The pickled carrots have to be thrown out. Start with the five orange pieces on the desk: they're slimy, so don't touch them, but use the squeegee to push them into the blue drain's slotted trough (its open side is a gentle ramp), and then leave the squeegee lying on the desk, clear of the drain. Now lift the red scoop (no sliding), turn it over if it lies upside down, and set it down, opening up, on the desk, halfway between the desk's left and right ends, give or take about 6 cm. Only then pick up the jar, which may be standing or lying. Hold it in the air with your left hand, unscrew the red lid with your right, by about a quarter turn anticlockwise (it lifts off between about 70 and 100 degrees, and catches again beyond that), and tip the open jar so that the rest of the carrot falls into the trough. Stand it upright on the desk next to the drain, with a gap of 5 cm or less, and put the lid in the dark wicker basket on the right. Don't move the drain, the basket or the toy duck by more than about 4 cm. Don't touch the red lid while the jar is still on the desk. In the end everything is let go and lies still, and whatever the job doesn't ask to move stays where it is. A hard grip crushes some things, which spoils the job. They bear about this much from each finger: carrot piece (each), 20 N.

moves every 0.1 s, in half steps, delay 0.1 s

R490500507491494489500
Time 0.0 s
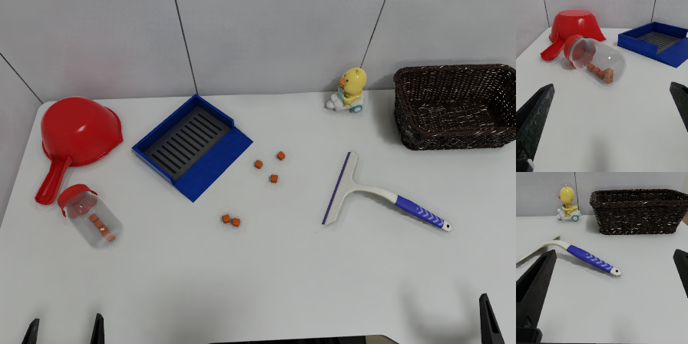C562 R601631270499491600600501501092 L433642263493503600600496507092

R477502515479486479500
R471502520471482476493
R471504522469482476493
R472506524471482476493
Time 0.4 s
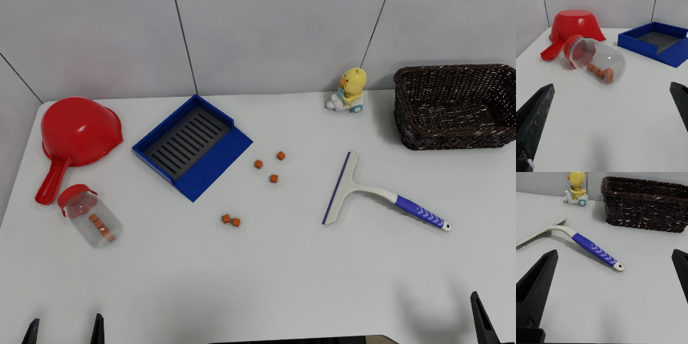C562 R597630272490503599599488510088 L433642263493503600600496507092

R472506524471480478500
R472510526469478478494
R470508528469476478500
R470510530469474478494
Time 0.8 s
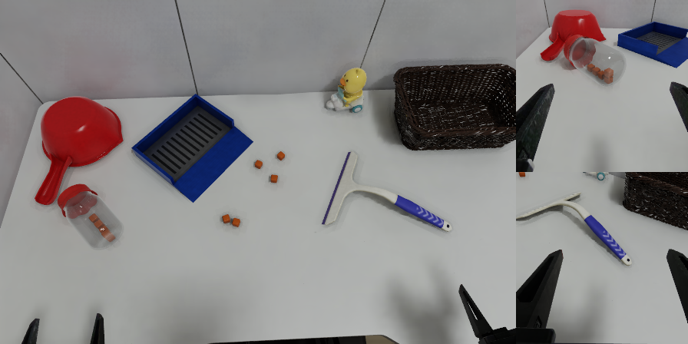C562 R592631276480522595593475526081 L433642263493503600600496507092

R472512532469474480500
R485514539469480482493
R497516546469488484495
R489520547467478488493
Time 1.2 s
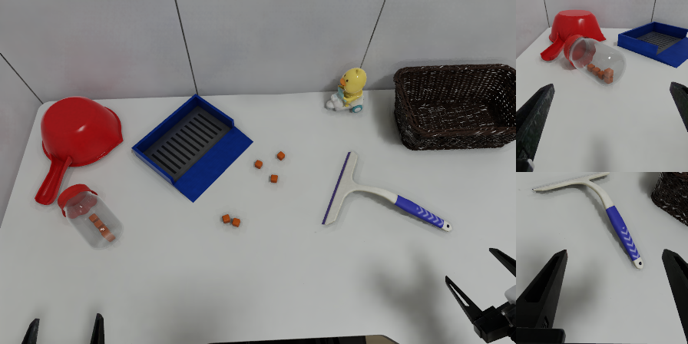C562 R587632282469542585582467546073 L433642263493503600600496507092

R485522549467472490495
R496526558466476494492
R496530560466474496494
R502536566468474502495
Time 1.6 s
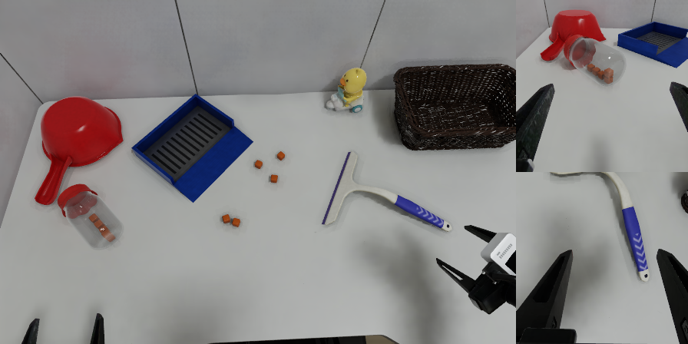C562 R584635291458559569568470567065 L433642263493503600600496507092

R504540570470472506500
R511548571471474512500
R514548565475478514500
R515544551477486513500
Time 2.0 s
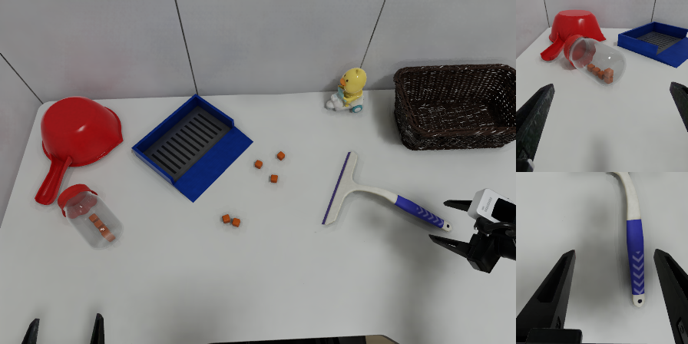C562 R584640303443566549552483584062 L433642263493503600600496507092

R514536539483490513500
R512528533489492513500
R510524527491494511500
R509522521493494510500
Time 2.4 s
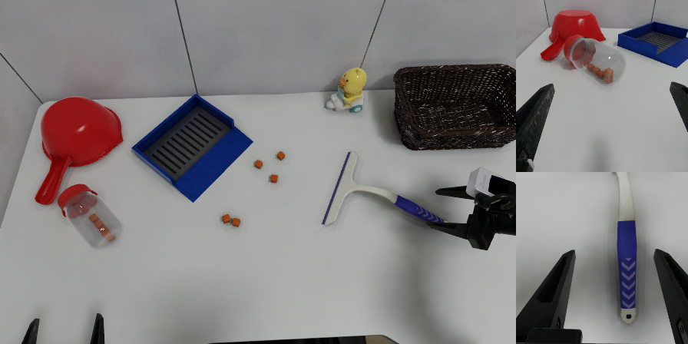C562 R586645310435565539546493589062 L433642263493503600600496507092

R507518516495496508500
R505514514496498506500
R505512512496496506500
R505510512496496506500
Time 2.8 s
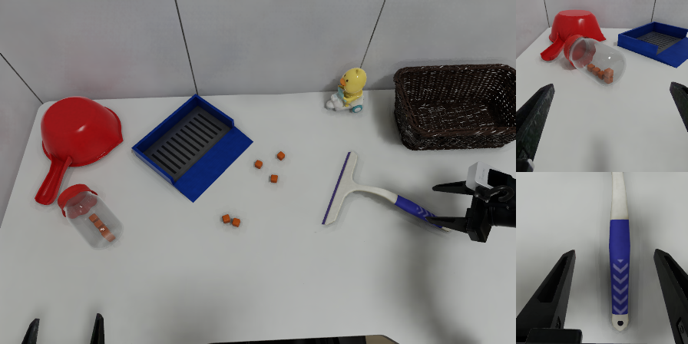C562 R587648313431563535543497590062 L433642263493503600600496507092

R505512512496498506500
R503508508
R502506504
hold
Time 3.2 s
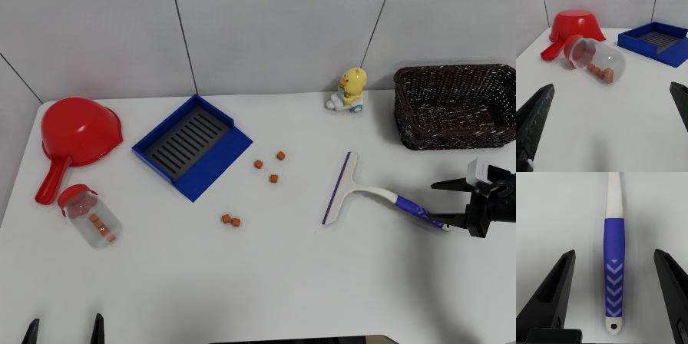C562 R588650315429562533541499591062 L433642263493503600600496507092

hold
hold
hold
R488522507
R479542511500498502500
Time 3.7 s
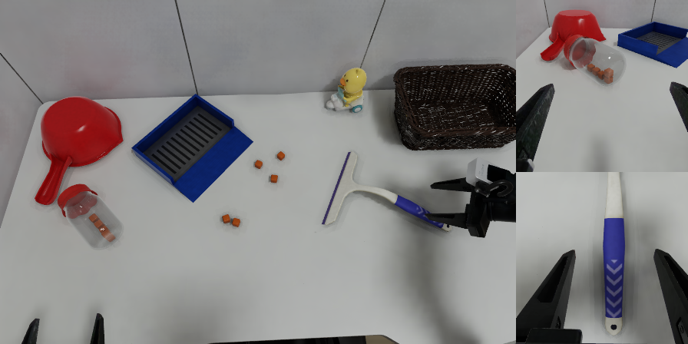C562 R588650316429562533542499591062 L433642263493503600600496507092

R478542503
R478538499494498502500
R478534503
R478534501
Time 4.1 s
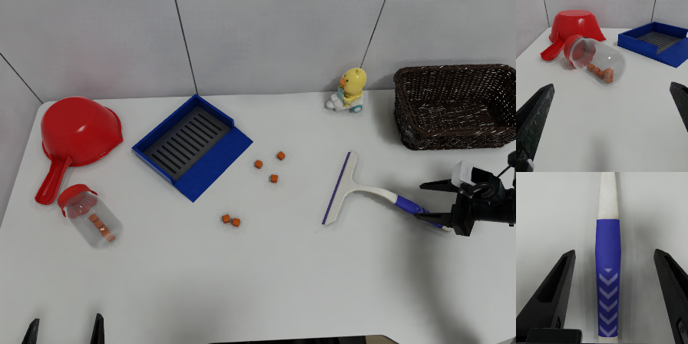C562 R585657318428561534542499591062 L433642263493503600600496507092

R482530499498496502500
R488520499
R488516499496498502487
R486514499498500500487
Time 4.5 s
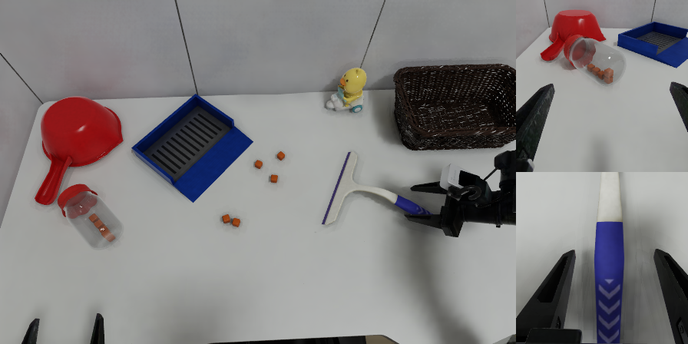C562 R583661319428561533541499591059 L433642263493503600600496507092

R484514499498498500492
R482514499
R484514501
R488512497
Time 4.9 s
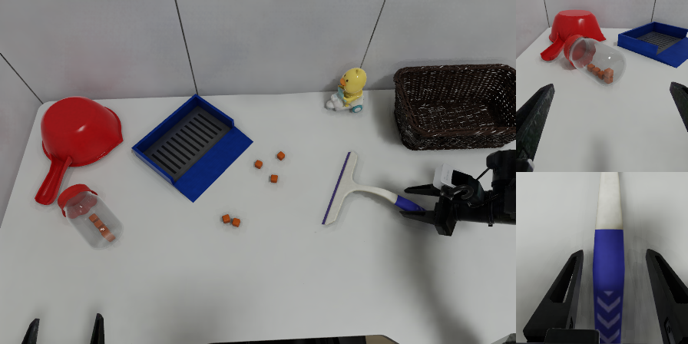C562 R581662320427561533540499591049 L433642263493503600600496507092

R492508495498500500460
R494506496498500500460
R496504496498500500466
R496504496498500500477
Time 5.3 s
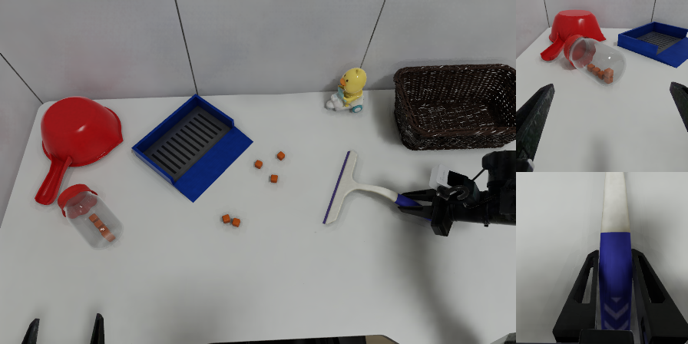C562 R580663320427561533541499591024 L433642263493503600600496507092

R496504496498500500477
R496502496498498500477
R498502496
R498502498
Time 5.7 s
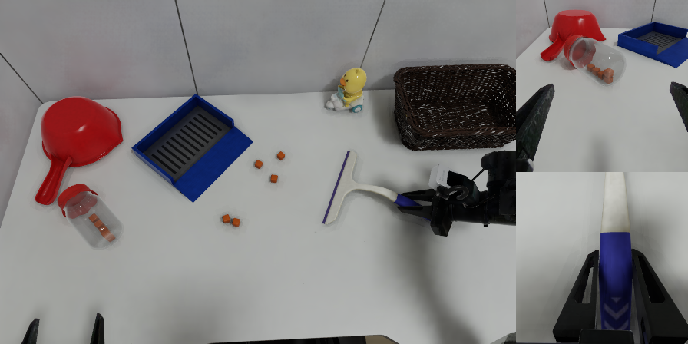C562 R580663320427561533541499591024 L433642263493503600600496507092

hold
hold
hold
hold
R475482514498494496490
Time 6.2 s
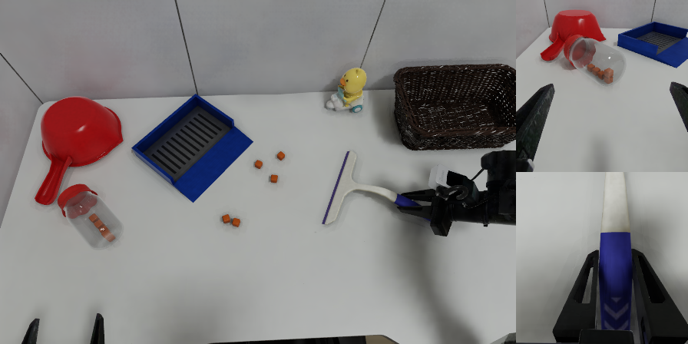C562 R580663320427561532540500591024 L433642263493503600600496507092

R452460529497488492490
R435460542501484488490
R439468548505484490490
R447480541505486492490
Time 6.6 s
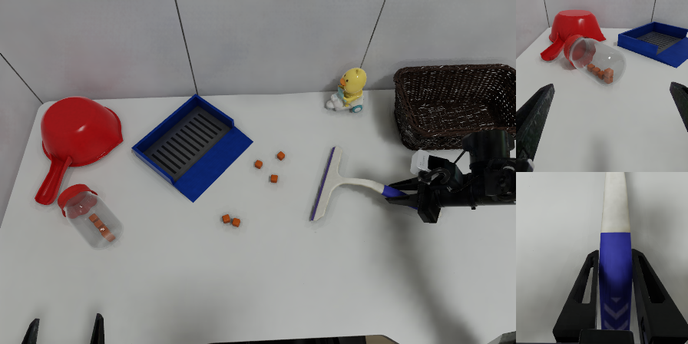C562 R571659324429567524534502594024 L433642263493503600600496507092

R460486532502490494490
R466492524504492496490
R471494522504496498490
R475498518
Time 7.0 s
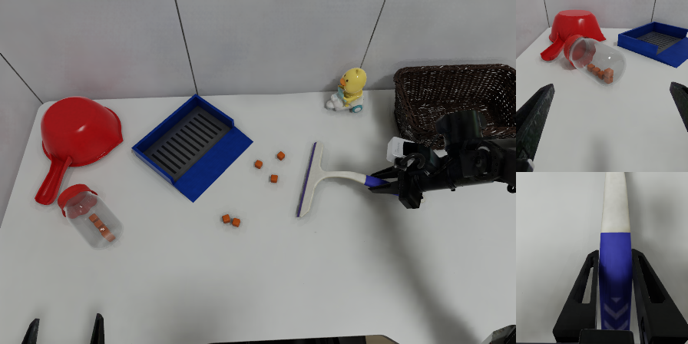C562 R564658329431570519528502596024 L433642263493503600600496507092

R481496517506498500490
R485494515506496500490
R485492515506498500490
R485492515
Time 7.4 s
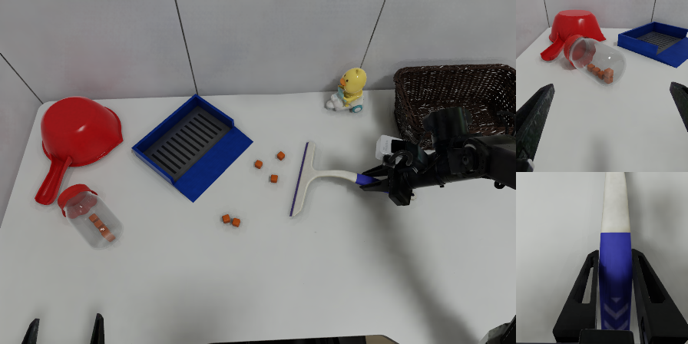C562 R560660330431570517526502596024 L433642263493503600600496507092

R485494513
R489494513
R493492512
R497492510
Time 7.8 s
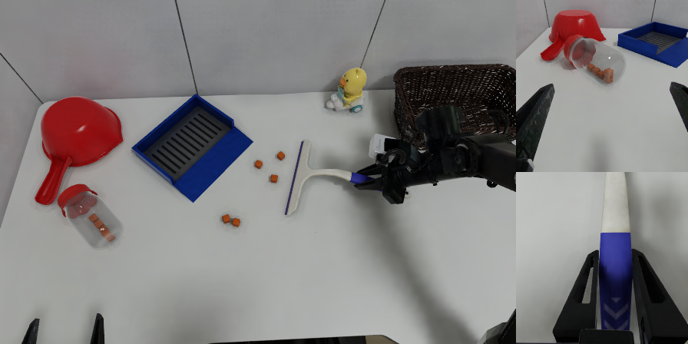C562 R558660331431571517526502597024 L433642263493503600600496507092

R499490508
R501490508
R501490508
R499490508
R500492506
R502494506
R502496502
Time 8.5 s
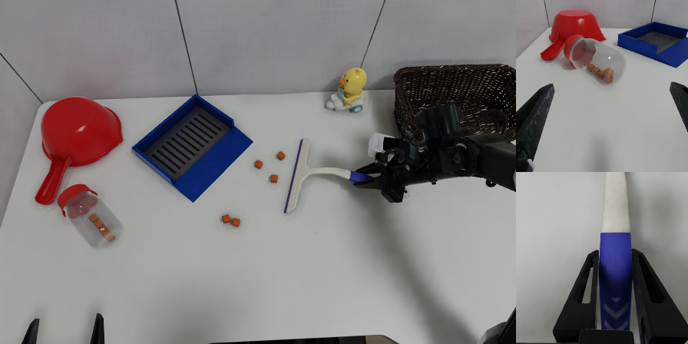C562 R557660332431570518526501597024 L433642263493503600600496507092

hold
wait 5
R494502504
R488502507500498498490
R462504502500506498490
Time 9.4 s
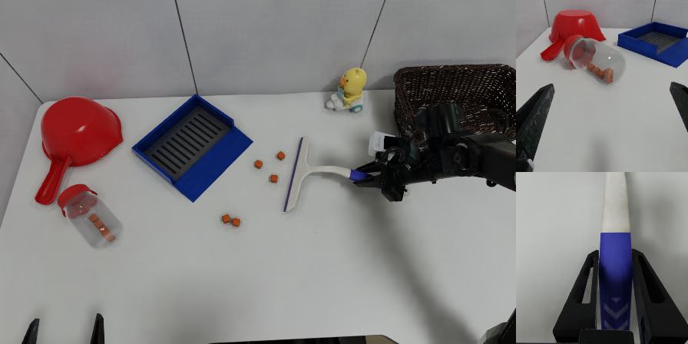C562 R557659333431570519526499597024 L433642263493503600600496507092

R434502492498514500490
R419504479498512500490
R419498479502512500490
R419498483502514500490
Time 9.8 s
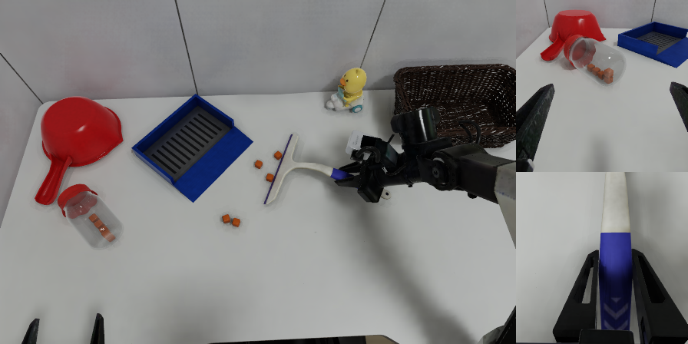C562 R546660333434571526537500593024 L433642263493503600600496507092

R419500483500514500490
R419498487500512500490
R417498489500512500490
R420498495502514500490
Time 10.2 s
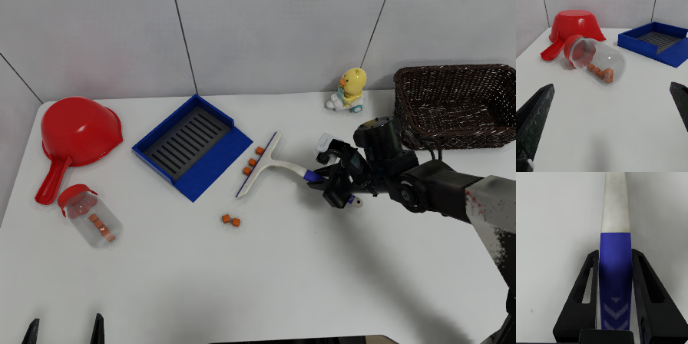C562 R534659332438570534548500588024 L433642263493503600600496507092

R420498499502512500490
R428498503500508500490
R433498510500506500490
R439498514500508498490
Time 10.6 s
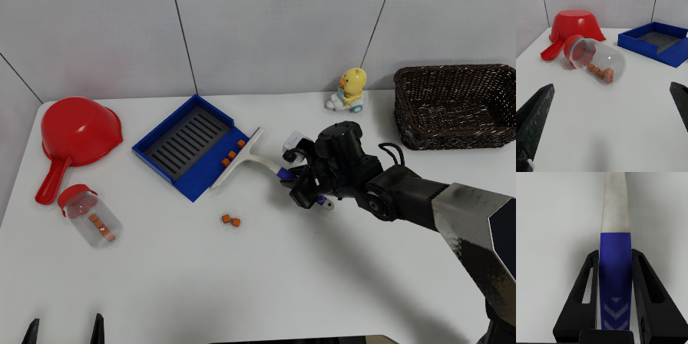C562 R519657332442570542558500582024 L433642263493503600600496507092

R441500514498508498490
R439500514498508500490
R439500516500508500490
R459504507
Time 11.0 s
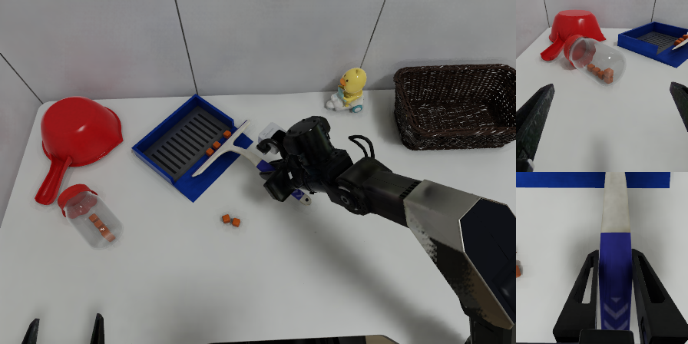C562 R509656336445570546564500577024 L433642263493503600600496507092

R480506501
R496474500
R498434500
R494406504
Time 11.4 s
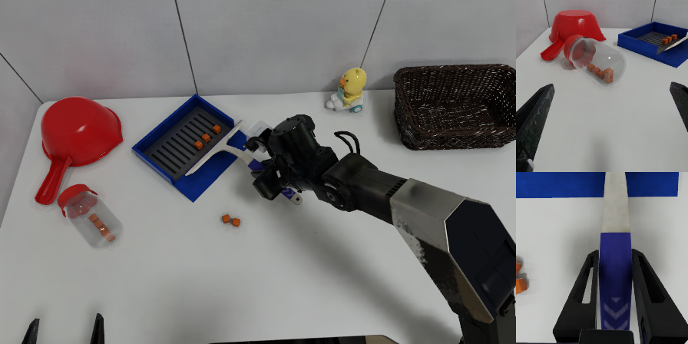C562 R506655336447572545564500577024 L433642263493503600600496507092

R494398504
R496436502
R496474502
hold
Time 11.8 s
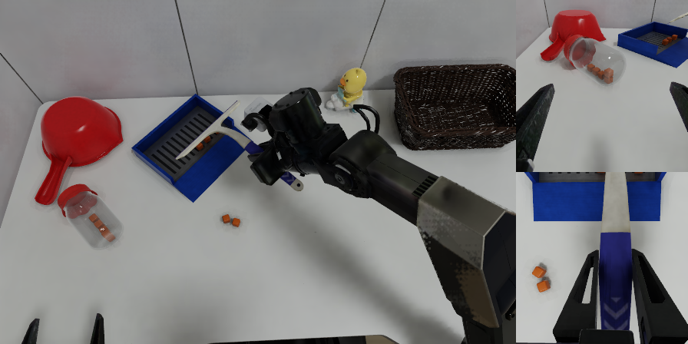C562 R504639336445570546564500577024 L433642263493503600600496507092

R500506500
hold
hold
hold
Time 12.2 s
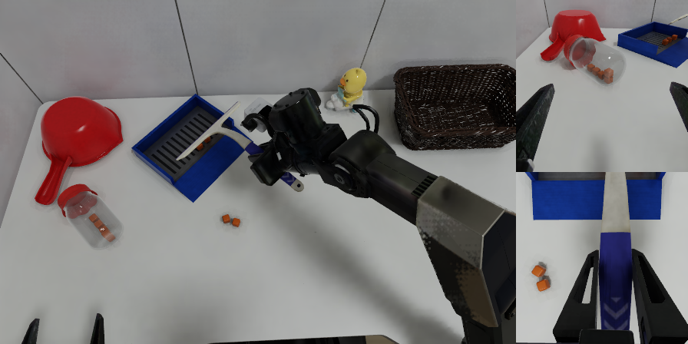C562 R504640336446570546564500577024 L433642263493503600600496507092

R516508475
R531514450500502500490
R542512435
R539500430502502500490
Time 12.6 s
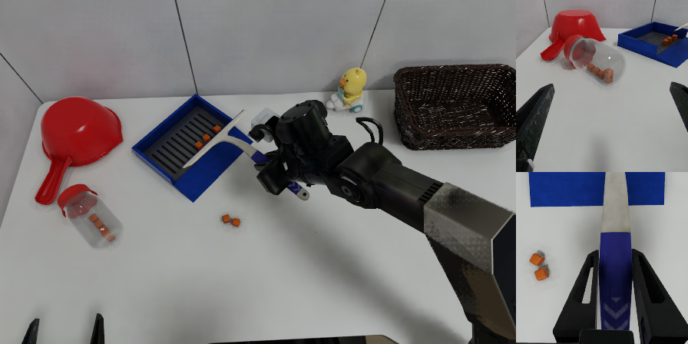C562 R507643333446571546565500576024 L433642263493503600600496507092

R539500428
R537504428
R539506430500502502490
R539506430
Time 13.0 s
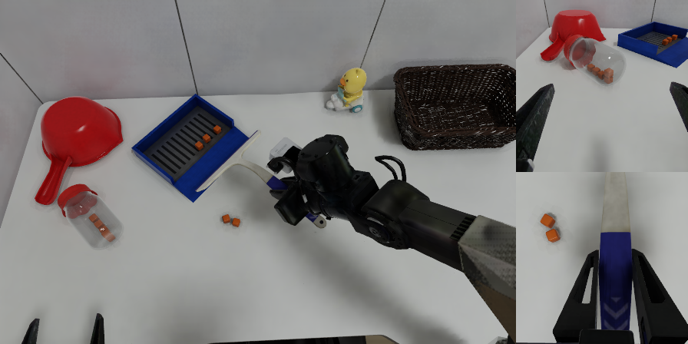C562 R516646319447571547566500575024 L433642263493503600600496507092

R539506430
R539506430502502500490
R538506432
R536508432
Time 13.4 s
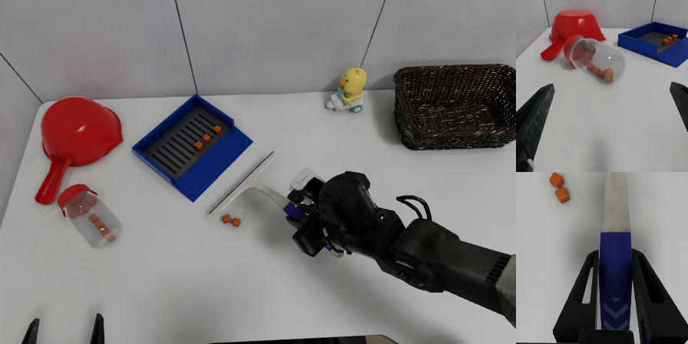C562 R522648309448571548568500574024 L433642263493503600600496507092

R536510432502500502490
R538512432
R536514434500500500490
R516536463
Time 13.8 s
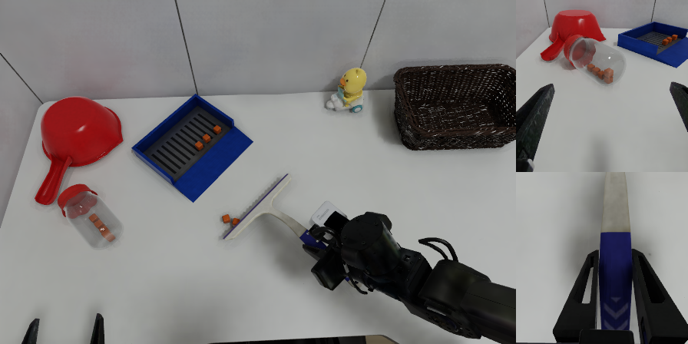C562 R530652295449571548568500573024 L433642263493503600600496507092

R495556490
R496552500
R487536519496500496490
R469510544
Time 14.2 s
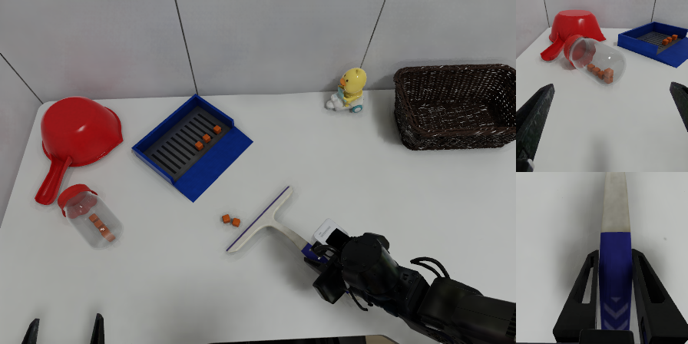C562 R530659292448571548568500573024 L433642263493503600600496507092

R456500561
R458504565500500498490
R460508564
R460508564
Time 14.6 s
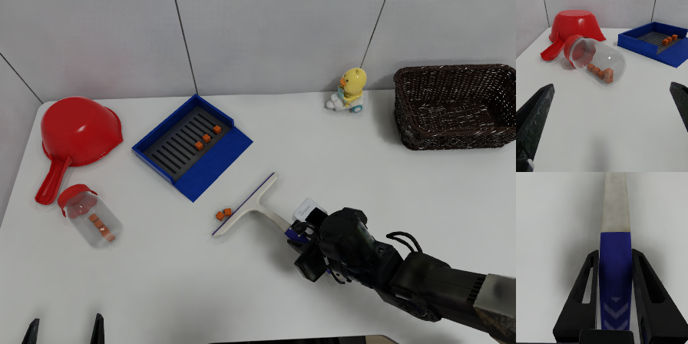C562 R522659302447570548567501574024 L433642263493503600600496507092

R460508564498498498490
R458506563
R462504562
R464504558
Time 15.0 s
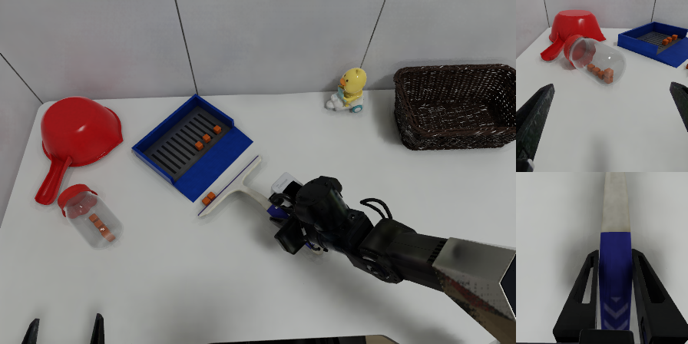C562 R514659313446570547566501575024 L433642263493503600600496507092

R468502554500498498490
R471500552
R473498552
R471498552
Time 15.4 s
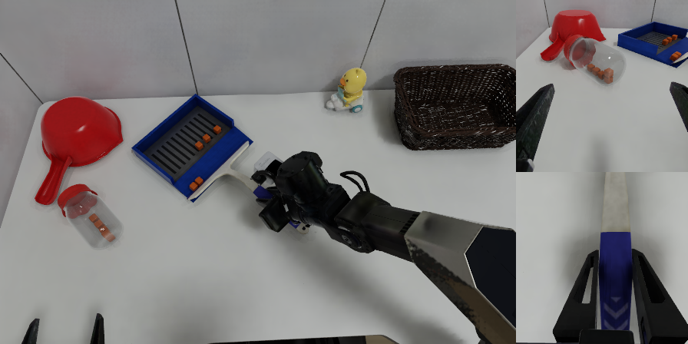C562 R508658322446571546565500576024 L433642263493503600600496507092

R471498552
R471498552500498500490
R484502533
R497504516
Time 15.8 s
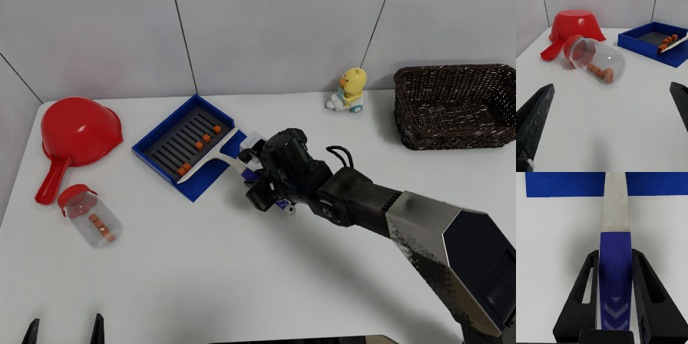C562 R502656332446570546564500576024 L433642263493503600600496507092

R502472504
R502432502
R500406506
R498396506506500504490
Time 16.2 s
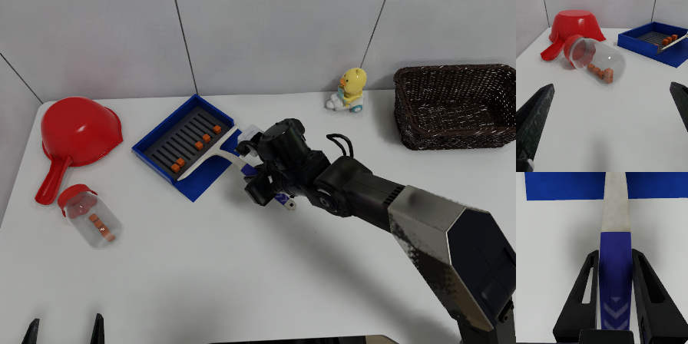C562 R502652332447573544565501576024 L433642263493503600600496507092

R498432506
R500470504
R502496502
R504504502
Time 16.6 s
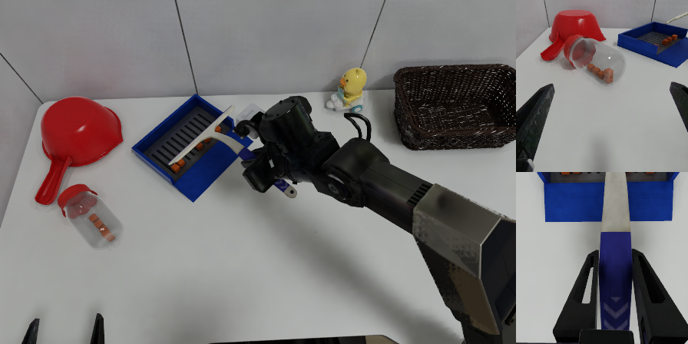C562 R501640333445570546564500577024 L433642263493503600600496507092

R504502502
hold
hold
hold
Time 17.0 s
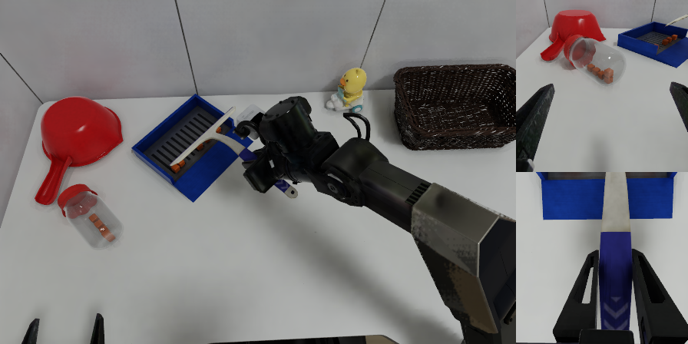C562 R502641333446571546565500576024 L433642263493503600600496507092

hold
R523498481500510500490 L502480506490502503500
R546498463502518502490 L503460512481504509500
R558490446504520502490 L503448516475504510500
R560484446506520504490 L502452524475506508493
R561484452508522505490 L502452530475506508493
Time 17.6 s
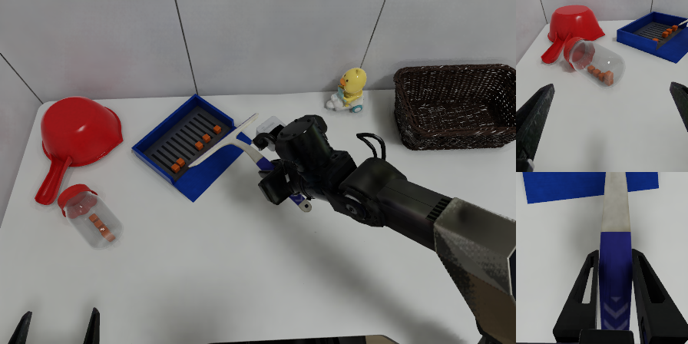C562 R511642328453570553574499567024 L433635265494514599600502505090

R563490458506522504490 L506454532475508508500
R564498466506524504490 L499456540473506508500
R568504478506526504490 L497458548473504508500
R563508482504522502490 L491464550476502506500
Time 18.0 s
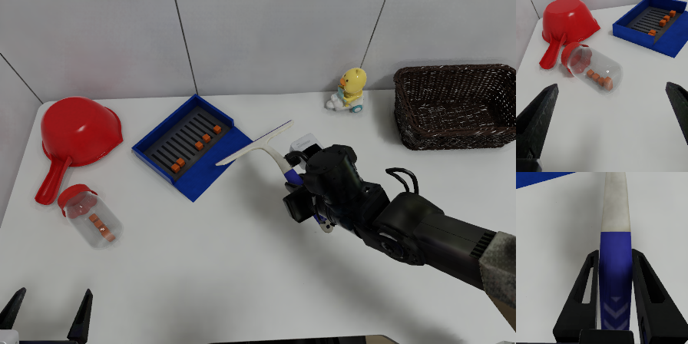C562 R524643322462568563585498553024 L435626272498530595600509499085

R565512488504522502490 L486470555476500506493
R569512494506526504490 L480472563474500506493
R569514494506526504490 L482476565474502506500
R566518502504524502490 L476486569474498504500
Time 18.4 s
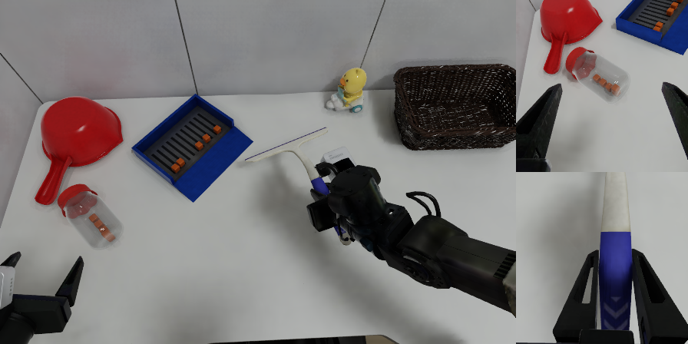C562 R537646320472565570592498539024 L432620283498545589599514495079

R565522512504524502490 L475492571476500504500
R567526518504526502490 L471498572476500504500
R564532526504526502490 L467504570476498502493
R562534534504524502490 L467510570476500500493
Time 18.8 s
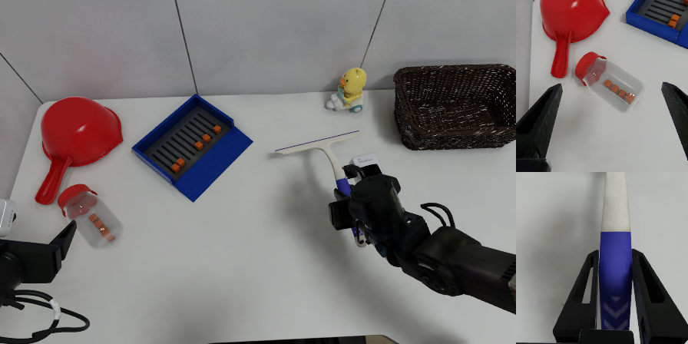C562 R549650322482563576597499523024 L427618296496559580598517492077

R560538538504524502490 L467516570478500501500
R544548525500518500490 L464522568478500501500
R525554514498510500490 L464528564478502501500
R515554509498506500490 L462530564480500499500
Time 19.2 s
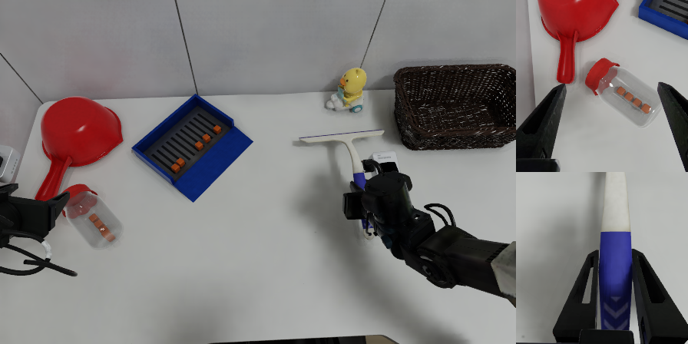C562 R558656328491560579599501511024 L421621308496570571598517489072

R510542505 L462536560480500499500
R506528500 L462540556480502499500
R502518500 L462544554480502497500
R500510500 L461548552482500497500
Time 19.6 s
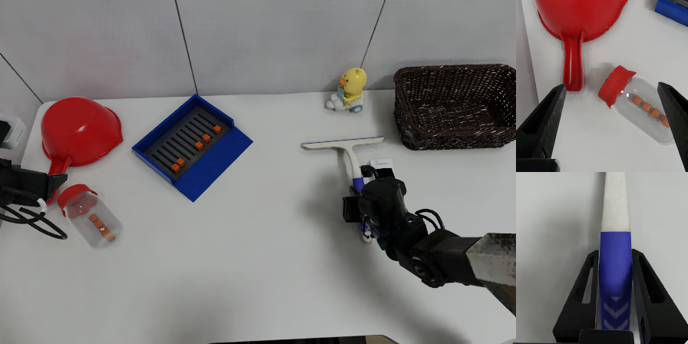C562 R559663329492561579600500509024 L415628319497579561598514485072

R502508498 L461552548482500497500
R502508498 L461554544482502497500
R502506498498502498537 L461556542482502495500
R502506498498502498537 L462560538484500495500
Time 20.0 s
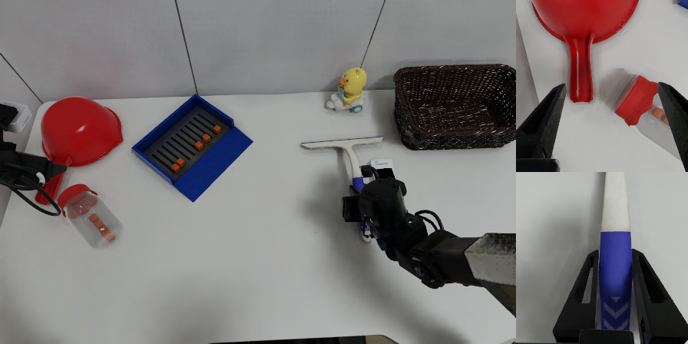C562 R559663329492560580600501509027 L408637328500586551598511482072

R500506498498500500530 L462562536484502495500
R498504498500500500510 L464564532484502495500
L464566530484500495500
L466568528484502495500
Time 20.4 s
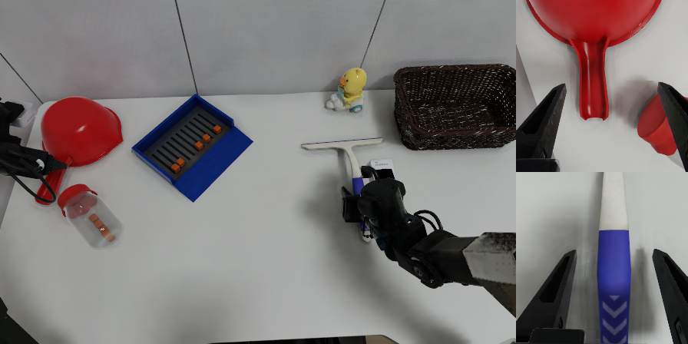C562 R560664329493561579600500508059 L402647334502590544598507480072

L477542517490502497500
L490516507
R501470492
R501446486 L498494502
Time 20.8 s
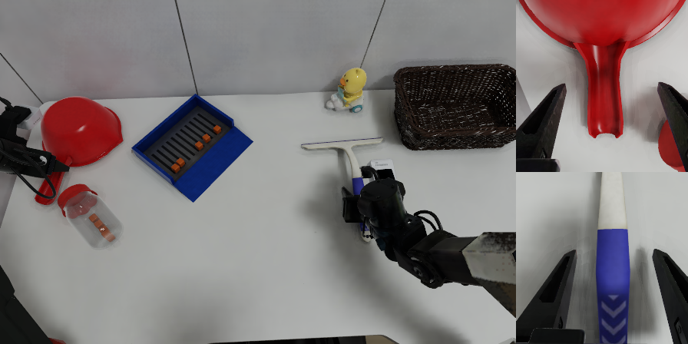C562 R560664329494562579600499508059 L398657338505593536598503479072

R497426490
R494442498506498504500
R496454496
R496460494
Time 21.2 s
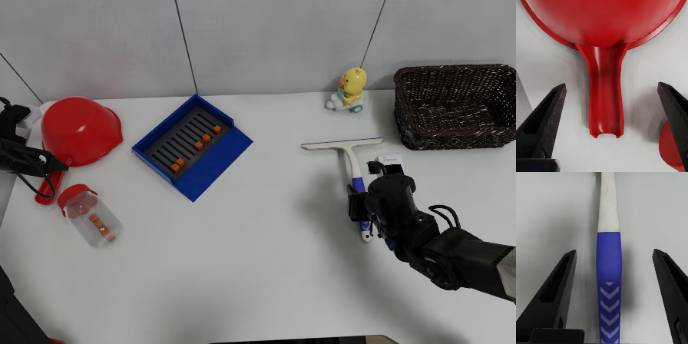C562 R561656326494562578600499508059 L397656338505593537598503479072

R496460494
R494462496
R496470496
R498474498
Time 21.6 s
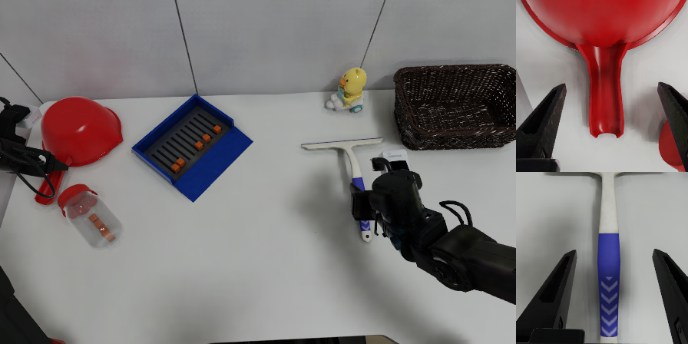C562 R561651325494562578600499508059 L397656338505593537598503479072

R498476498
R498476498
R498476498
R496480498
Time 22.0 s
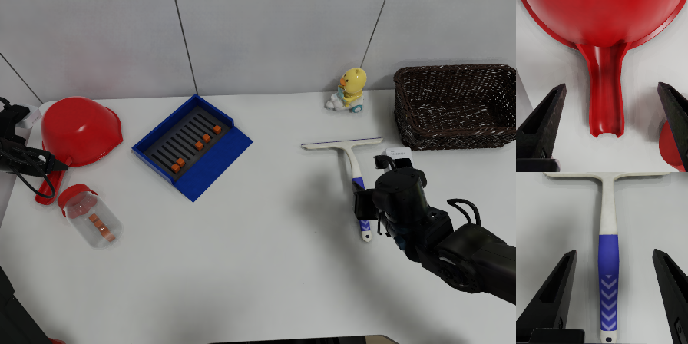C562 R561648324494562578600499508059 L397656338505593537598503479072

R496486500
R496492500
R498494502
R498494502
R498496500
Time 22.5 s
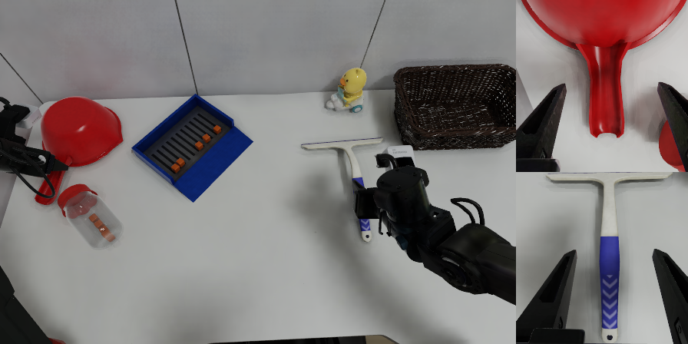C562 R560646324494562579600500508059 L397656338505593537598503479072

hold
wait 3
L496530500492498497500
L492560499484496495500
L492558499484498495500
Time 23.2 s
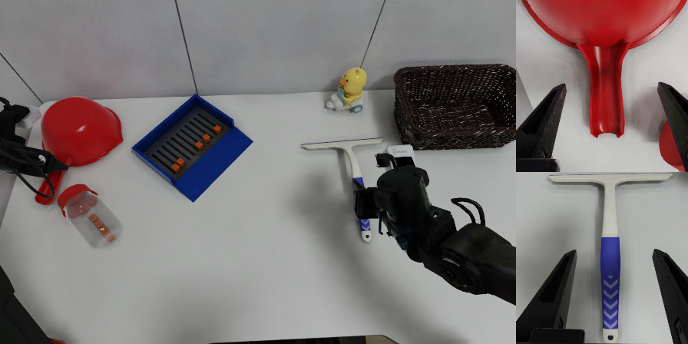C562 R560646324493561579600500509059 L397658338505593536598503479072

L496556504488498497488
L497550510494498500488
L499530508498500500460
L502520500498500498460
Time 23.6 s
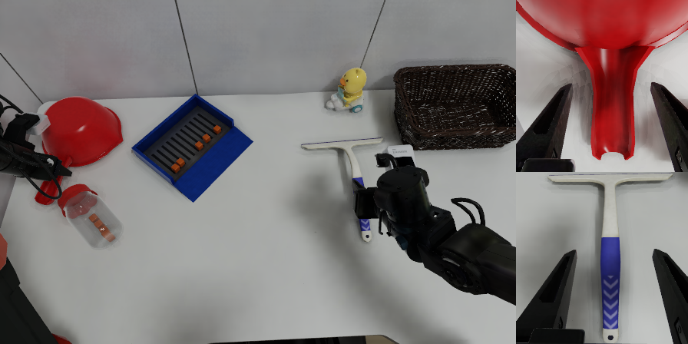C562 R560646324493561579600500509059 L396667339506595530598500481055

L502510500498500500460
L502506502498500500469
L504504502500500500469
L502506500498500500469
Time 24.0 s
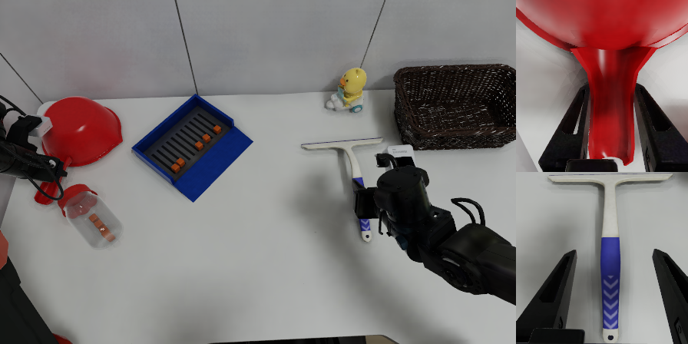C562 R560646324493561579600500509059 L396668339506595529598500481031

L502504500
L500504500
L504462496506500498490
L508416495512500499490
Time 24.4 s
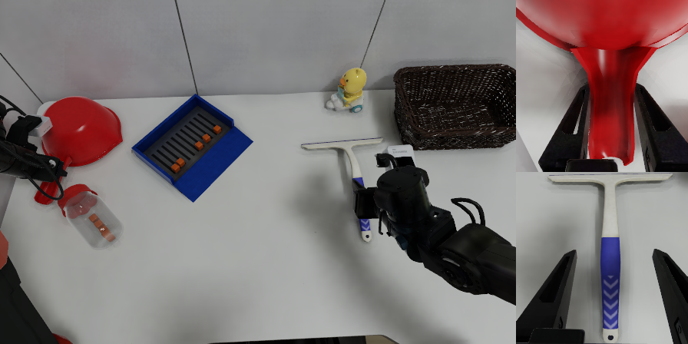C562 R560646324493561579600500509059 L396668339506596529598499481031

L512382493526500502490
L512360499540500505490
L508406495528500504490
L504460496512500501490
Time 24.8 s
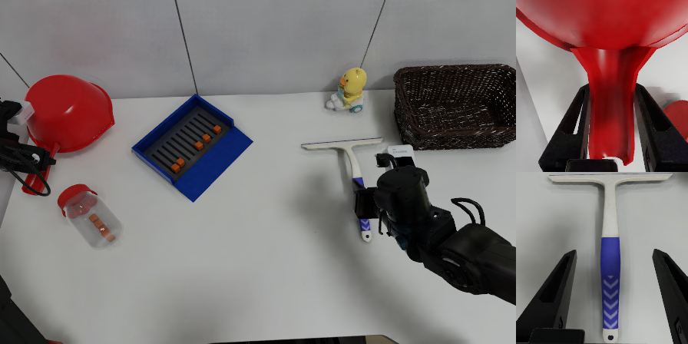C562 R560646324493561579600500509059 L398652338507591540598501480031

hold
hold
L498494502
L498492502
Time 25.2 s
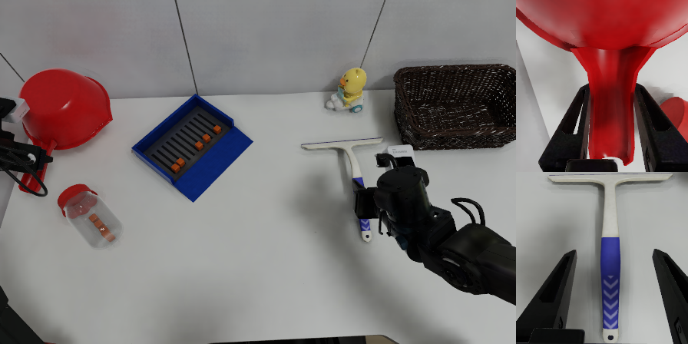C562 R560646324493561579600500509059 L399648337507590544598502480031

L498492500
L500494500
L500494500
hold
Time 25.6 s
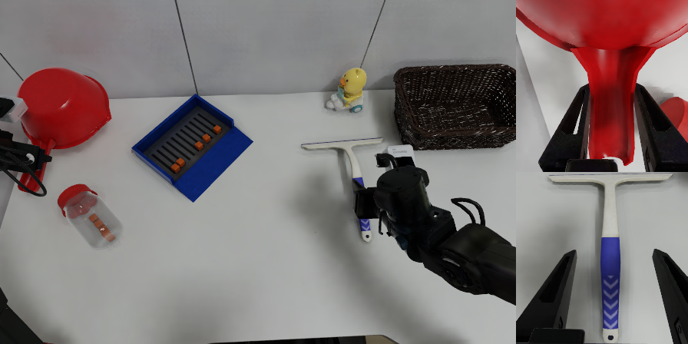C562 R560646324493561579600500509059 L399647337506589545598503481031

hold
hold
R486492493499500514500 L530494494497500488490
R471484484496498526500 L559486486496500474490
R469482482496496524500 L559482486496500476490
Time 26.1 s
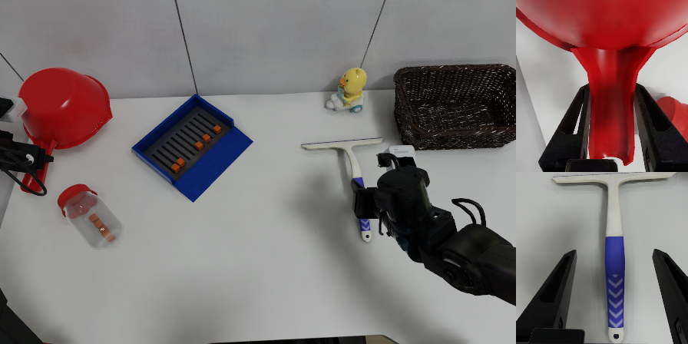C562 R559645323490562578599506508059 L401647336512589544598496482031

R467478482496496526500 L563478488498502476490
R463478480496496530500 L569478486496502472490
R469480482498496524500 L561482486496500476490
R469480482496496524500 L561482488497500478490
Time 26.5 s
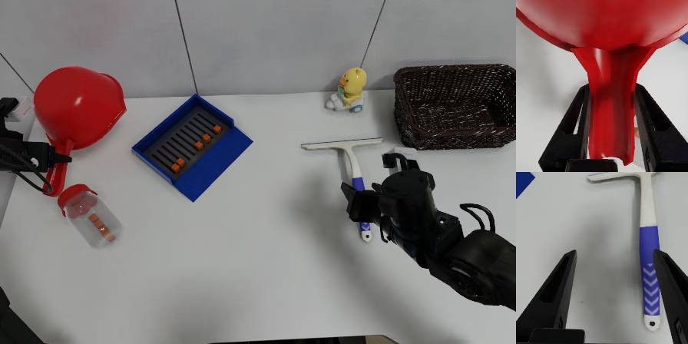C562 R552642320477561576596525509059 L414643333529586541596476483031

R463480480496496530500 L569480484496500474490
R467482484496498524500 L563484484496502476490
R469480482496496524500 L563484484496502476490
R465482478496496528500 L569484482494500472490
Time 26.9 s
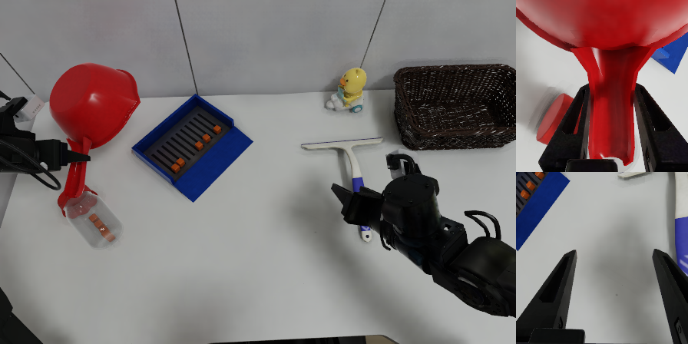C562 R546638316465558574590542509059 L425639331543581540590459485031

R469482482498496526500 L563484484498502476490
R469486480496496524505 L563484484498502476490
R467486478494496528505 L567482484496500472490
R469486480496496524500 L561486486498502476490
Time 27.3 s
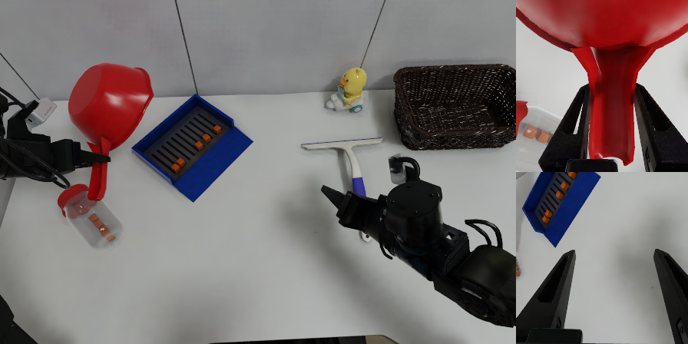C562 R539634313453552572580559509062 L438635328558572538580442488031

R469486480496496524500 L563484484498502476490
R465484478494496528500 L569482482496500472490
R469488478496496524500 L563484484497502478490
R469488478496496524500 L563484482497504478490
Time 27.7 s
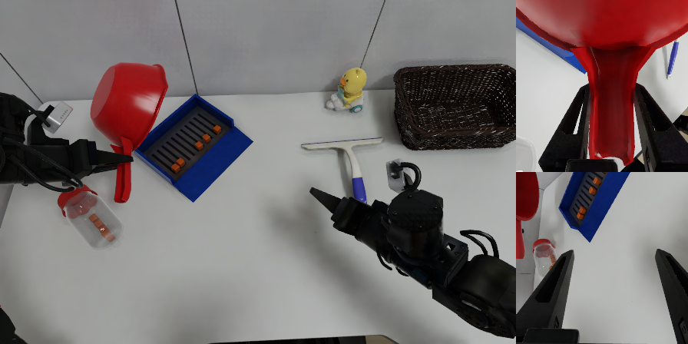C562 R533630309443544570567574508064 L450632325570560537568427490031

R465486478494496528500 L569482482496502472490
R469488480497494522500 L561486484498502476490
R469488480497494522500 L563486482500502476490
R465488478494496528500 L569482480498500472490
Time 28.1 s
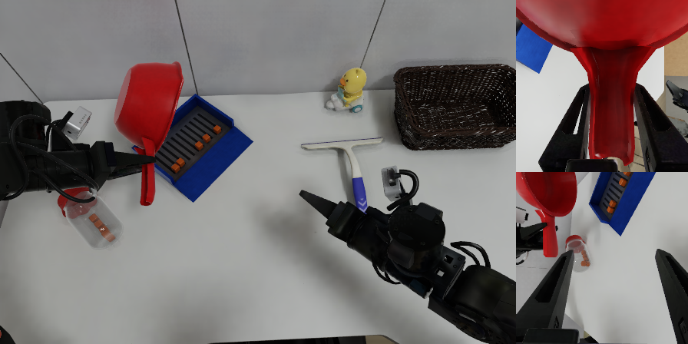C562 R526626306434534567552585508064 L462628323580547536553415493031

R469492480494496524500 L563486480499502478490
R469496478495496522500 L563486480499504478490
R465492480494496526500 L569484480498502472490
R467494480497496522500 L563486480500504476490
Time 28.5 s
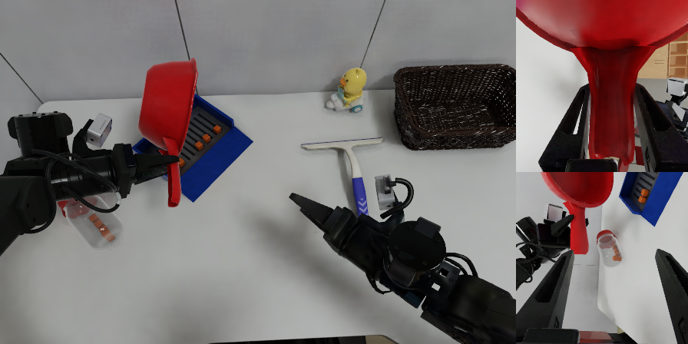C562 R520622302427522565534594506064 L474624321587532536536407497031

R469496480495496520505 L564486478502504476490
R467496480495496522505 L563486482500500476490
R469494482497496522500 L562488478501502478490
R481506489495498510500 L537496484501502488490
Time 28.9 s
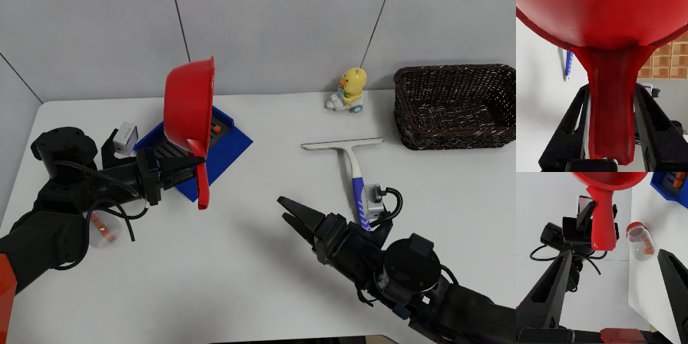C562 R514618298423510563516599504068 L486621317592516536518402499031

R485508491495498508500 L529498490501502490490
R485500491497498510500 L530496494499500488490
R485500491497498510500 L533496492501502490490
R486504493497498508500 L526502494499502492490
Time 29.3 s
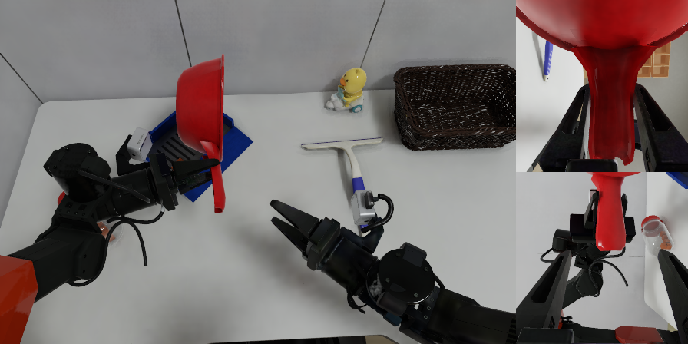C562 R511617297422505562509600502068 L491618315593508536510401498031

R490504493498500506500 L522500497499500492490
R492506495498500504500 L520500497498500494490
R490504493500498504500 L518500497498500494490
R490504495500498504500 L518500497
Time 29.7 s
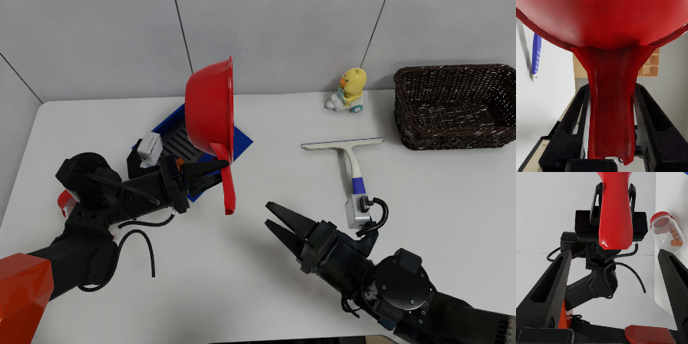C562 R509616295421501562502600501068 L496618314594503535503400500031

R492506495498500504500 L518500497500500494490
R496506498 L514500497
R498506498 L508504499
R498506500 L504504500
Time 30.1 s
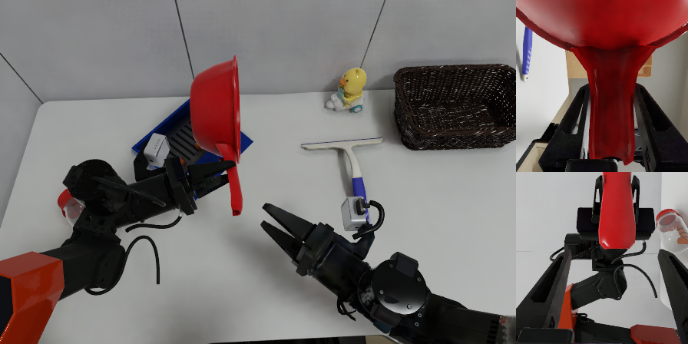C562 R508616295421499561499600501068 L498617314594500535500400500031

R500506500
R500506500 L502502502
hold
hold
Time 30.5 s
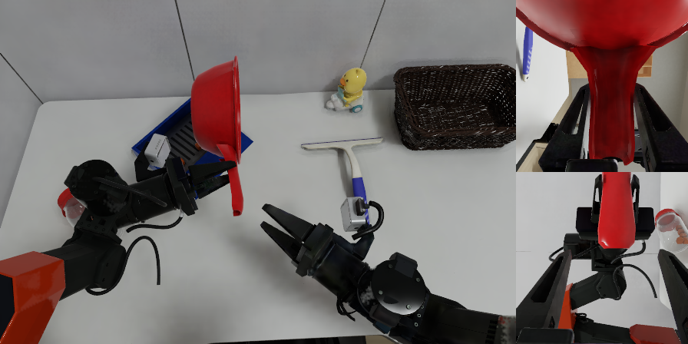C562 R508616295421500561500600500068 L498617314594500535500400500031

hold
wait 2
R481500515
R466502524
R460504530
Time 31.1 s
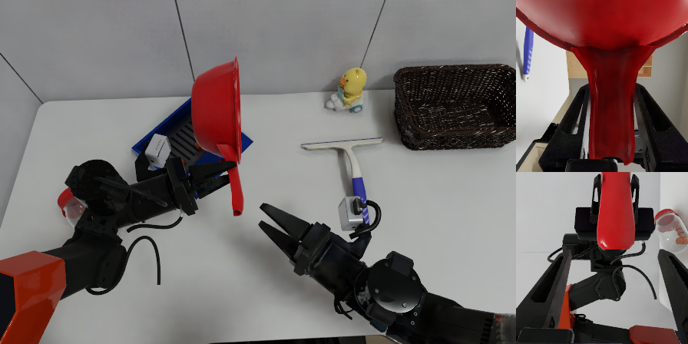C562 R506617296421499561500600501068 L498617314594500535500400500031

R475508520
R481506519500500500494
R481502519500500500494
R481500519
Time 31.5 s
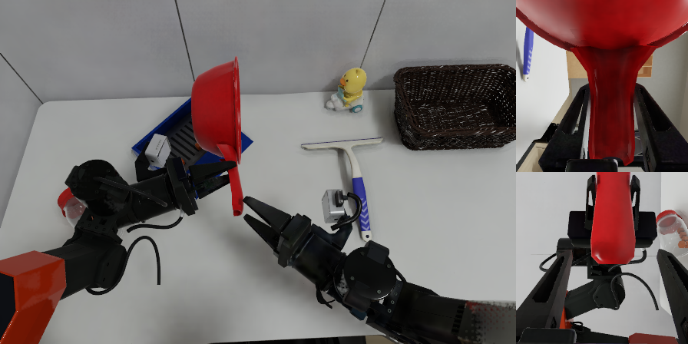C562 R501618299421500561500600500065 L498617314594500535500400500031

R485500517
R487502515
R487500513
R487500513
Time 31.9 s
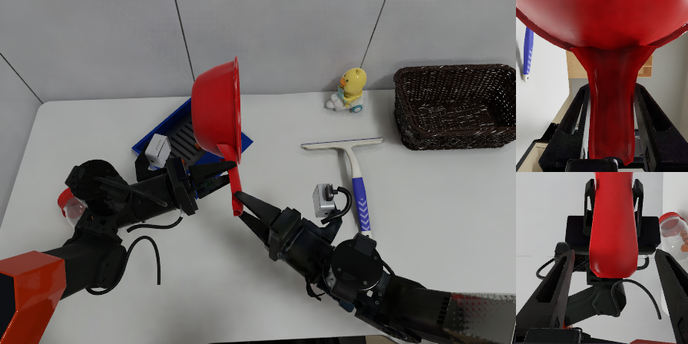C562 R498618301421499561500600500063 L498617314594500535500400500031

R489500513
R493500512500500500460
R497498508500500500460
R500496506500500500460
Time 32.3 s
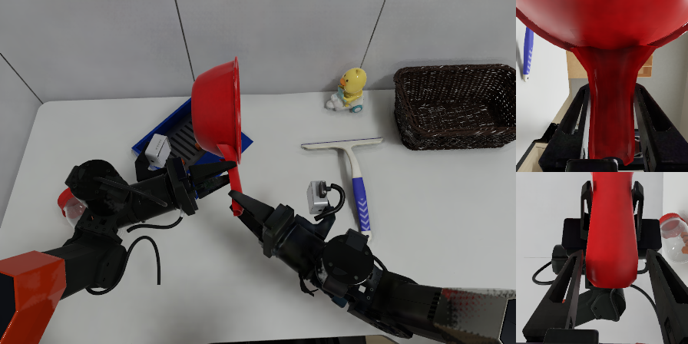C562 R496618302420499561499600500044 L498618314594500535500400500031

R502500506500500500461
R502498506500502500461
R502498504500502500461
hold
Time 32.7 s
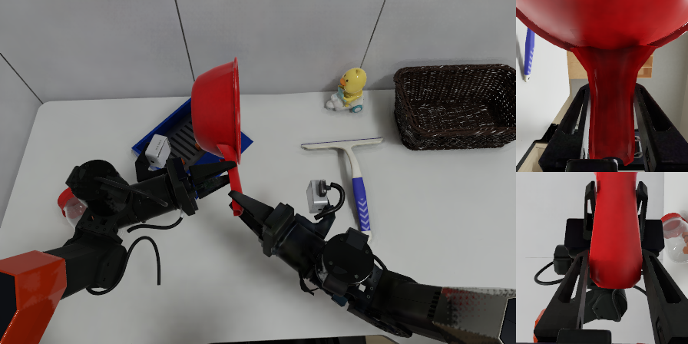C562 R496618302420499560499600500040 L498618314593500536500400500031

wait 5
L500500498500500500535
L500502498500500500535
L500502500498500500529
R496496496 L500502502498500500510
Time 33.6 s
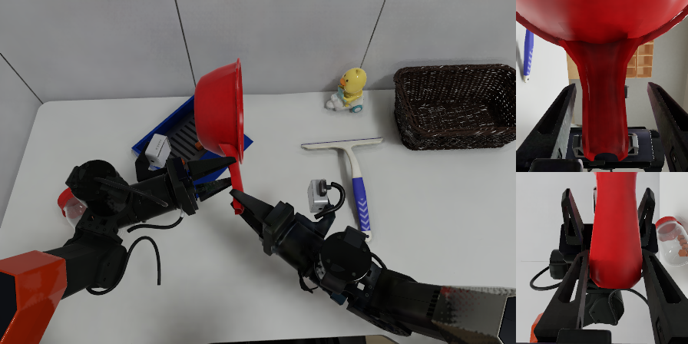C562 R496619303421501562501600499040 L498618314593500536500400500060

R496494496
R498496496
R498498498
hold
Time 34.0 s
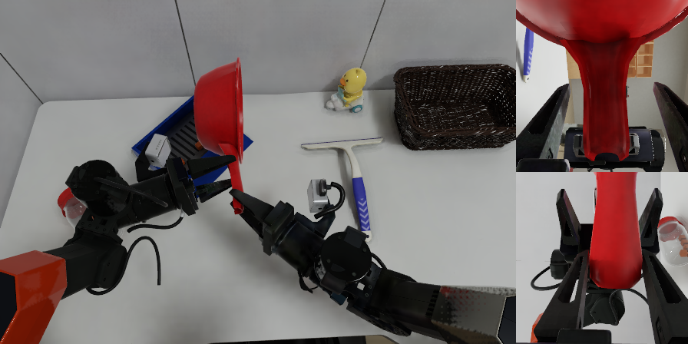C562 R496619303421500562500600500040 L498618314593500536500400499065

L471502490
L443500478
L443498482
R512510497505496486490 L441498484500496502500
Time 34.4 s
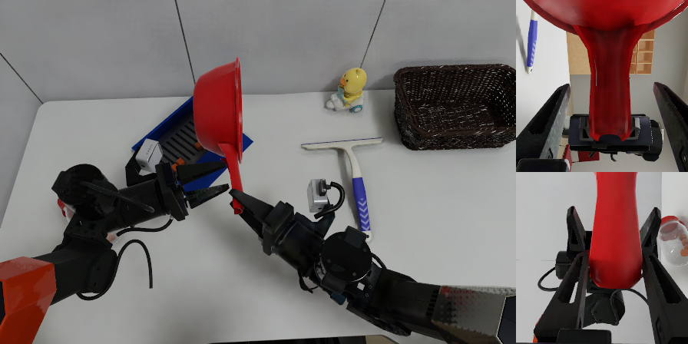C562 R496619303421500561500600500040 L493618311594500534500400501065

R524518494508492472490 L433504482498498506500
R528514496508496476490 L439502488498494504500
R534510496510496477490 L442506494493492510500
R539518492510492469490 L438518498489492519500
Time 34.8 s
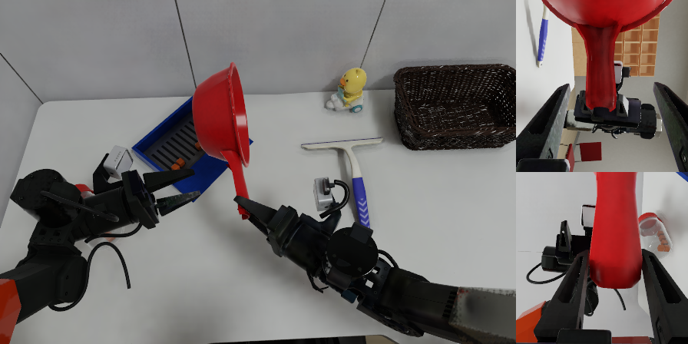C562 R499622302419509558515599505040 L482619308594505535504400502065

R546522495510492465490 L436514504485488521500
R546518495512492465490 L441508508485488521500
R547516493512492465490 L445512509482490523506
R545518493512492465490 L445514511482490523506
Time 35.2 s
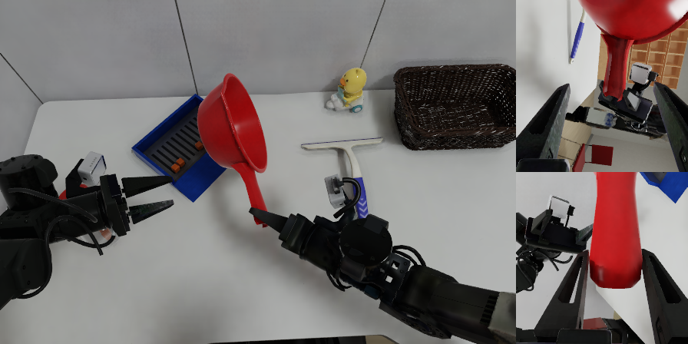C562 R506628300419527553539591514040 L471624307590523538519403512067

R544516495512492467490 L447518513482490523506
R542514495512492467490 L447520513482490523500
R542516495512492465490 L447520513482490523500
R541514493512492467490 L445520513482490523500
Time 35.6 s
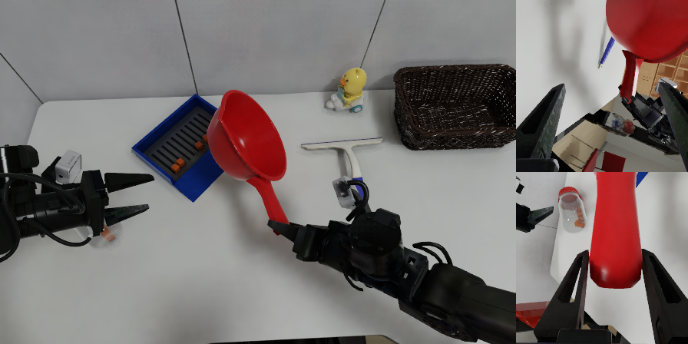C562 R514634298425543550561576525040 L461628309582542540535410525073

R541514493512492467490 L447520511482490523500
R540516495512492465490 L447520511482490523500
R540518495512492465490 L447520511484490523506
R540518495512492465490 L447522511484490523506
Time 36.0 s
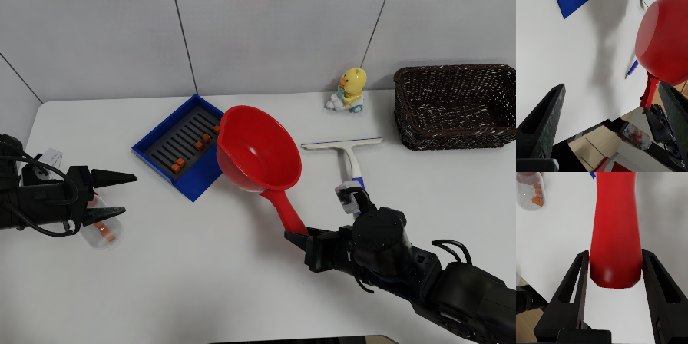C562 R522639296435558549575555536040 L451632310570560538548421537075

R541520493512492465490 L447522509484490523505
R541520493512492465490 L447522509484492523500
R539520492512490465490 L447522511484492523500
R539520490510490465490 L447522511484490523500
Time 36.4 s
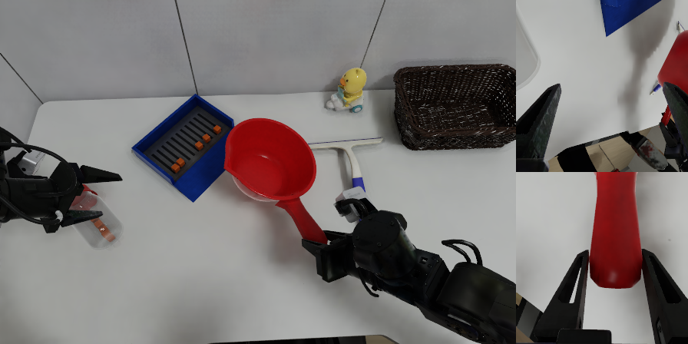C562 R531644295448569551584531544040 L441637311556575534558434549080

R537520490510490465490 L447522509484490523505
R537522488512490463490 L447522509484492523505
R527538492510492473490 L447522509484492523505
R517556491505494482490 L449524509484492523500
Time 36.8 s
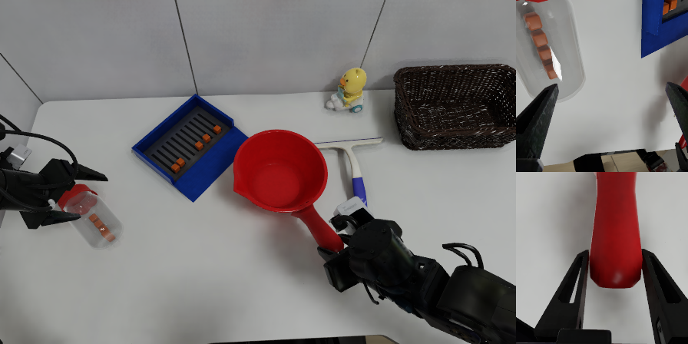C562 R538648294462575554585506552040 L431642312540587528565451558085

R512554493501498490490 L449524509484492523500
R508540493496498494490 L449522509482490523500
R504520496 L447522509482490523500
R502508498 L447524509484492523500
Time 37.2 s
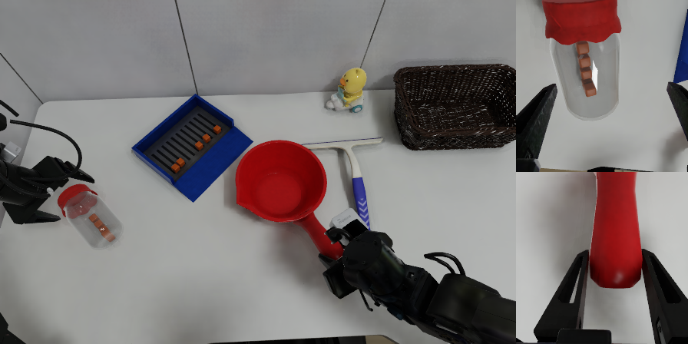C562 R539655293465576554585501553040 L421646313523595519568470567087

R504506498500500498517 L468516506491494513500
R504506498500500498517 L490506503
R504506498500500496514
R506508496
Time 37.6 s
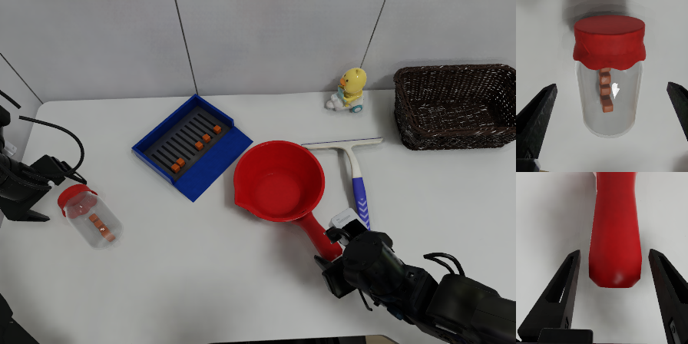C562 R539655293464576555585502553054 L416649314515598514568479570087

R504506496
R502504498
hold
R504472494498500500508
R507446490498500500508
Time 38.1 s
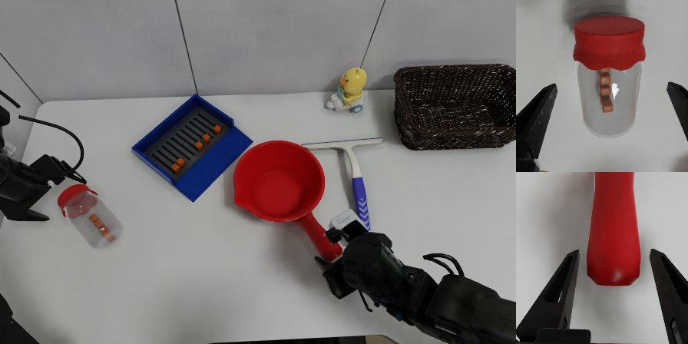C562 R540656293466577554585500553056 L416649314515598514568479570087

R500426494504500506505
R496442498506500506500
R498456496502500504508
R500460496502500502507
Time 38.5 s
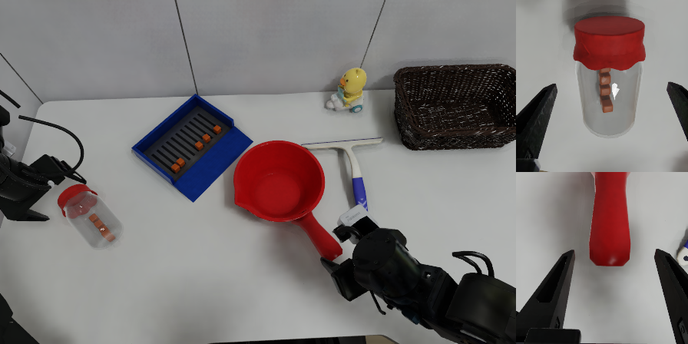C562 R541647291466577554584500553064 L416649314515598514568479570087

R498460498
R498464498
R498470498
R498476498
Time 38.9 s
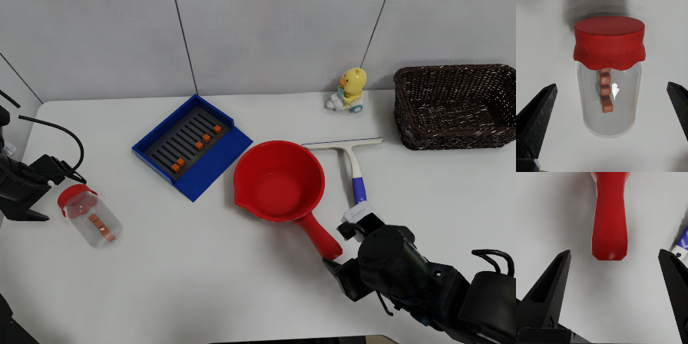C562 R541642290467578554584499554069 L416649314515598514568479570087

R498476500
R498478500
R498476500
R500480500
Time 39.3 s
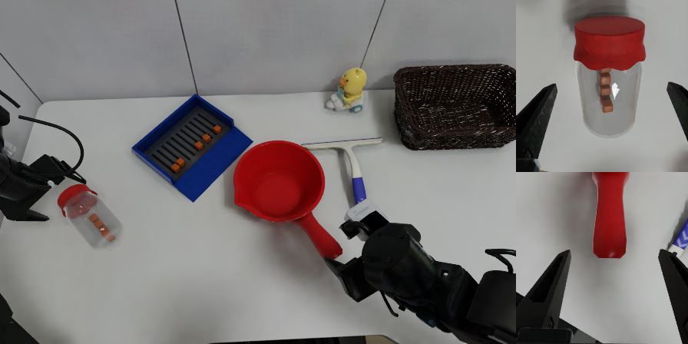C562 R542639290467577554584499554069 L416649314515598514568479570087

R498486500
R498492500
R498494500
R498494502
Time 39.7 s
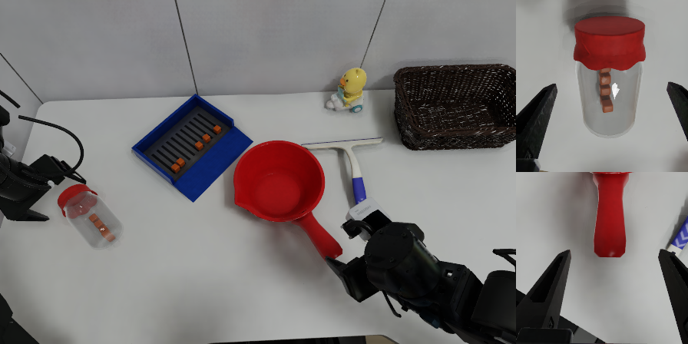C562 R542637289466577554584499554069 L416649314515598514568479570087

R500494502
R500494502
hold
hold
hold
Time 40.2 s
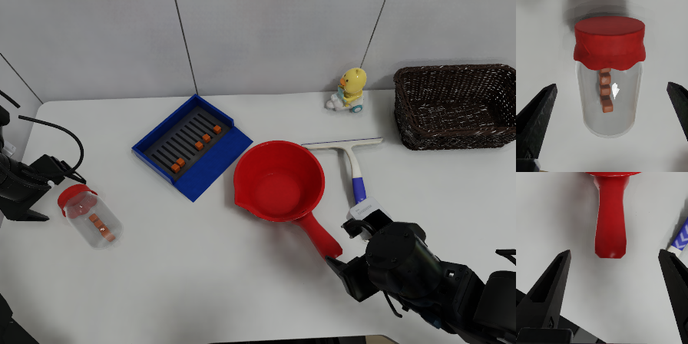C562 R541637290466577554584500554069 L416649314515598514568479570087

hold
R502490504489508511500 L519512485
R505478510479518521500 L540526470500498500500
R509470521477524523500 L538536472
R510470525477524523500 L529540488
R509472523477522523506 L514544501
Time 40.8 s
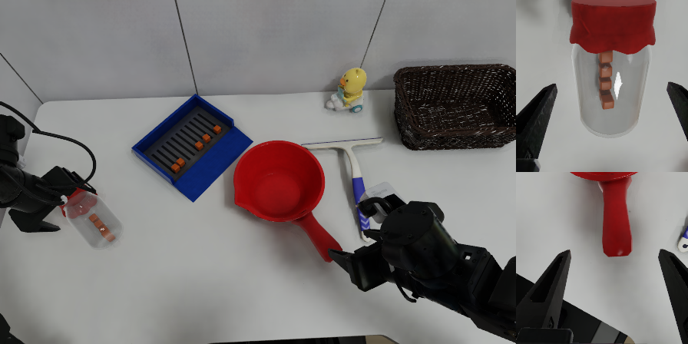C562 R542632290460579547588518544069 L420653311514598515566479572087

R511472523477522523506 L512546503
R510472525477524523505 L510546505
R510474525475524522500 L512548505
R510474525475522522500 L508532503498500500460
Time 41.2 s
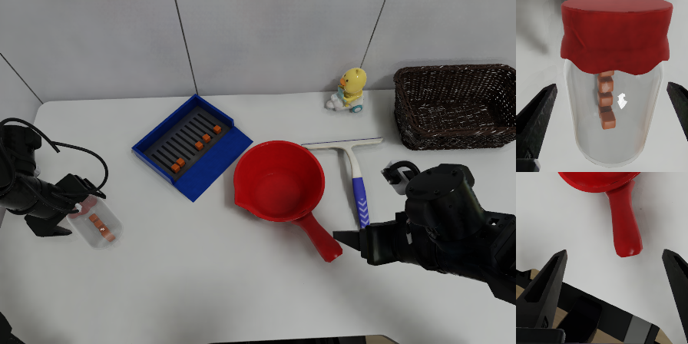C562 R543626293453579539588539526075 L422661312514598516566479572087

R510474525475524522500 L506514500498500500460
R510474525477524523500 L504504500500500500460
R509474523477522523500 L504502500502502500460
R511476523475522522506 L502502500502502500460
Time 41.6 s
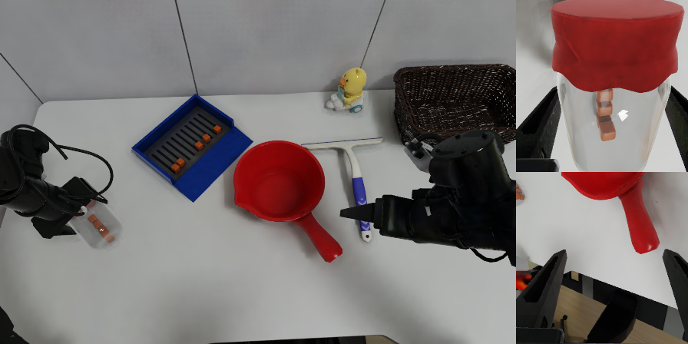C562 R544621296445577533582556505076 L422664312514598515566479572073

R510476525475522520506 L504502500500502500460
R510476525475524520505 L502502502
R508474525475524522500 L502502502
R510474525477522523500
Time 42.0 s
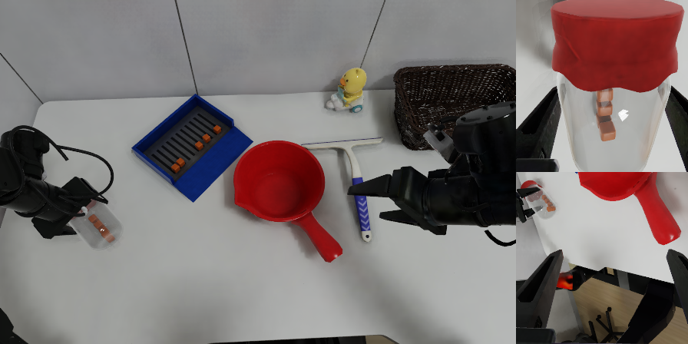C562 R546615299438573527571568482082 L422664312514598515566479572073

R510476525477522523500
R509482521481518517500 L500478500
R509488517485512511500 L500460500
R505490512489510509500 L500450502
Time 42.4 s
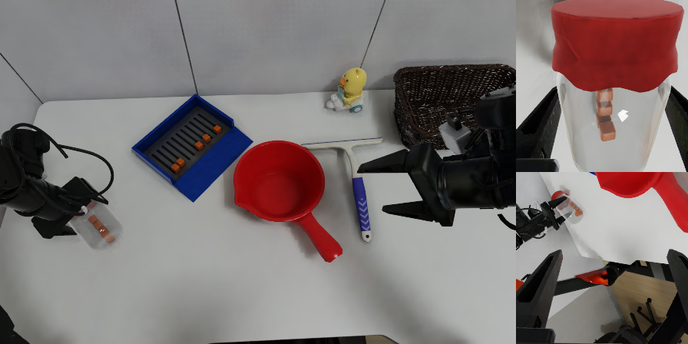C562 R547610302431568525558573463082 L423663311515598513566480572073

R505494512492508507500 L498454504
R503494508494506506500 L498460502
R503496508494506506500 L498466502
R502498506496504504500 L500472502
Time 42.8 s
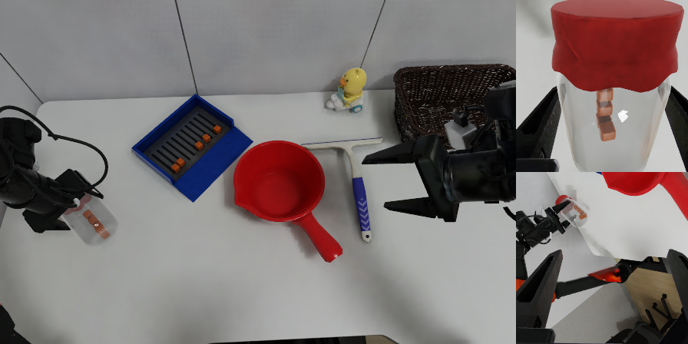C562 R548608303429566525553573457082 L423656312515598513567480572073

R503496508492506505506 L500482500
R503490510489510509506 L500490500
R505490512487510511500 L498492498
R505490512489510511500 L498492498
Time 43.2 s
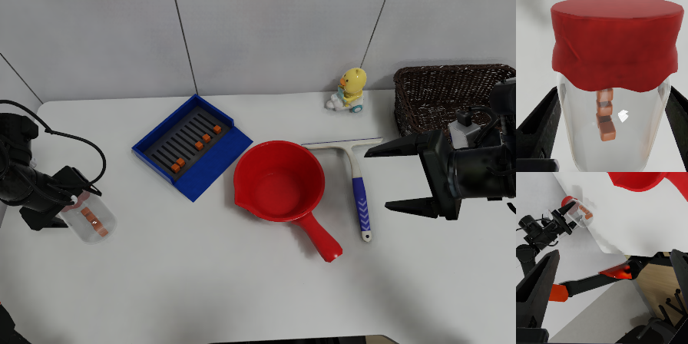C562 R548607304427564525548573451087 L423655312515598514567480572073

R505492510492508507500 L498492498
R502496506496504504500 L498492498
R502500506 L498492498
R502502504 L498494500
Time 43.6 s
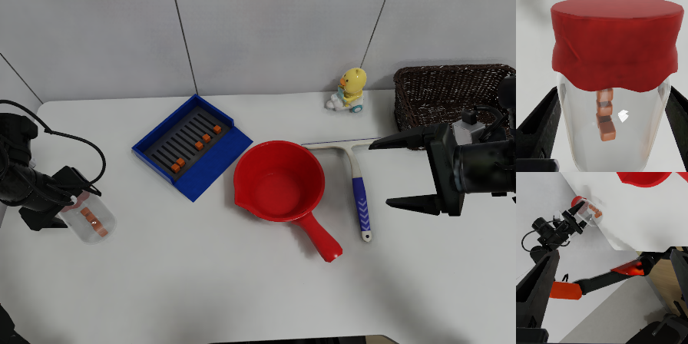C562 R548605305425561525542573445088 L423654312515598514567480572073

R502502504
hold
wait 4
R491502509498502502500 L522494505509508509490
R483502517496504504500 L541486513519518519490
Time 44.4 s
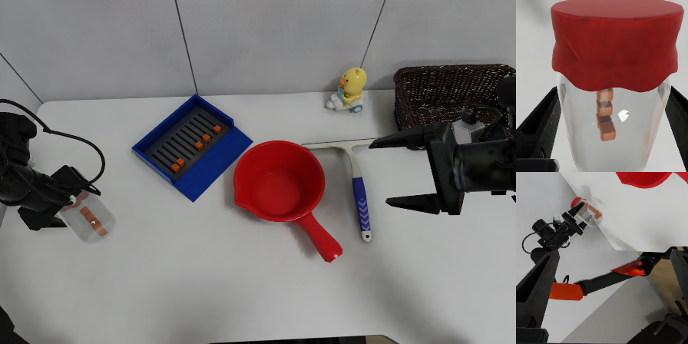C562 R548605306425561525541572444088 L423653312513598515567480571073

R479504521496504504500 L557480514525524524490
R477506521496502504500 L557480514524524526490
R477506521496502504500 L557484512523524523490
R475506522496502504500 L559484512523526523490
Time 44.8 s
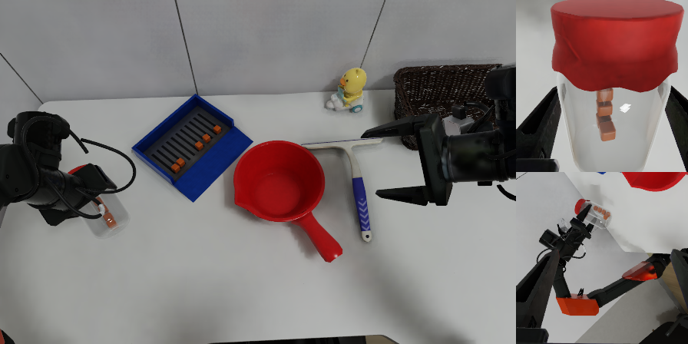C562 R545606310424559525536572441088 L432650315500596530580482557073

R475506520494502504500 L557484512523526523490
R475506520494502504500 L557482514523524523490
R475506522496502504500 L557482514523524523490
R475506522496502504500 L559484514522526525490
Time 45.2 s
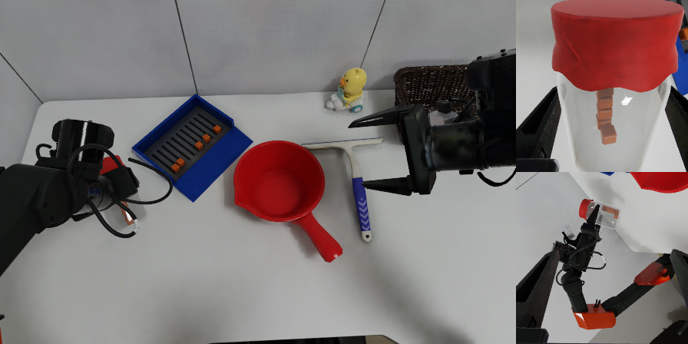C562 R542606314423558525533571437088 L440646318491590543589488544073

R477506521496502504500 L557484512522526525490
R477506521496502504500 L559484512523524523490
R475506520494504504500 L557482514523524523490
R475506520494504504500 L559482514523526523490
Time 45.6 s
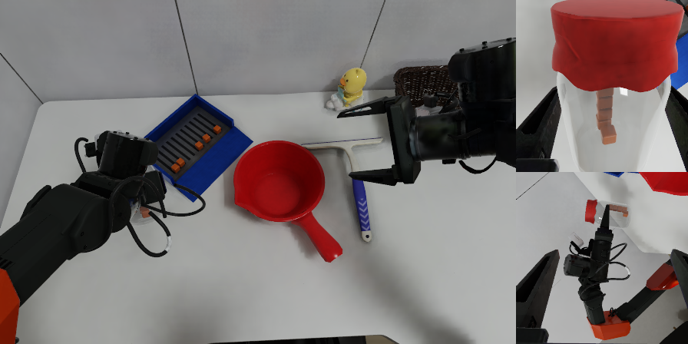C562 R538607319421556526528569434088 L452642321483578560597501525073

R475508520496502504500 L559484514523524523490
R475508520496502504500 L557484512523524523490
R475508520496502504500 L557484512523524523490
R475506520496502504500 L557484512523524523490
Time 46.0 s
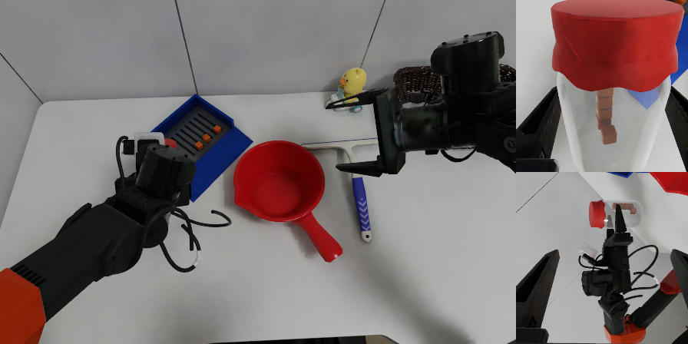C562 R534607323420554526524568431088 L462638324482564575598516510073

R475506522494504504500 L559486512523524523490
R475506522494504504500 L557488514523522523490
R483506513 L557488514523522523490
R490506503 L557490512521524523490
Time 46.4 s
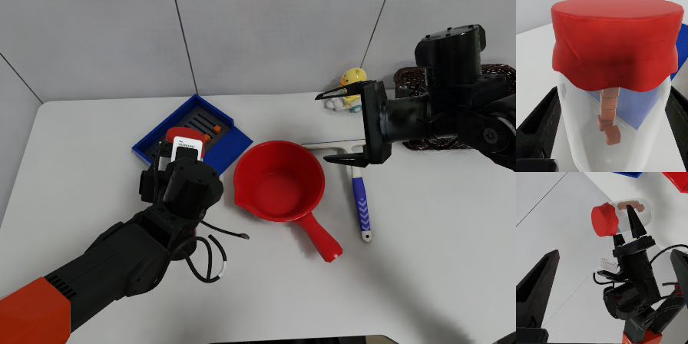C562 R530608327419553526520566428088 L473633327485547587595532498073

R494502500 L557490512521524523490
R496500498 L555488512523522521490
R496500498 L555490514523522521490
R496500498 L555490512523522523490
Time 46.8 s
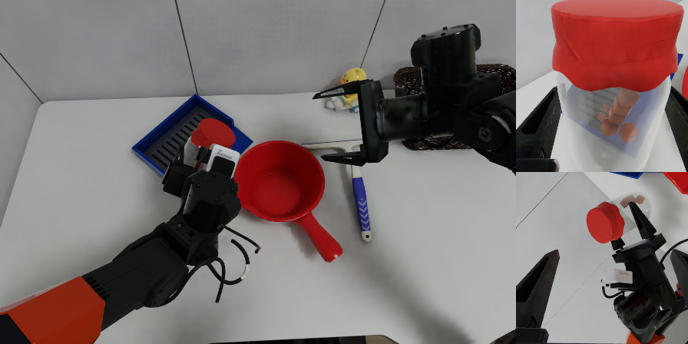C562 R529608328419553526520566427088 L482630329493533594588547490073

L555490512521522523490
L555490512521522523490
L555488514523522523490
L555490514523522521490
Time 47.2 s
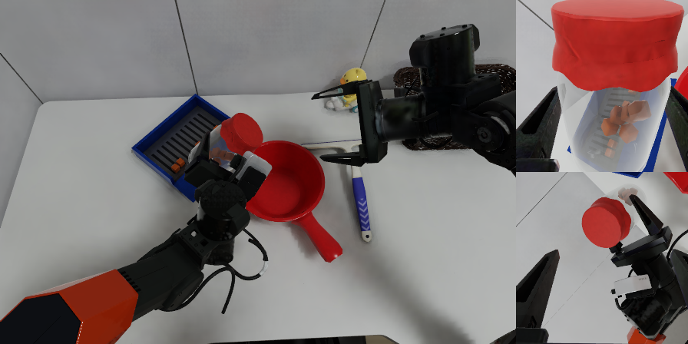C562 R529608327419553526520566428088 L494625332505515599574566486073

L553492511519520519490
L544494509517518517490
L536494506513514515490
L520498503508508506490
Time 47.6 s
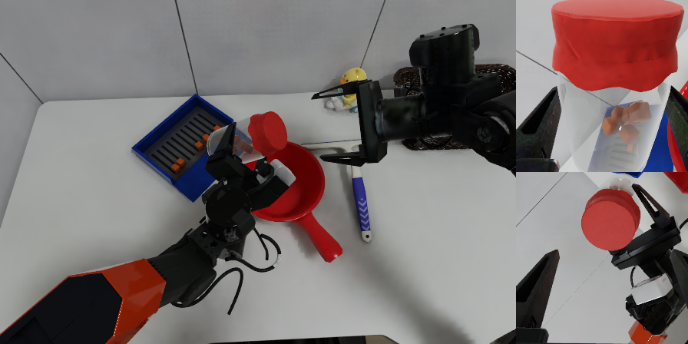C562 R529608327419553526520566428088 L503624334517505598562578486073

L518498503506508504490
L520494503508508506490
L518494505508506506490
L518496505508506506490
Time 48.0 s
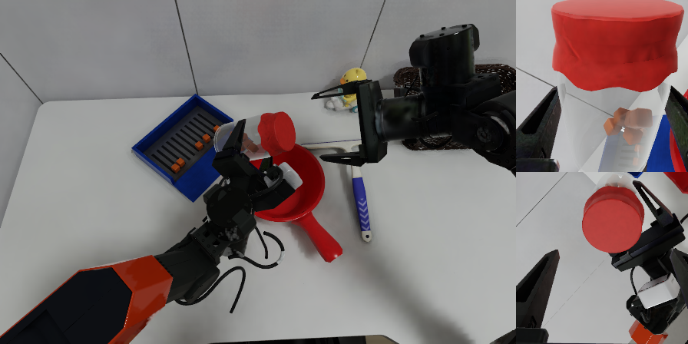C562 R529608327419553526520566428088 L507622335522501598557581487073

L518496505508506506490
L518494505508506505490
L516496503506506504490
L510498503
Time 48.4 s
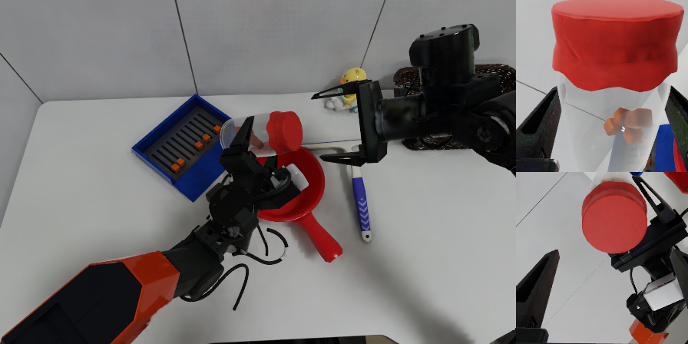C562 R529608327419553526520566428088 L510622336526498597552584488073

L504498500
hold
hold
R482518507
R465534514500498500500
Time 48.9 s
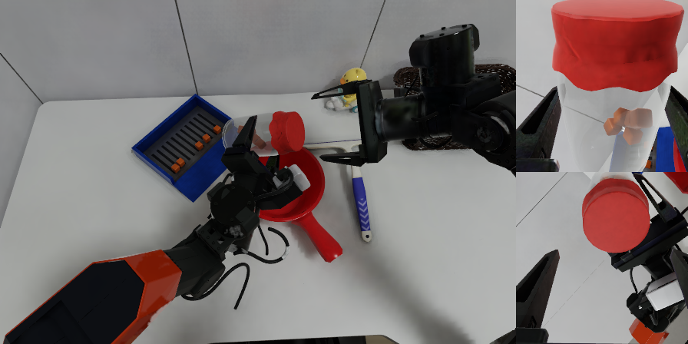C562 R529608327419553526520566428088 L510622336527498596551585488073

R455544513
R455546513494498498500
R467532508
R480522505
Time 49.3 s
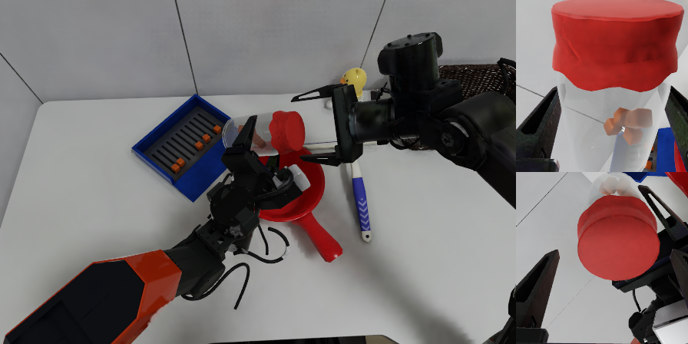C562 R521614330419553526520566428088 L510621336527497596552585488073

R492510501500500498460
R498506500500500500460
R500502498500498500460
R500502498500498500460
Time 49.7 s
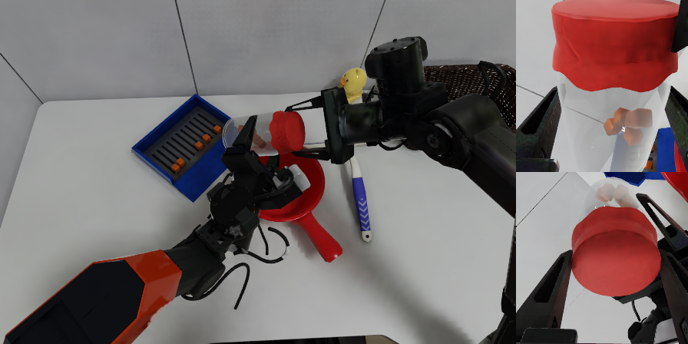C562 R519616331419553525521566427065 L510621336527497596551585488073

R500500498500500500460
R500500498500500500460
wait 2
R500502498527482492490
R500502498555462483490
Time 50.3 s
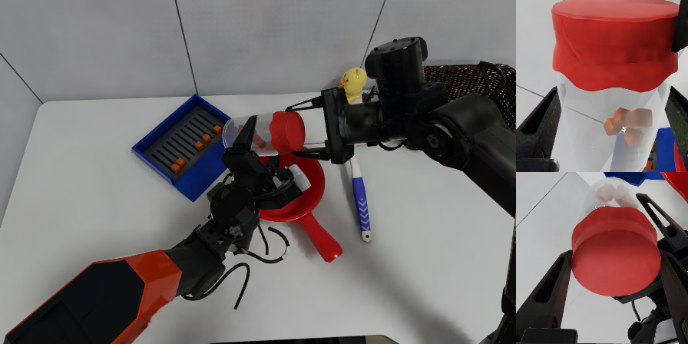C562 R519616331419553526523568431065 L510622336527497596551585488073

R500500500563456480490
R500500498563458480490
R500500498563458480490
R500500498565456480490
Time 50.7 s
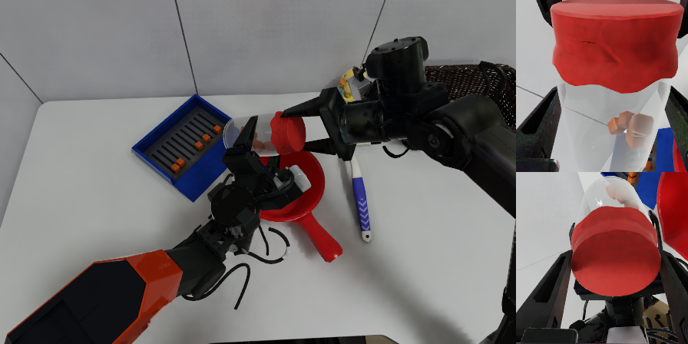C562 R519616331419553526549585479065 L511622336527497596551585488073

R500502498563458480490
R500502498561458480490
R500504498561458480490
R500504498561458480490
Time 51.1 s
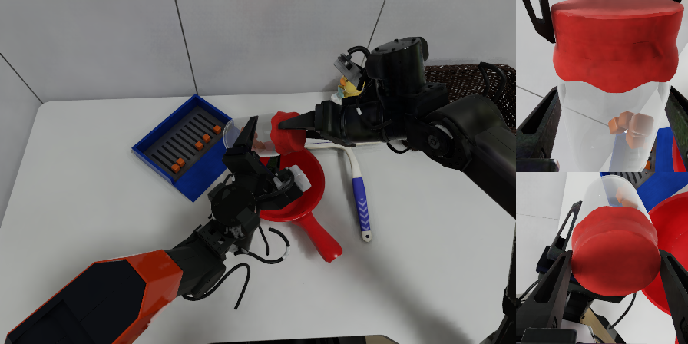C562 R519616331419553526559575530065 L511622336527497596551585488073

R500502498535476488490
R500502498506494496490
R508498497
R514496495
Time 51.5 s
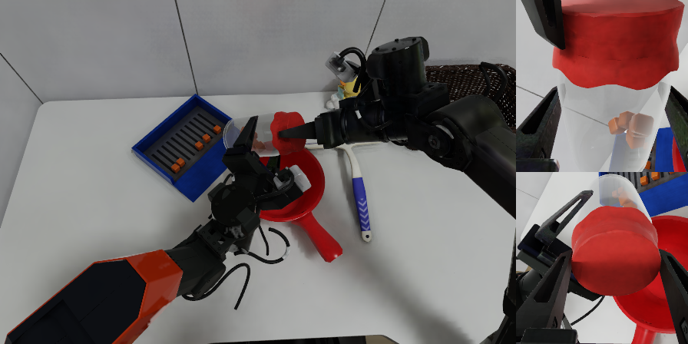C562 R519615331419553526556558559065 L511622336527497596551585488073

R543476485
R568460478
R551466483
R522482495 L494498504
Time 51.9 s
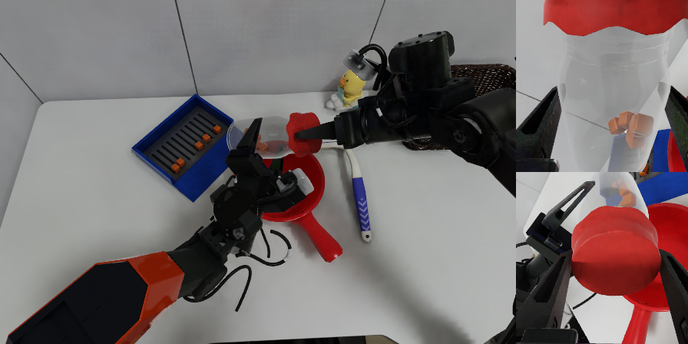C562 R527612328419554524556558559065 L512622335529498596551585487073

R504494502
hold
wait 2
R532494506502506498490
R559490512502510494490
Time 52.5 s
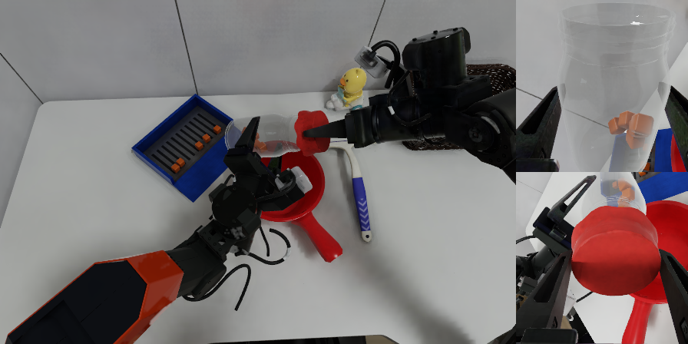C562 R529610328419554524556558559065 L511622335528497596551585488073

R575484515505514492490
R574492527507518490490 L480510507496494506490
R572504537507520488490 L459518513493488512490
R570512541505522488490 L445524517491484513490
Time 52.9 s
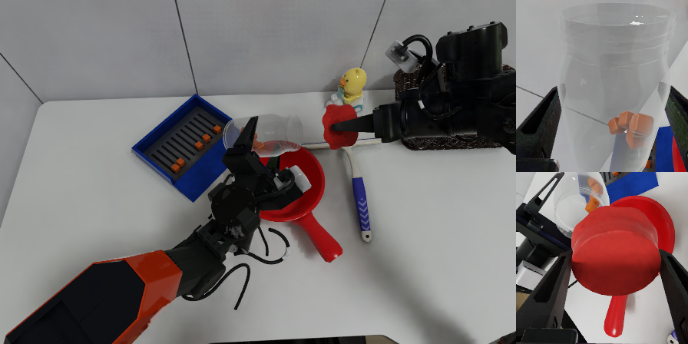C562 R541610331425558532565553555065 L509622336526499597550586488073

R548510529503516492490 L461520510491488509490
R550512529503516490490 L463522510491490511490
R560518534505518488490 L455522511491488513490
R570520541505522486490 L443526514489484515490
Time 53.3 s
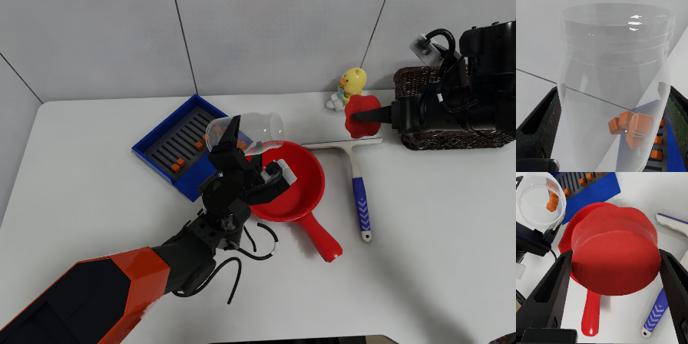C562 R551612337434562542574546549065 L501625339517505598544589488073

R550516529503516490490 L461520510491488509490
R548512529503514492490 L463520510491488509490
R558518536505518488490 L455524511489486513490
R569522543505522486490 L445526515489484515490
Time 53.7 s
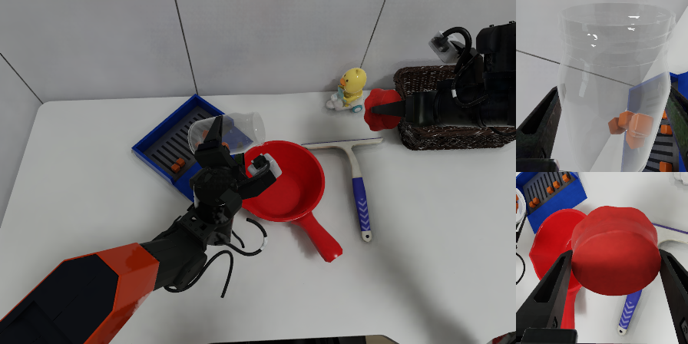C562 R561615343444565551582539541065 L493629341507512599539591486073

R550516529503514492490 L461516512493490510490
R550516529503514492490 L461516512493490510490
R560518536503518488490 L455522511489486513490
R570522541503522486490 L445526515489484515490
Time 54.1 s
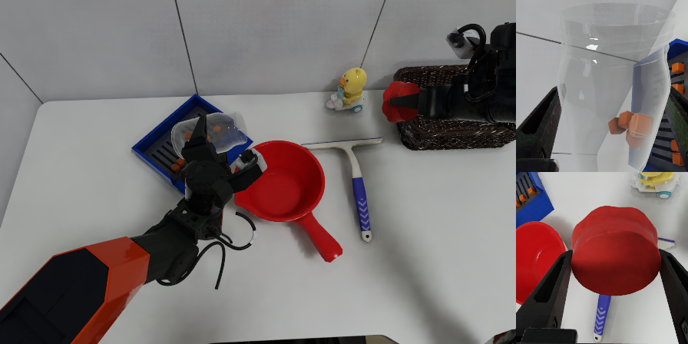C562 R572618350455567558589531533065 L484633344497517598532593484073

R550518529503516490490 L463516512493490510490
R548514529505514490490 L461520512491488509490
R558518534505518488490 L455526513489486513490
R570520541505522486490 L447528515489484515490
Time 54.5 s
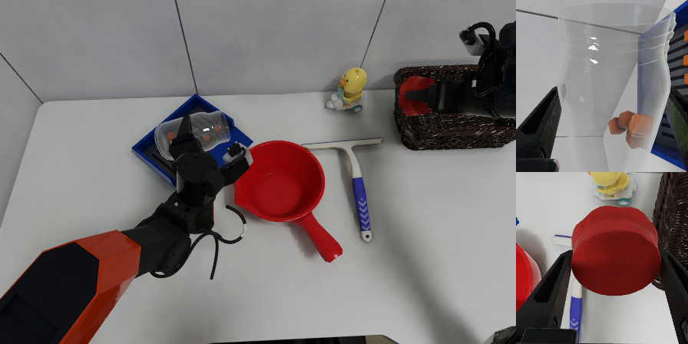C562 R582620356467569565594523523065 L476635346487522597527595482073

R550520527501514492490 L463524512491488509490
R548520527501514492490 L463524512489488509490
R560518536505518488490 L457524513489488513490
R569516543507520486490 L447528515489484515490
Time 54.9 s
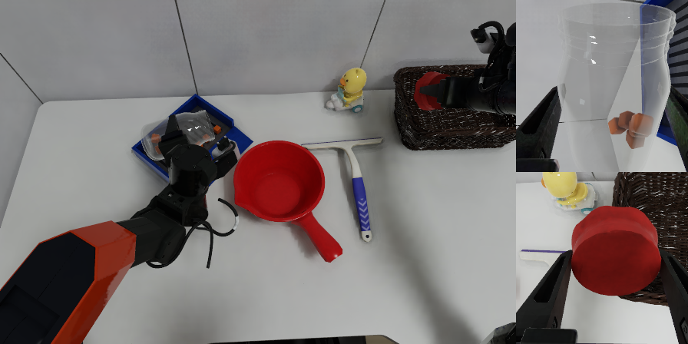C562 R592624362480569569598516513065 L467639348477525594521595479073

R550516527503514490490 L461524510491488509490
R548518527503516492490 L463524512489490509490
R558518536505518488490 L455526513489486513490
R568522540505520486490 L445528517489482515490
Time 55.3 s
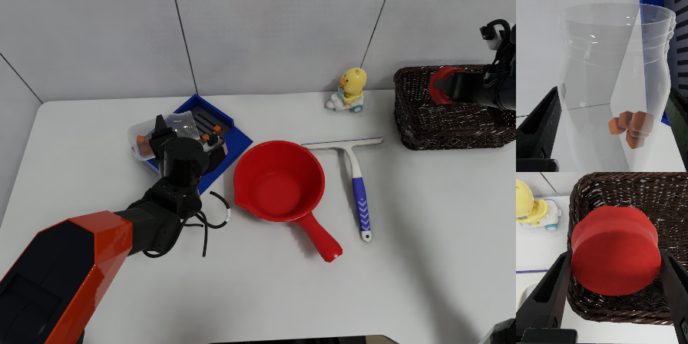C562 R602627368493568573600508502065 L459642350467528590516596476073

R548522527501514492490 L463524512491490509490
R535538522496510496490 L459526511489488511490
R533554524492508495490 L447528513487484515490
R531558524492508495490 L445528515489484513490
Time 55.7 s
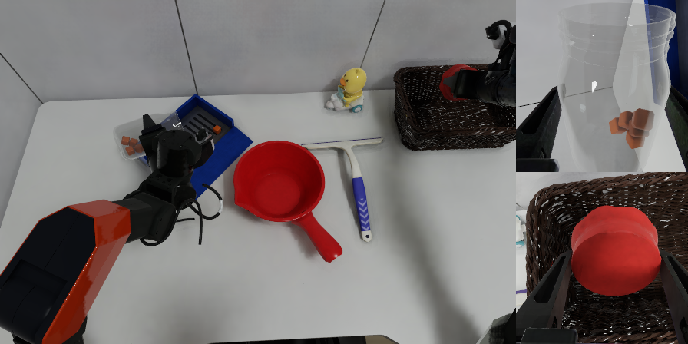C562 R611632373503568573600502494065 L450646353456530585510595472073

R521574517486506497490 L471526512487494515490
R511578513484504499490 L493516510485504519490
R507572510486502501490 L504508506487506517490
R503574510486500501490 L508506505489506515490
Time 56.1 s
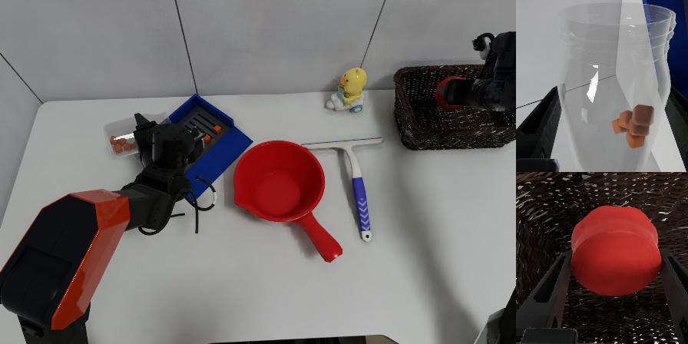C562 R614644376506574567600500491065 L444649355450531581500593464073

R503572508486502501490 L508508505489506515490
R504566506486502501490 L506510504489506515490
R504546506490500501490 L504510504491504509490
R504522504 L508508505489504513490
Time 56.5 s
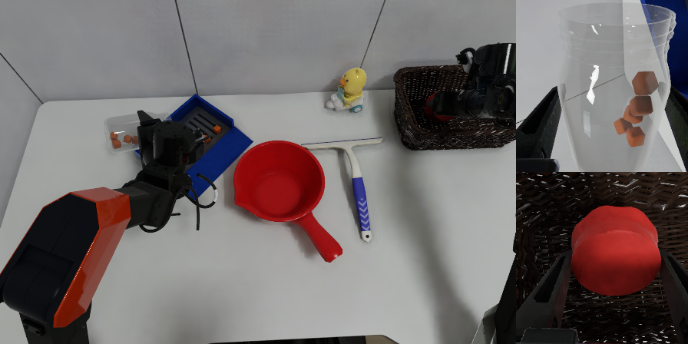C562 R614656377506580560600500491065 L445649356449531581490591459073

R504508502 L510506507487508519490
L512506507487508519490
R504498500 L512506505487508517490
L514504505487508517490
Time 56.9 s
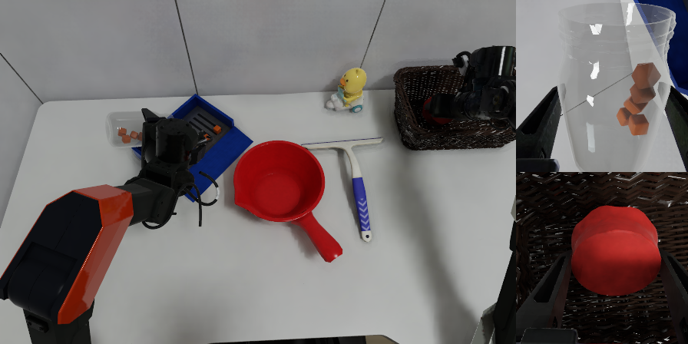C562 R614659378506581559600500491065 L445648357449531580479586454073

R504498500 L514502507487508517490
L514502507487508517490
L512502505487506517490
L514504505487508519490
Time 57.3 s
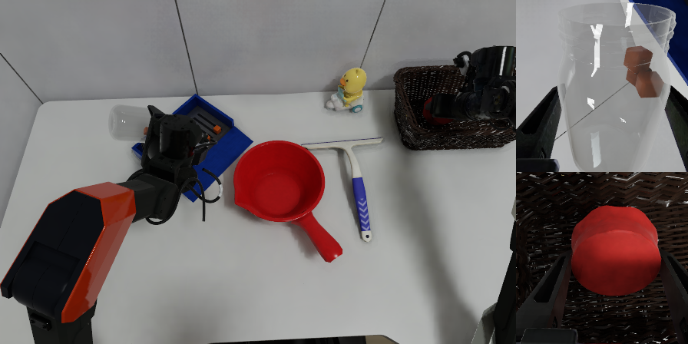C562 R614659378506581559600500490065 L447647359449531580465578448073

L516504507485510521490
L516504507484510523490
L518502507484510523490
L514504503489506515490
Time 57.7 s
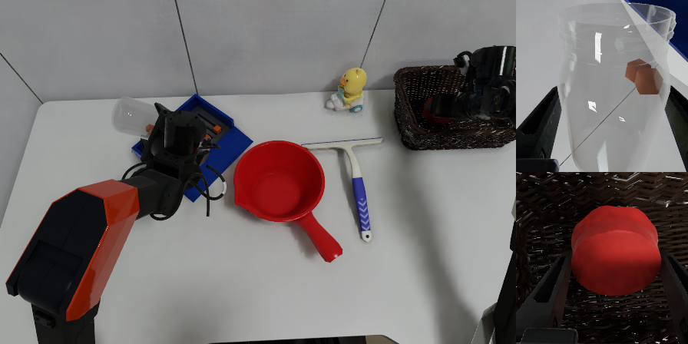C562 R614659378506581559600500490065 L449646360449531580450566443073

L514504503487506515490
L516504505485508521490
L514504505489506515490
L510508501496504506490
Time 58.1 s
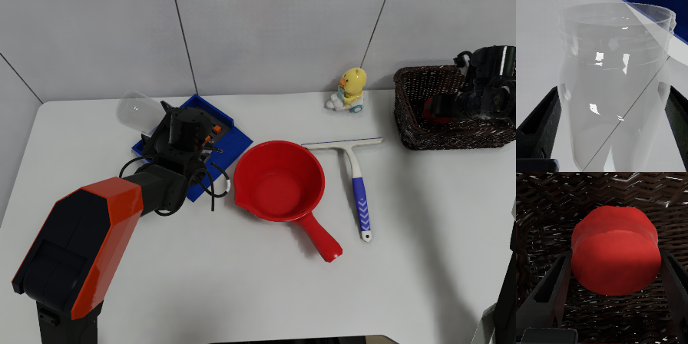C562 R614658378506580559600500490065 L451646361449531580441555441073

L504510498
L504508498
L504510498
L504510498
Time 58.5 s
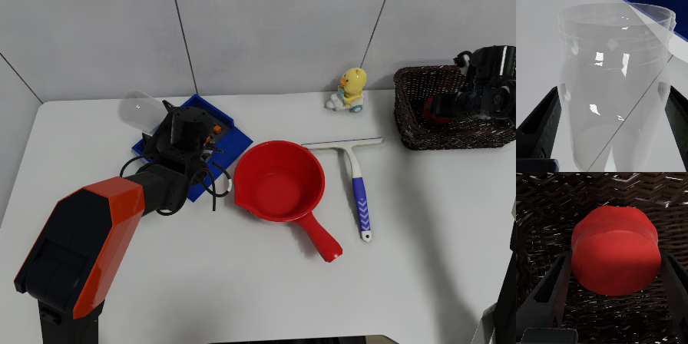C562 R614658378506580559600500490065 L451645361449531581440554441073

L504508498
L502506500
hold
hold
hold
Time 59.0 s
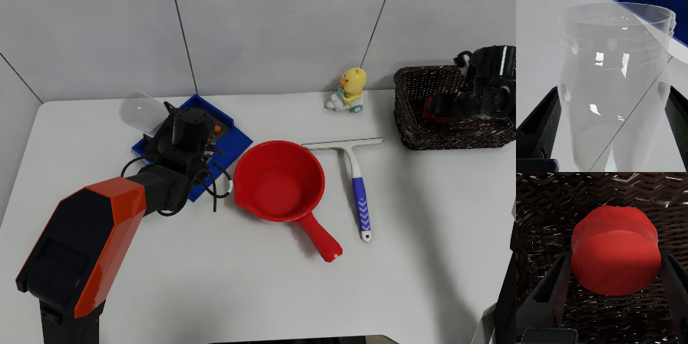C562 R614658378506580559600500490065 L452646361449531580439553441073

hold
R500500500500500500521 L492474505507494486490
R500500500500500500521 L483448511516490475490
R500500500500500500518 L487452511531482452490
L490466505544472433490
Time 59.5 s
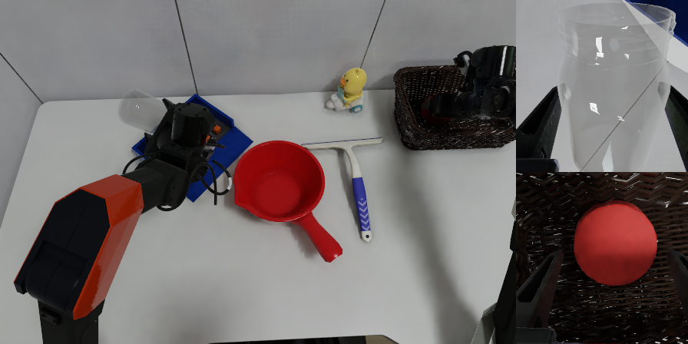C562 R614658378506580559600500490083 L452643362450533580450564442073

L494490500544472433490
L496496500542474433490
R498470496506500498500 L498496502538478438490
R499440492512500499500 L496498500533480448490
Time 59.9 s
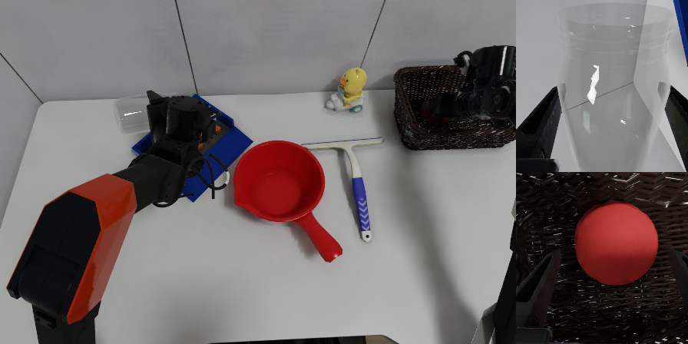C562 R614658378506580559600500490085 L451641362450532581495592461073

R499426492516500499500 L494496500529482456490
R499418492516500499500 L496496500529482456490
R497420488516500499500 L496494500531480452490
R497428488514502499500 L496494500529482456490
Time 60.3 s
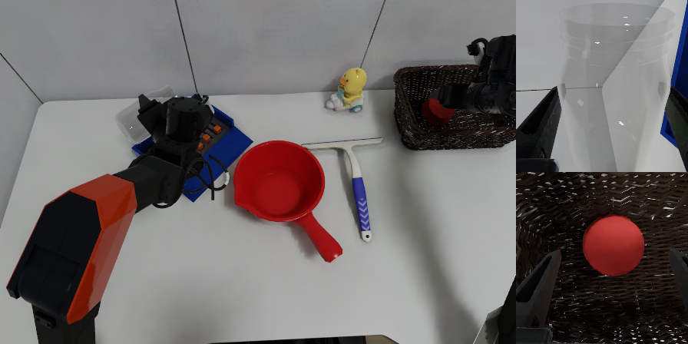C562 R614646377506574566600500490085 L451641362451532581538592486073

R497424486514502499500 L496494502529482456490
R495422484512500499500 L496494502531480450490
R495428484510500499500 L496494500529482456490
R495430480508500499500 L473498518522488473490
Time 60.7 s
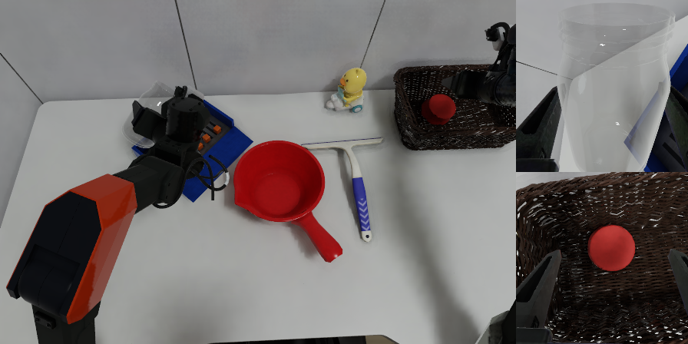C562 R614634374507570571600500490085 L451641362451532581564576509073

R496436474 L448498537519492485490
R494436472 L429502546519490489490
R495450482 L446510531510492493490
R496474494 L452508531515490491490
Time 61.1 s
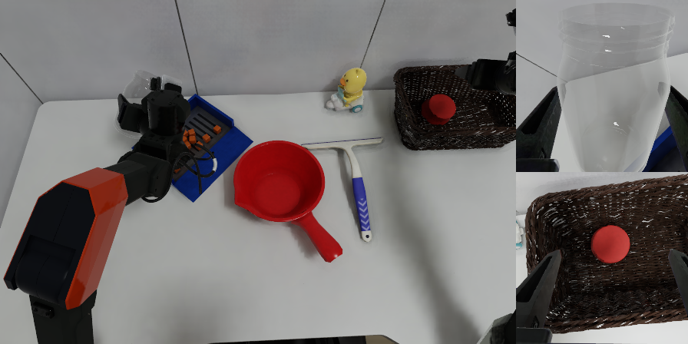C562 R614621369507567573600500490085 L443640368449527582574563525073

R498496500 L445502539523488487490
R498506500 L447500539523490487490
R498506500 L448508533525488486490
R498504500 L456506529531486480490
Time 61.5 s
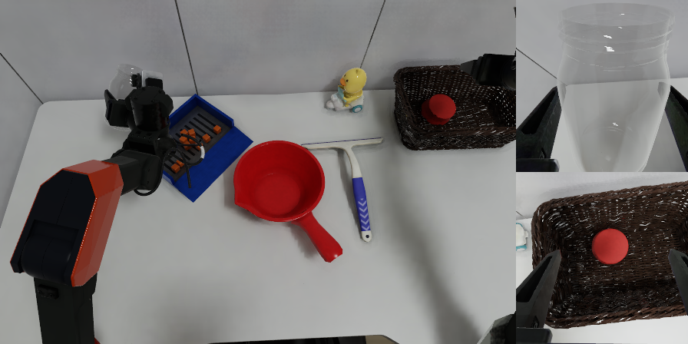C562 R613618369507566574600500490085 L435642374447522582576555535073

R498504500 L462506528533484480490
R498504500 L462508526533484480490
L475508516533484480490
L483508509533484480490
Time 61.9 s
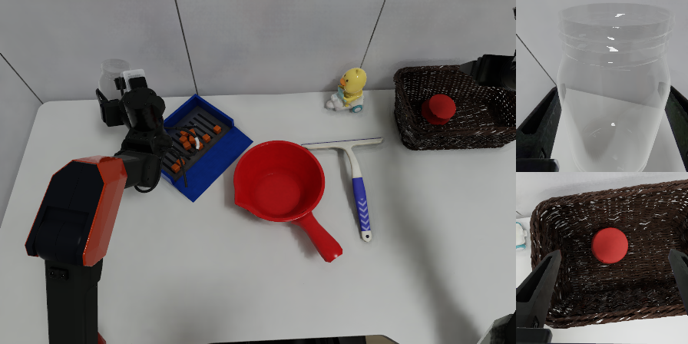C562 R614618369508567574600500490085 L428643380440511579578531555073

L513508491533484480490
L534508476533484480490
L543528479525492488490
L539548484516496493490
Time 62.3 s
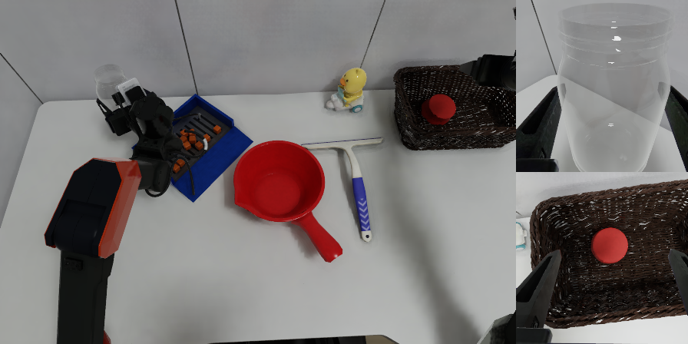C562 R614618369508567574600499490085 L429645378431502573573506568073

L517550491506498496490
L504536498
L498510500
L498504500
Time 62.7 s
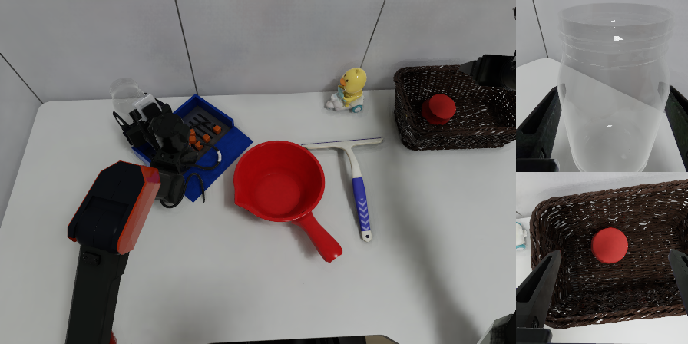C562 R614618369508567574600499490085 L433652376431500572572502569073

L498500500500500498519
L496500500500500498519
L498500500500500500516
hold
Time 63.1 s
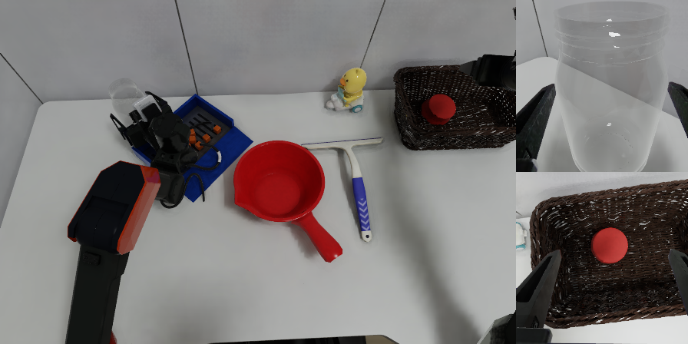C562 R614618369508567574600499490085 L433652376431500572572501569089

hold
hold
hold
L517494479
L541488459
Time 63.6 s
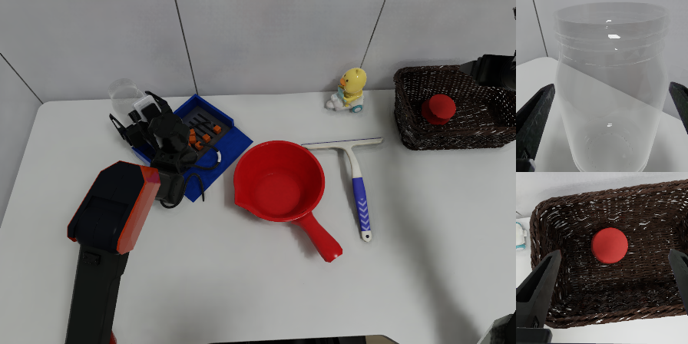C562 R614618369508567574600499490085 L433652376431500572572501569090

L540484463
L549474461502506498500
L545472453500504498500
L547466447498506498500
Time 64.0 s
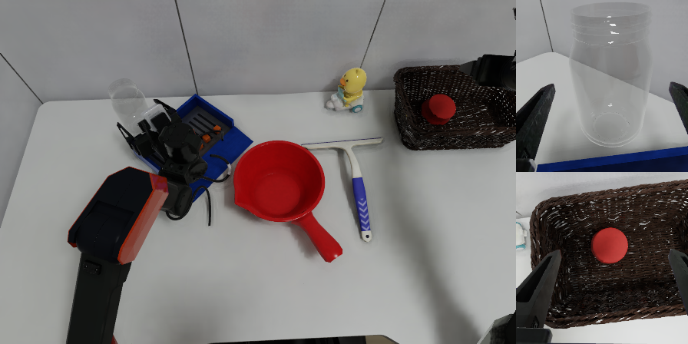C562 R614618369508567574600499490085 L439650368431501572572502569090

L527454448494520496500
L501448448488530495500
L484458463492518495500
L472458466492516494500
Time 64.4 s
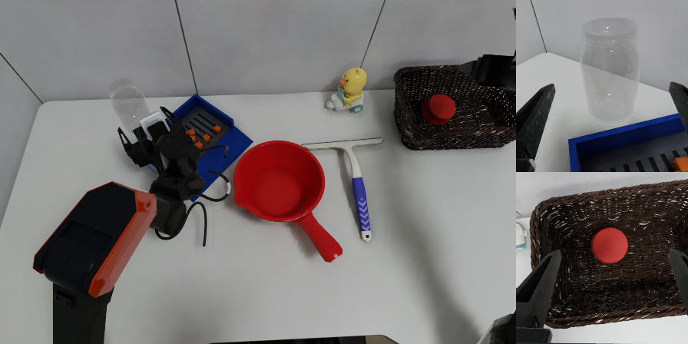C562 R614618369508567574600499490085 L444642358442506581581502558090

L474464466486528495500
L474468470492516495500
L472458472496514494500
L480474475490522495500
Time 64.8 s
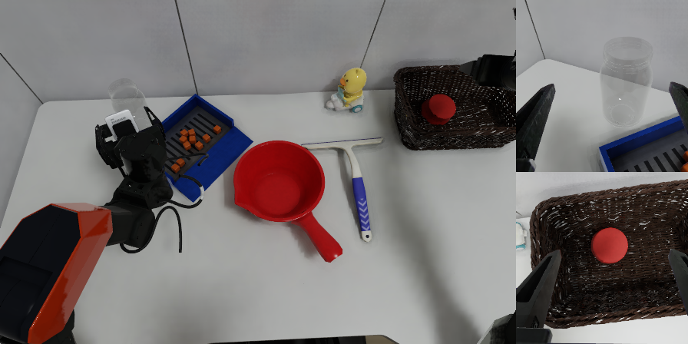C562 R614618369508567574600499490085 L440636353455513588589502546090

L476470470490518497500
L479470481498508498500
L489480485498508498500
L491488485494510498500
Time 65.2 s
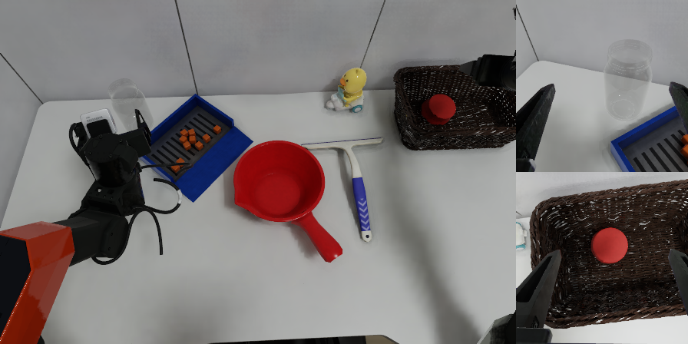C562 R614618369508567574600499490085 L437631349465519592594501535090

L487486485494510498500
L489480487498508498500
L489484489498506500500
L491488489498506500500
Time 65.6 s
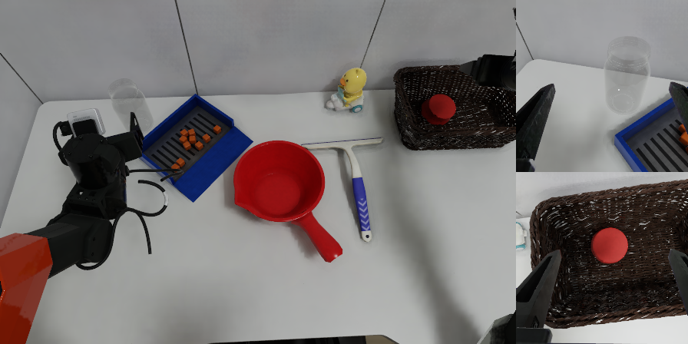C562 R614618369508567574600499490085 L435629347472522593596501528090

L491488489498506498500
L493488490496506498500
L494492494
L496492498
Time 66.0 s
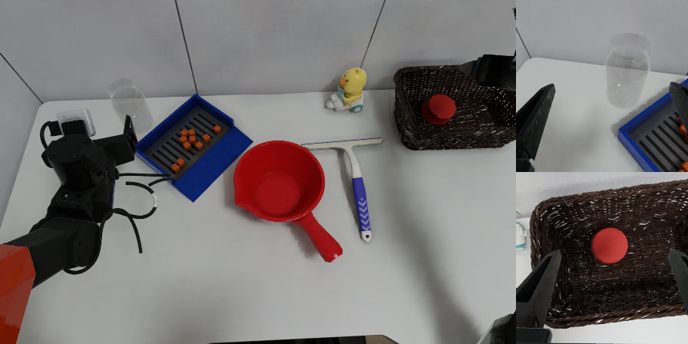C562 R614618369508567574600499490085 L434628345477525594597500524090

L500494502
L500496500
hold
hold
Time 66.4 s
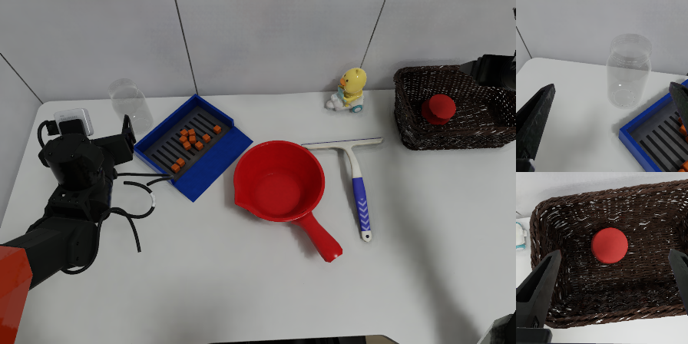C562 R614618369508567574600499490085 L434628345477526594597500524090

hold
hold
hold
hold
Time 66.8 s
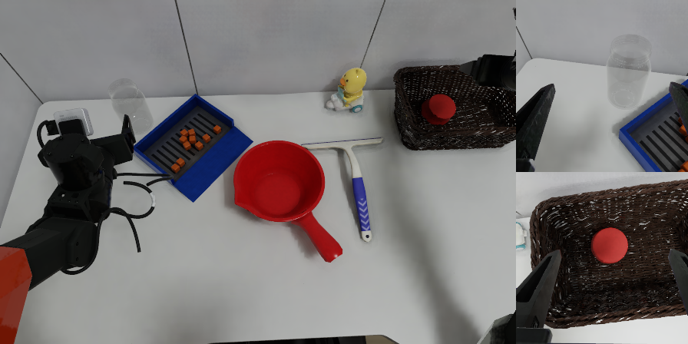C562 R614618369508567574600499490085 L434628345477525594597501524090

hold
hold
hold
hold
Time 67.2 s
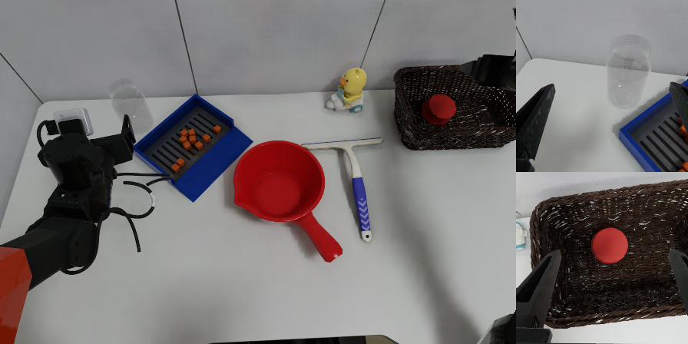C562 R614618369508567574600499490085 L434628345477525594597501524090

hold
hold
hold
hold
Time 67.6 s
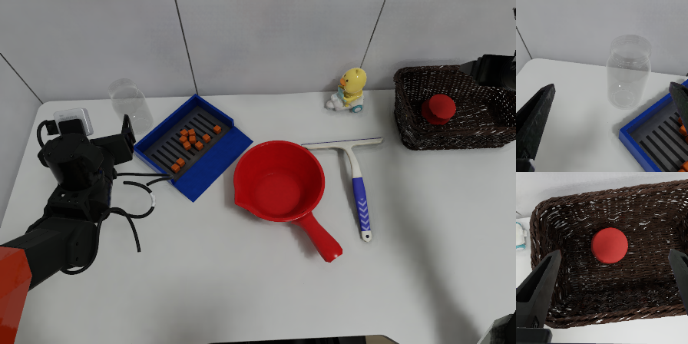C562 R614618369508567574600499490085 L434628345477525594597501524090

done
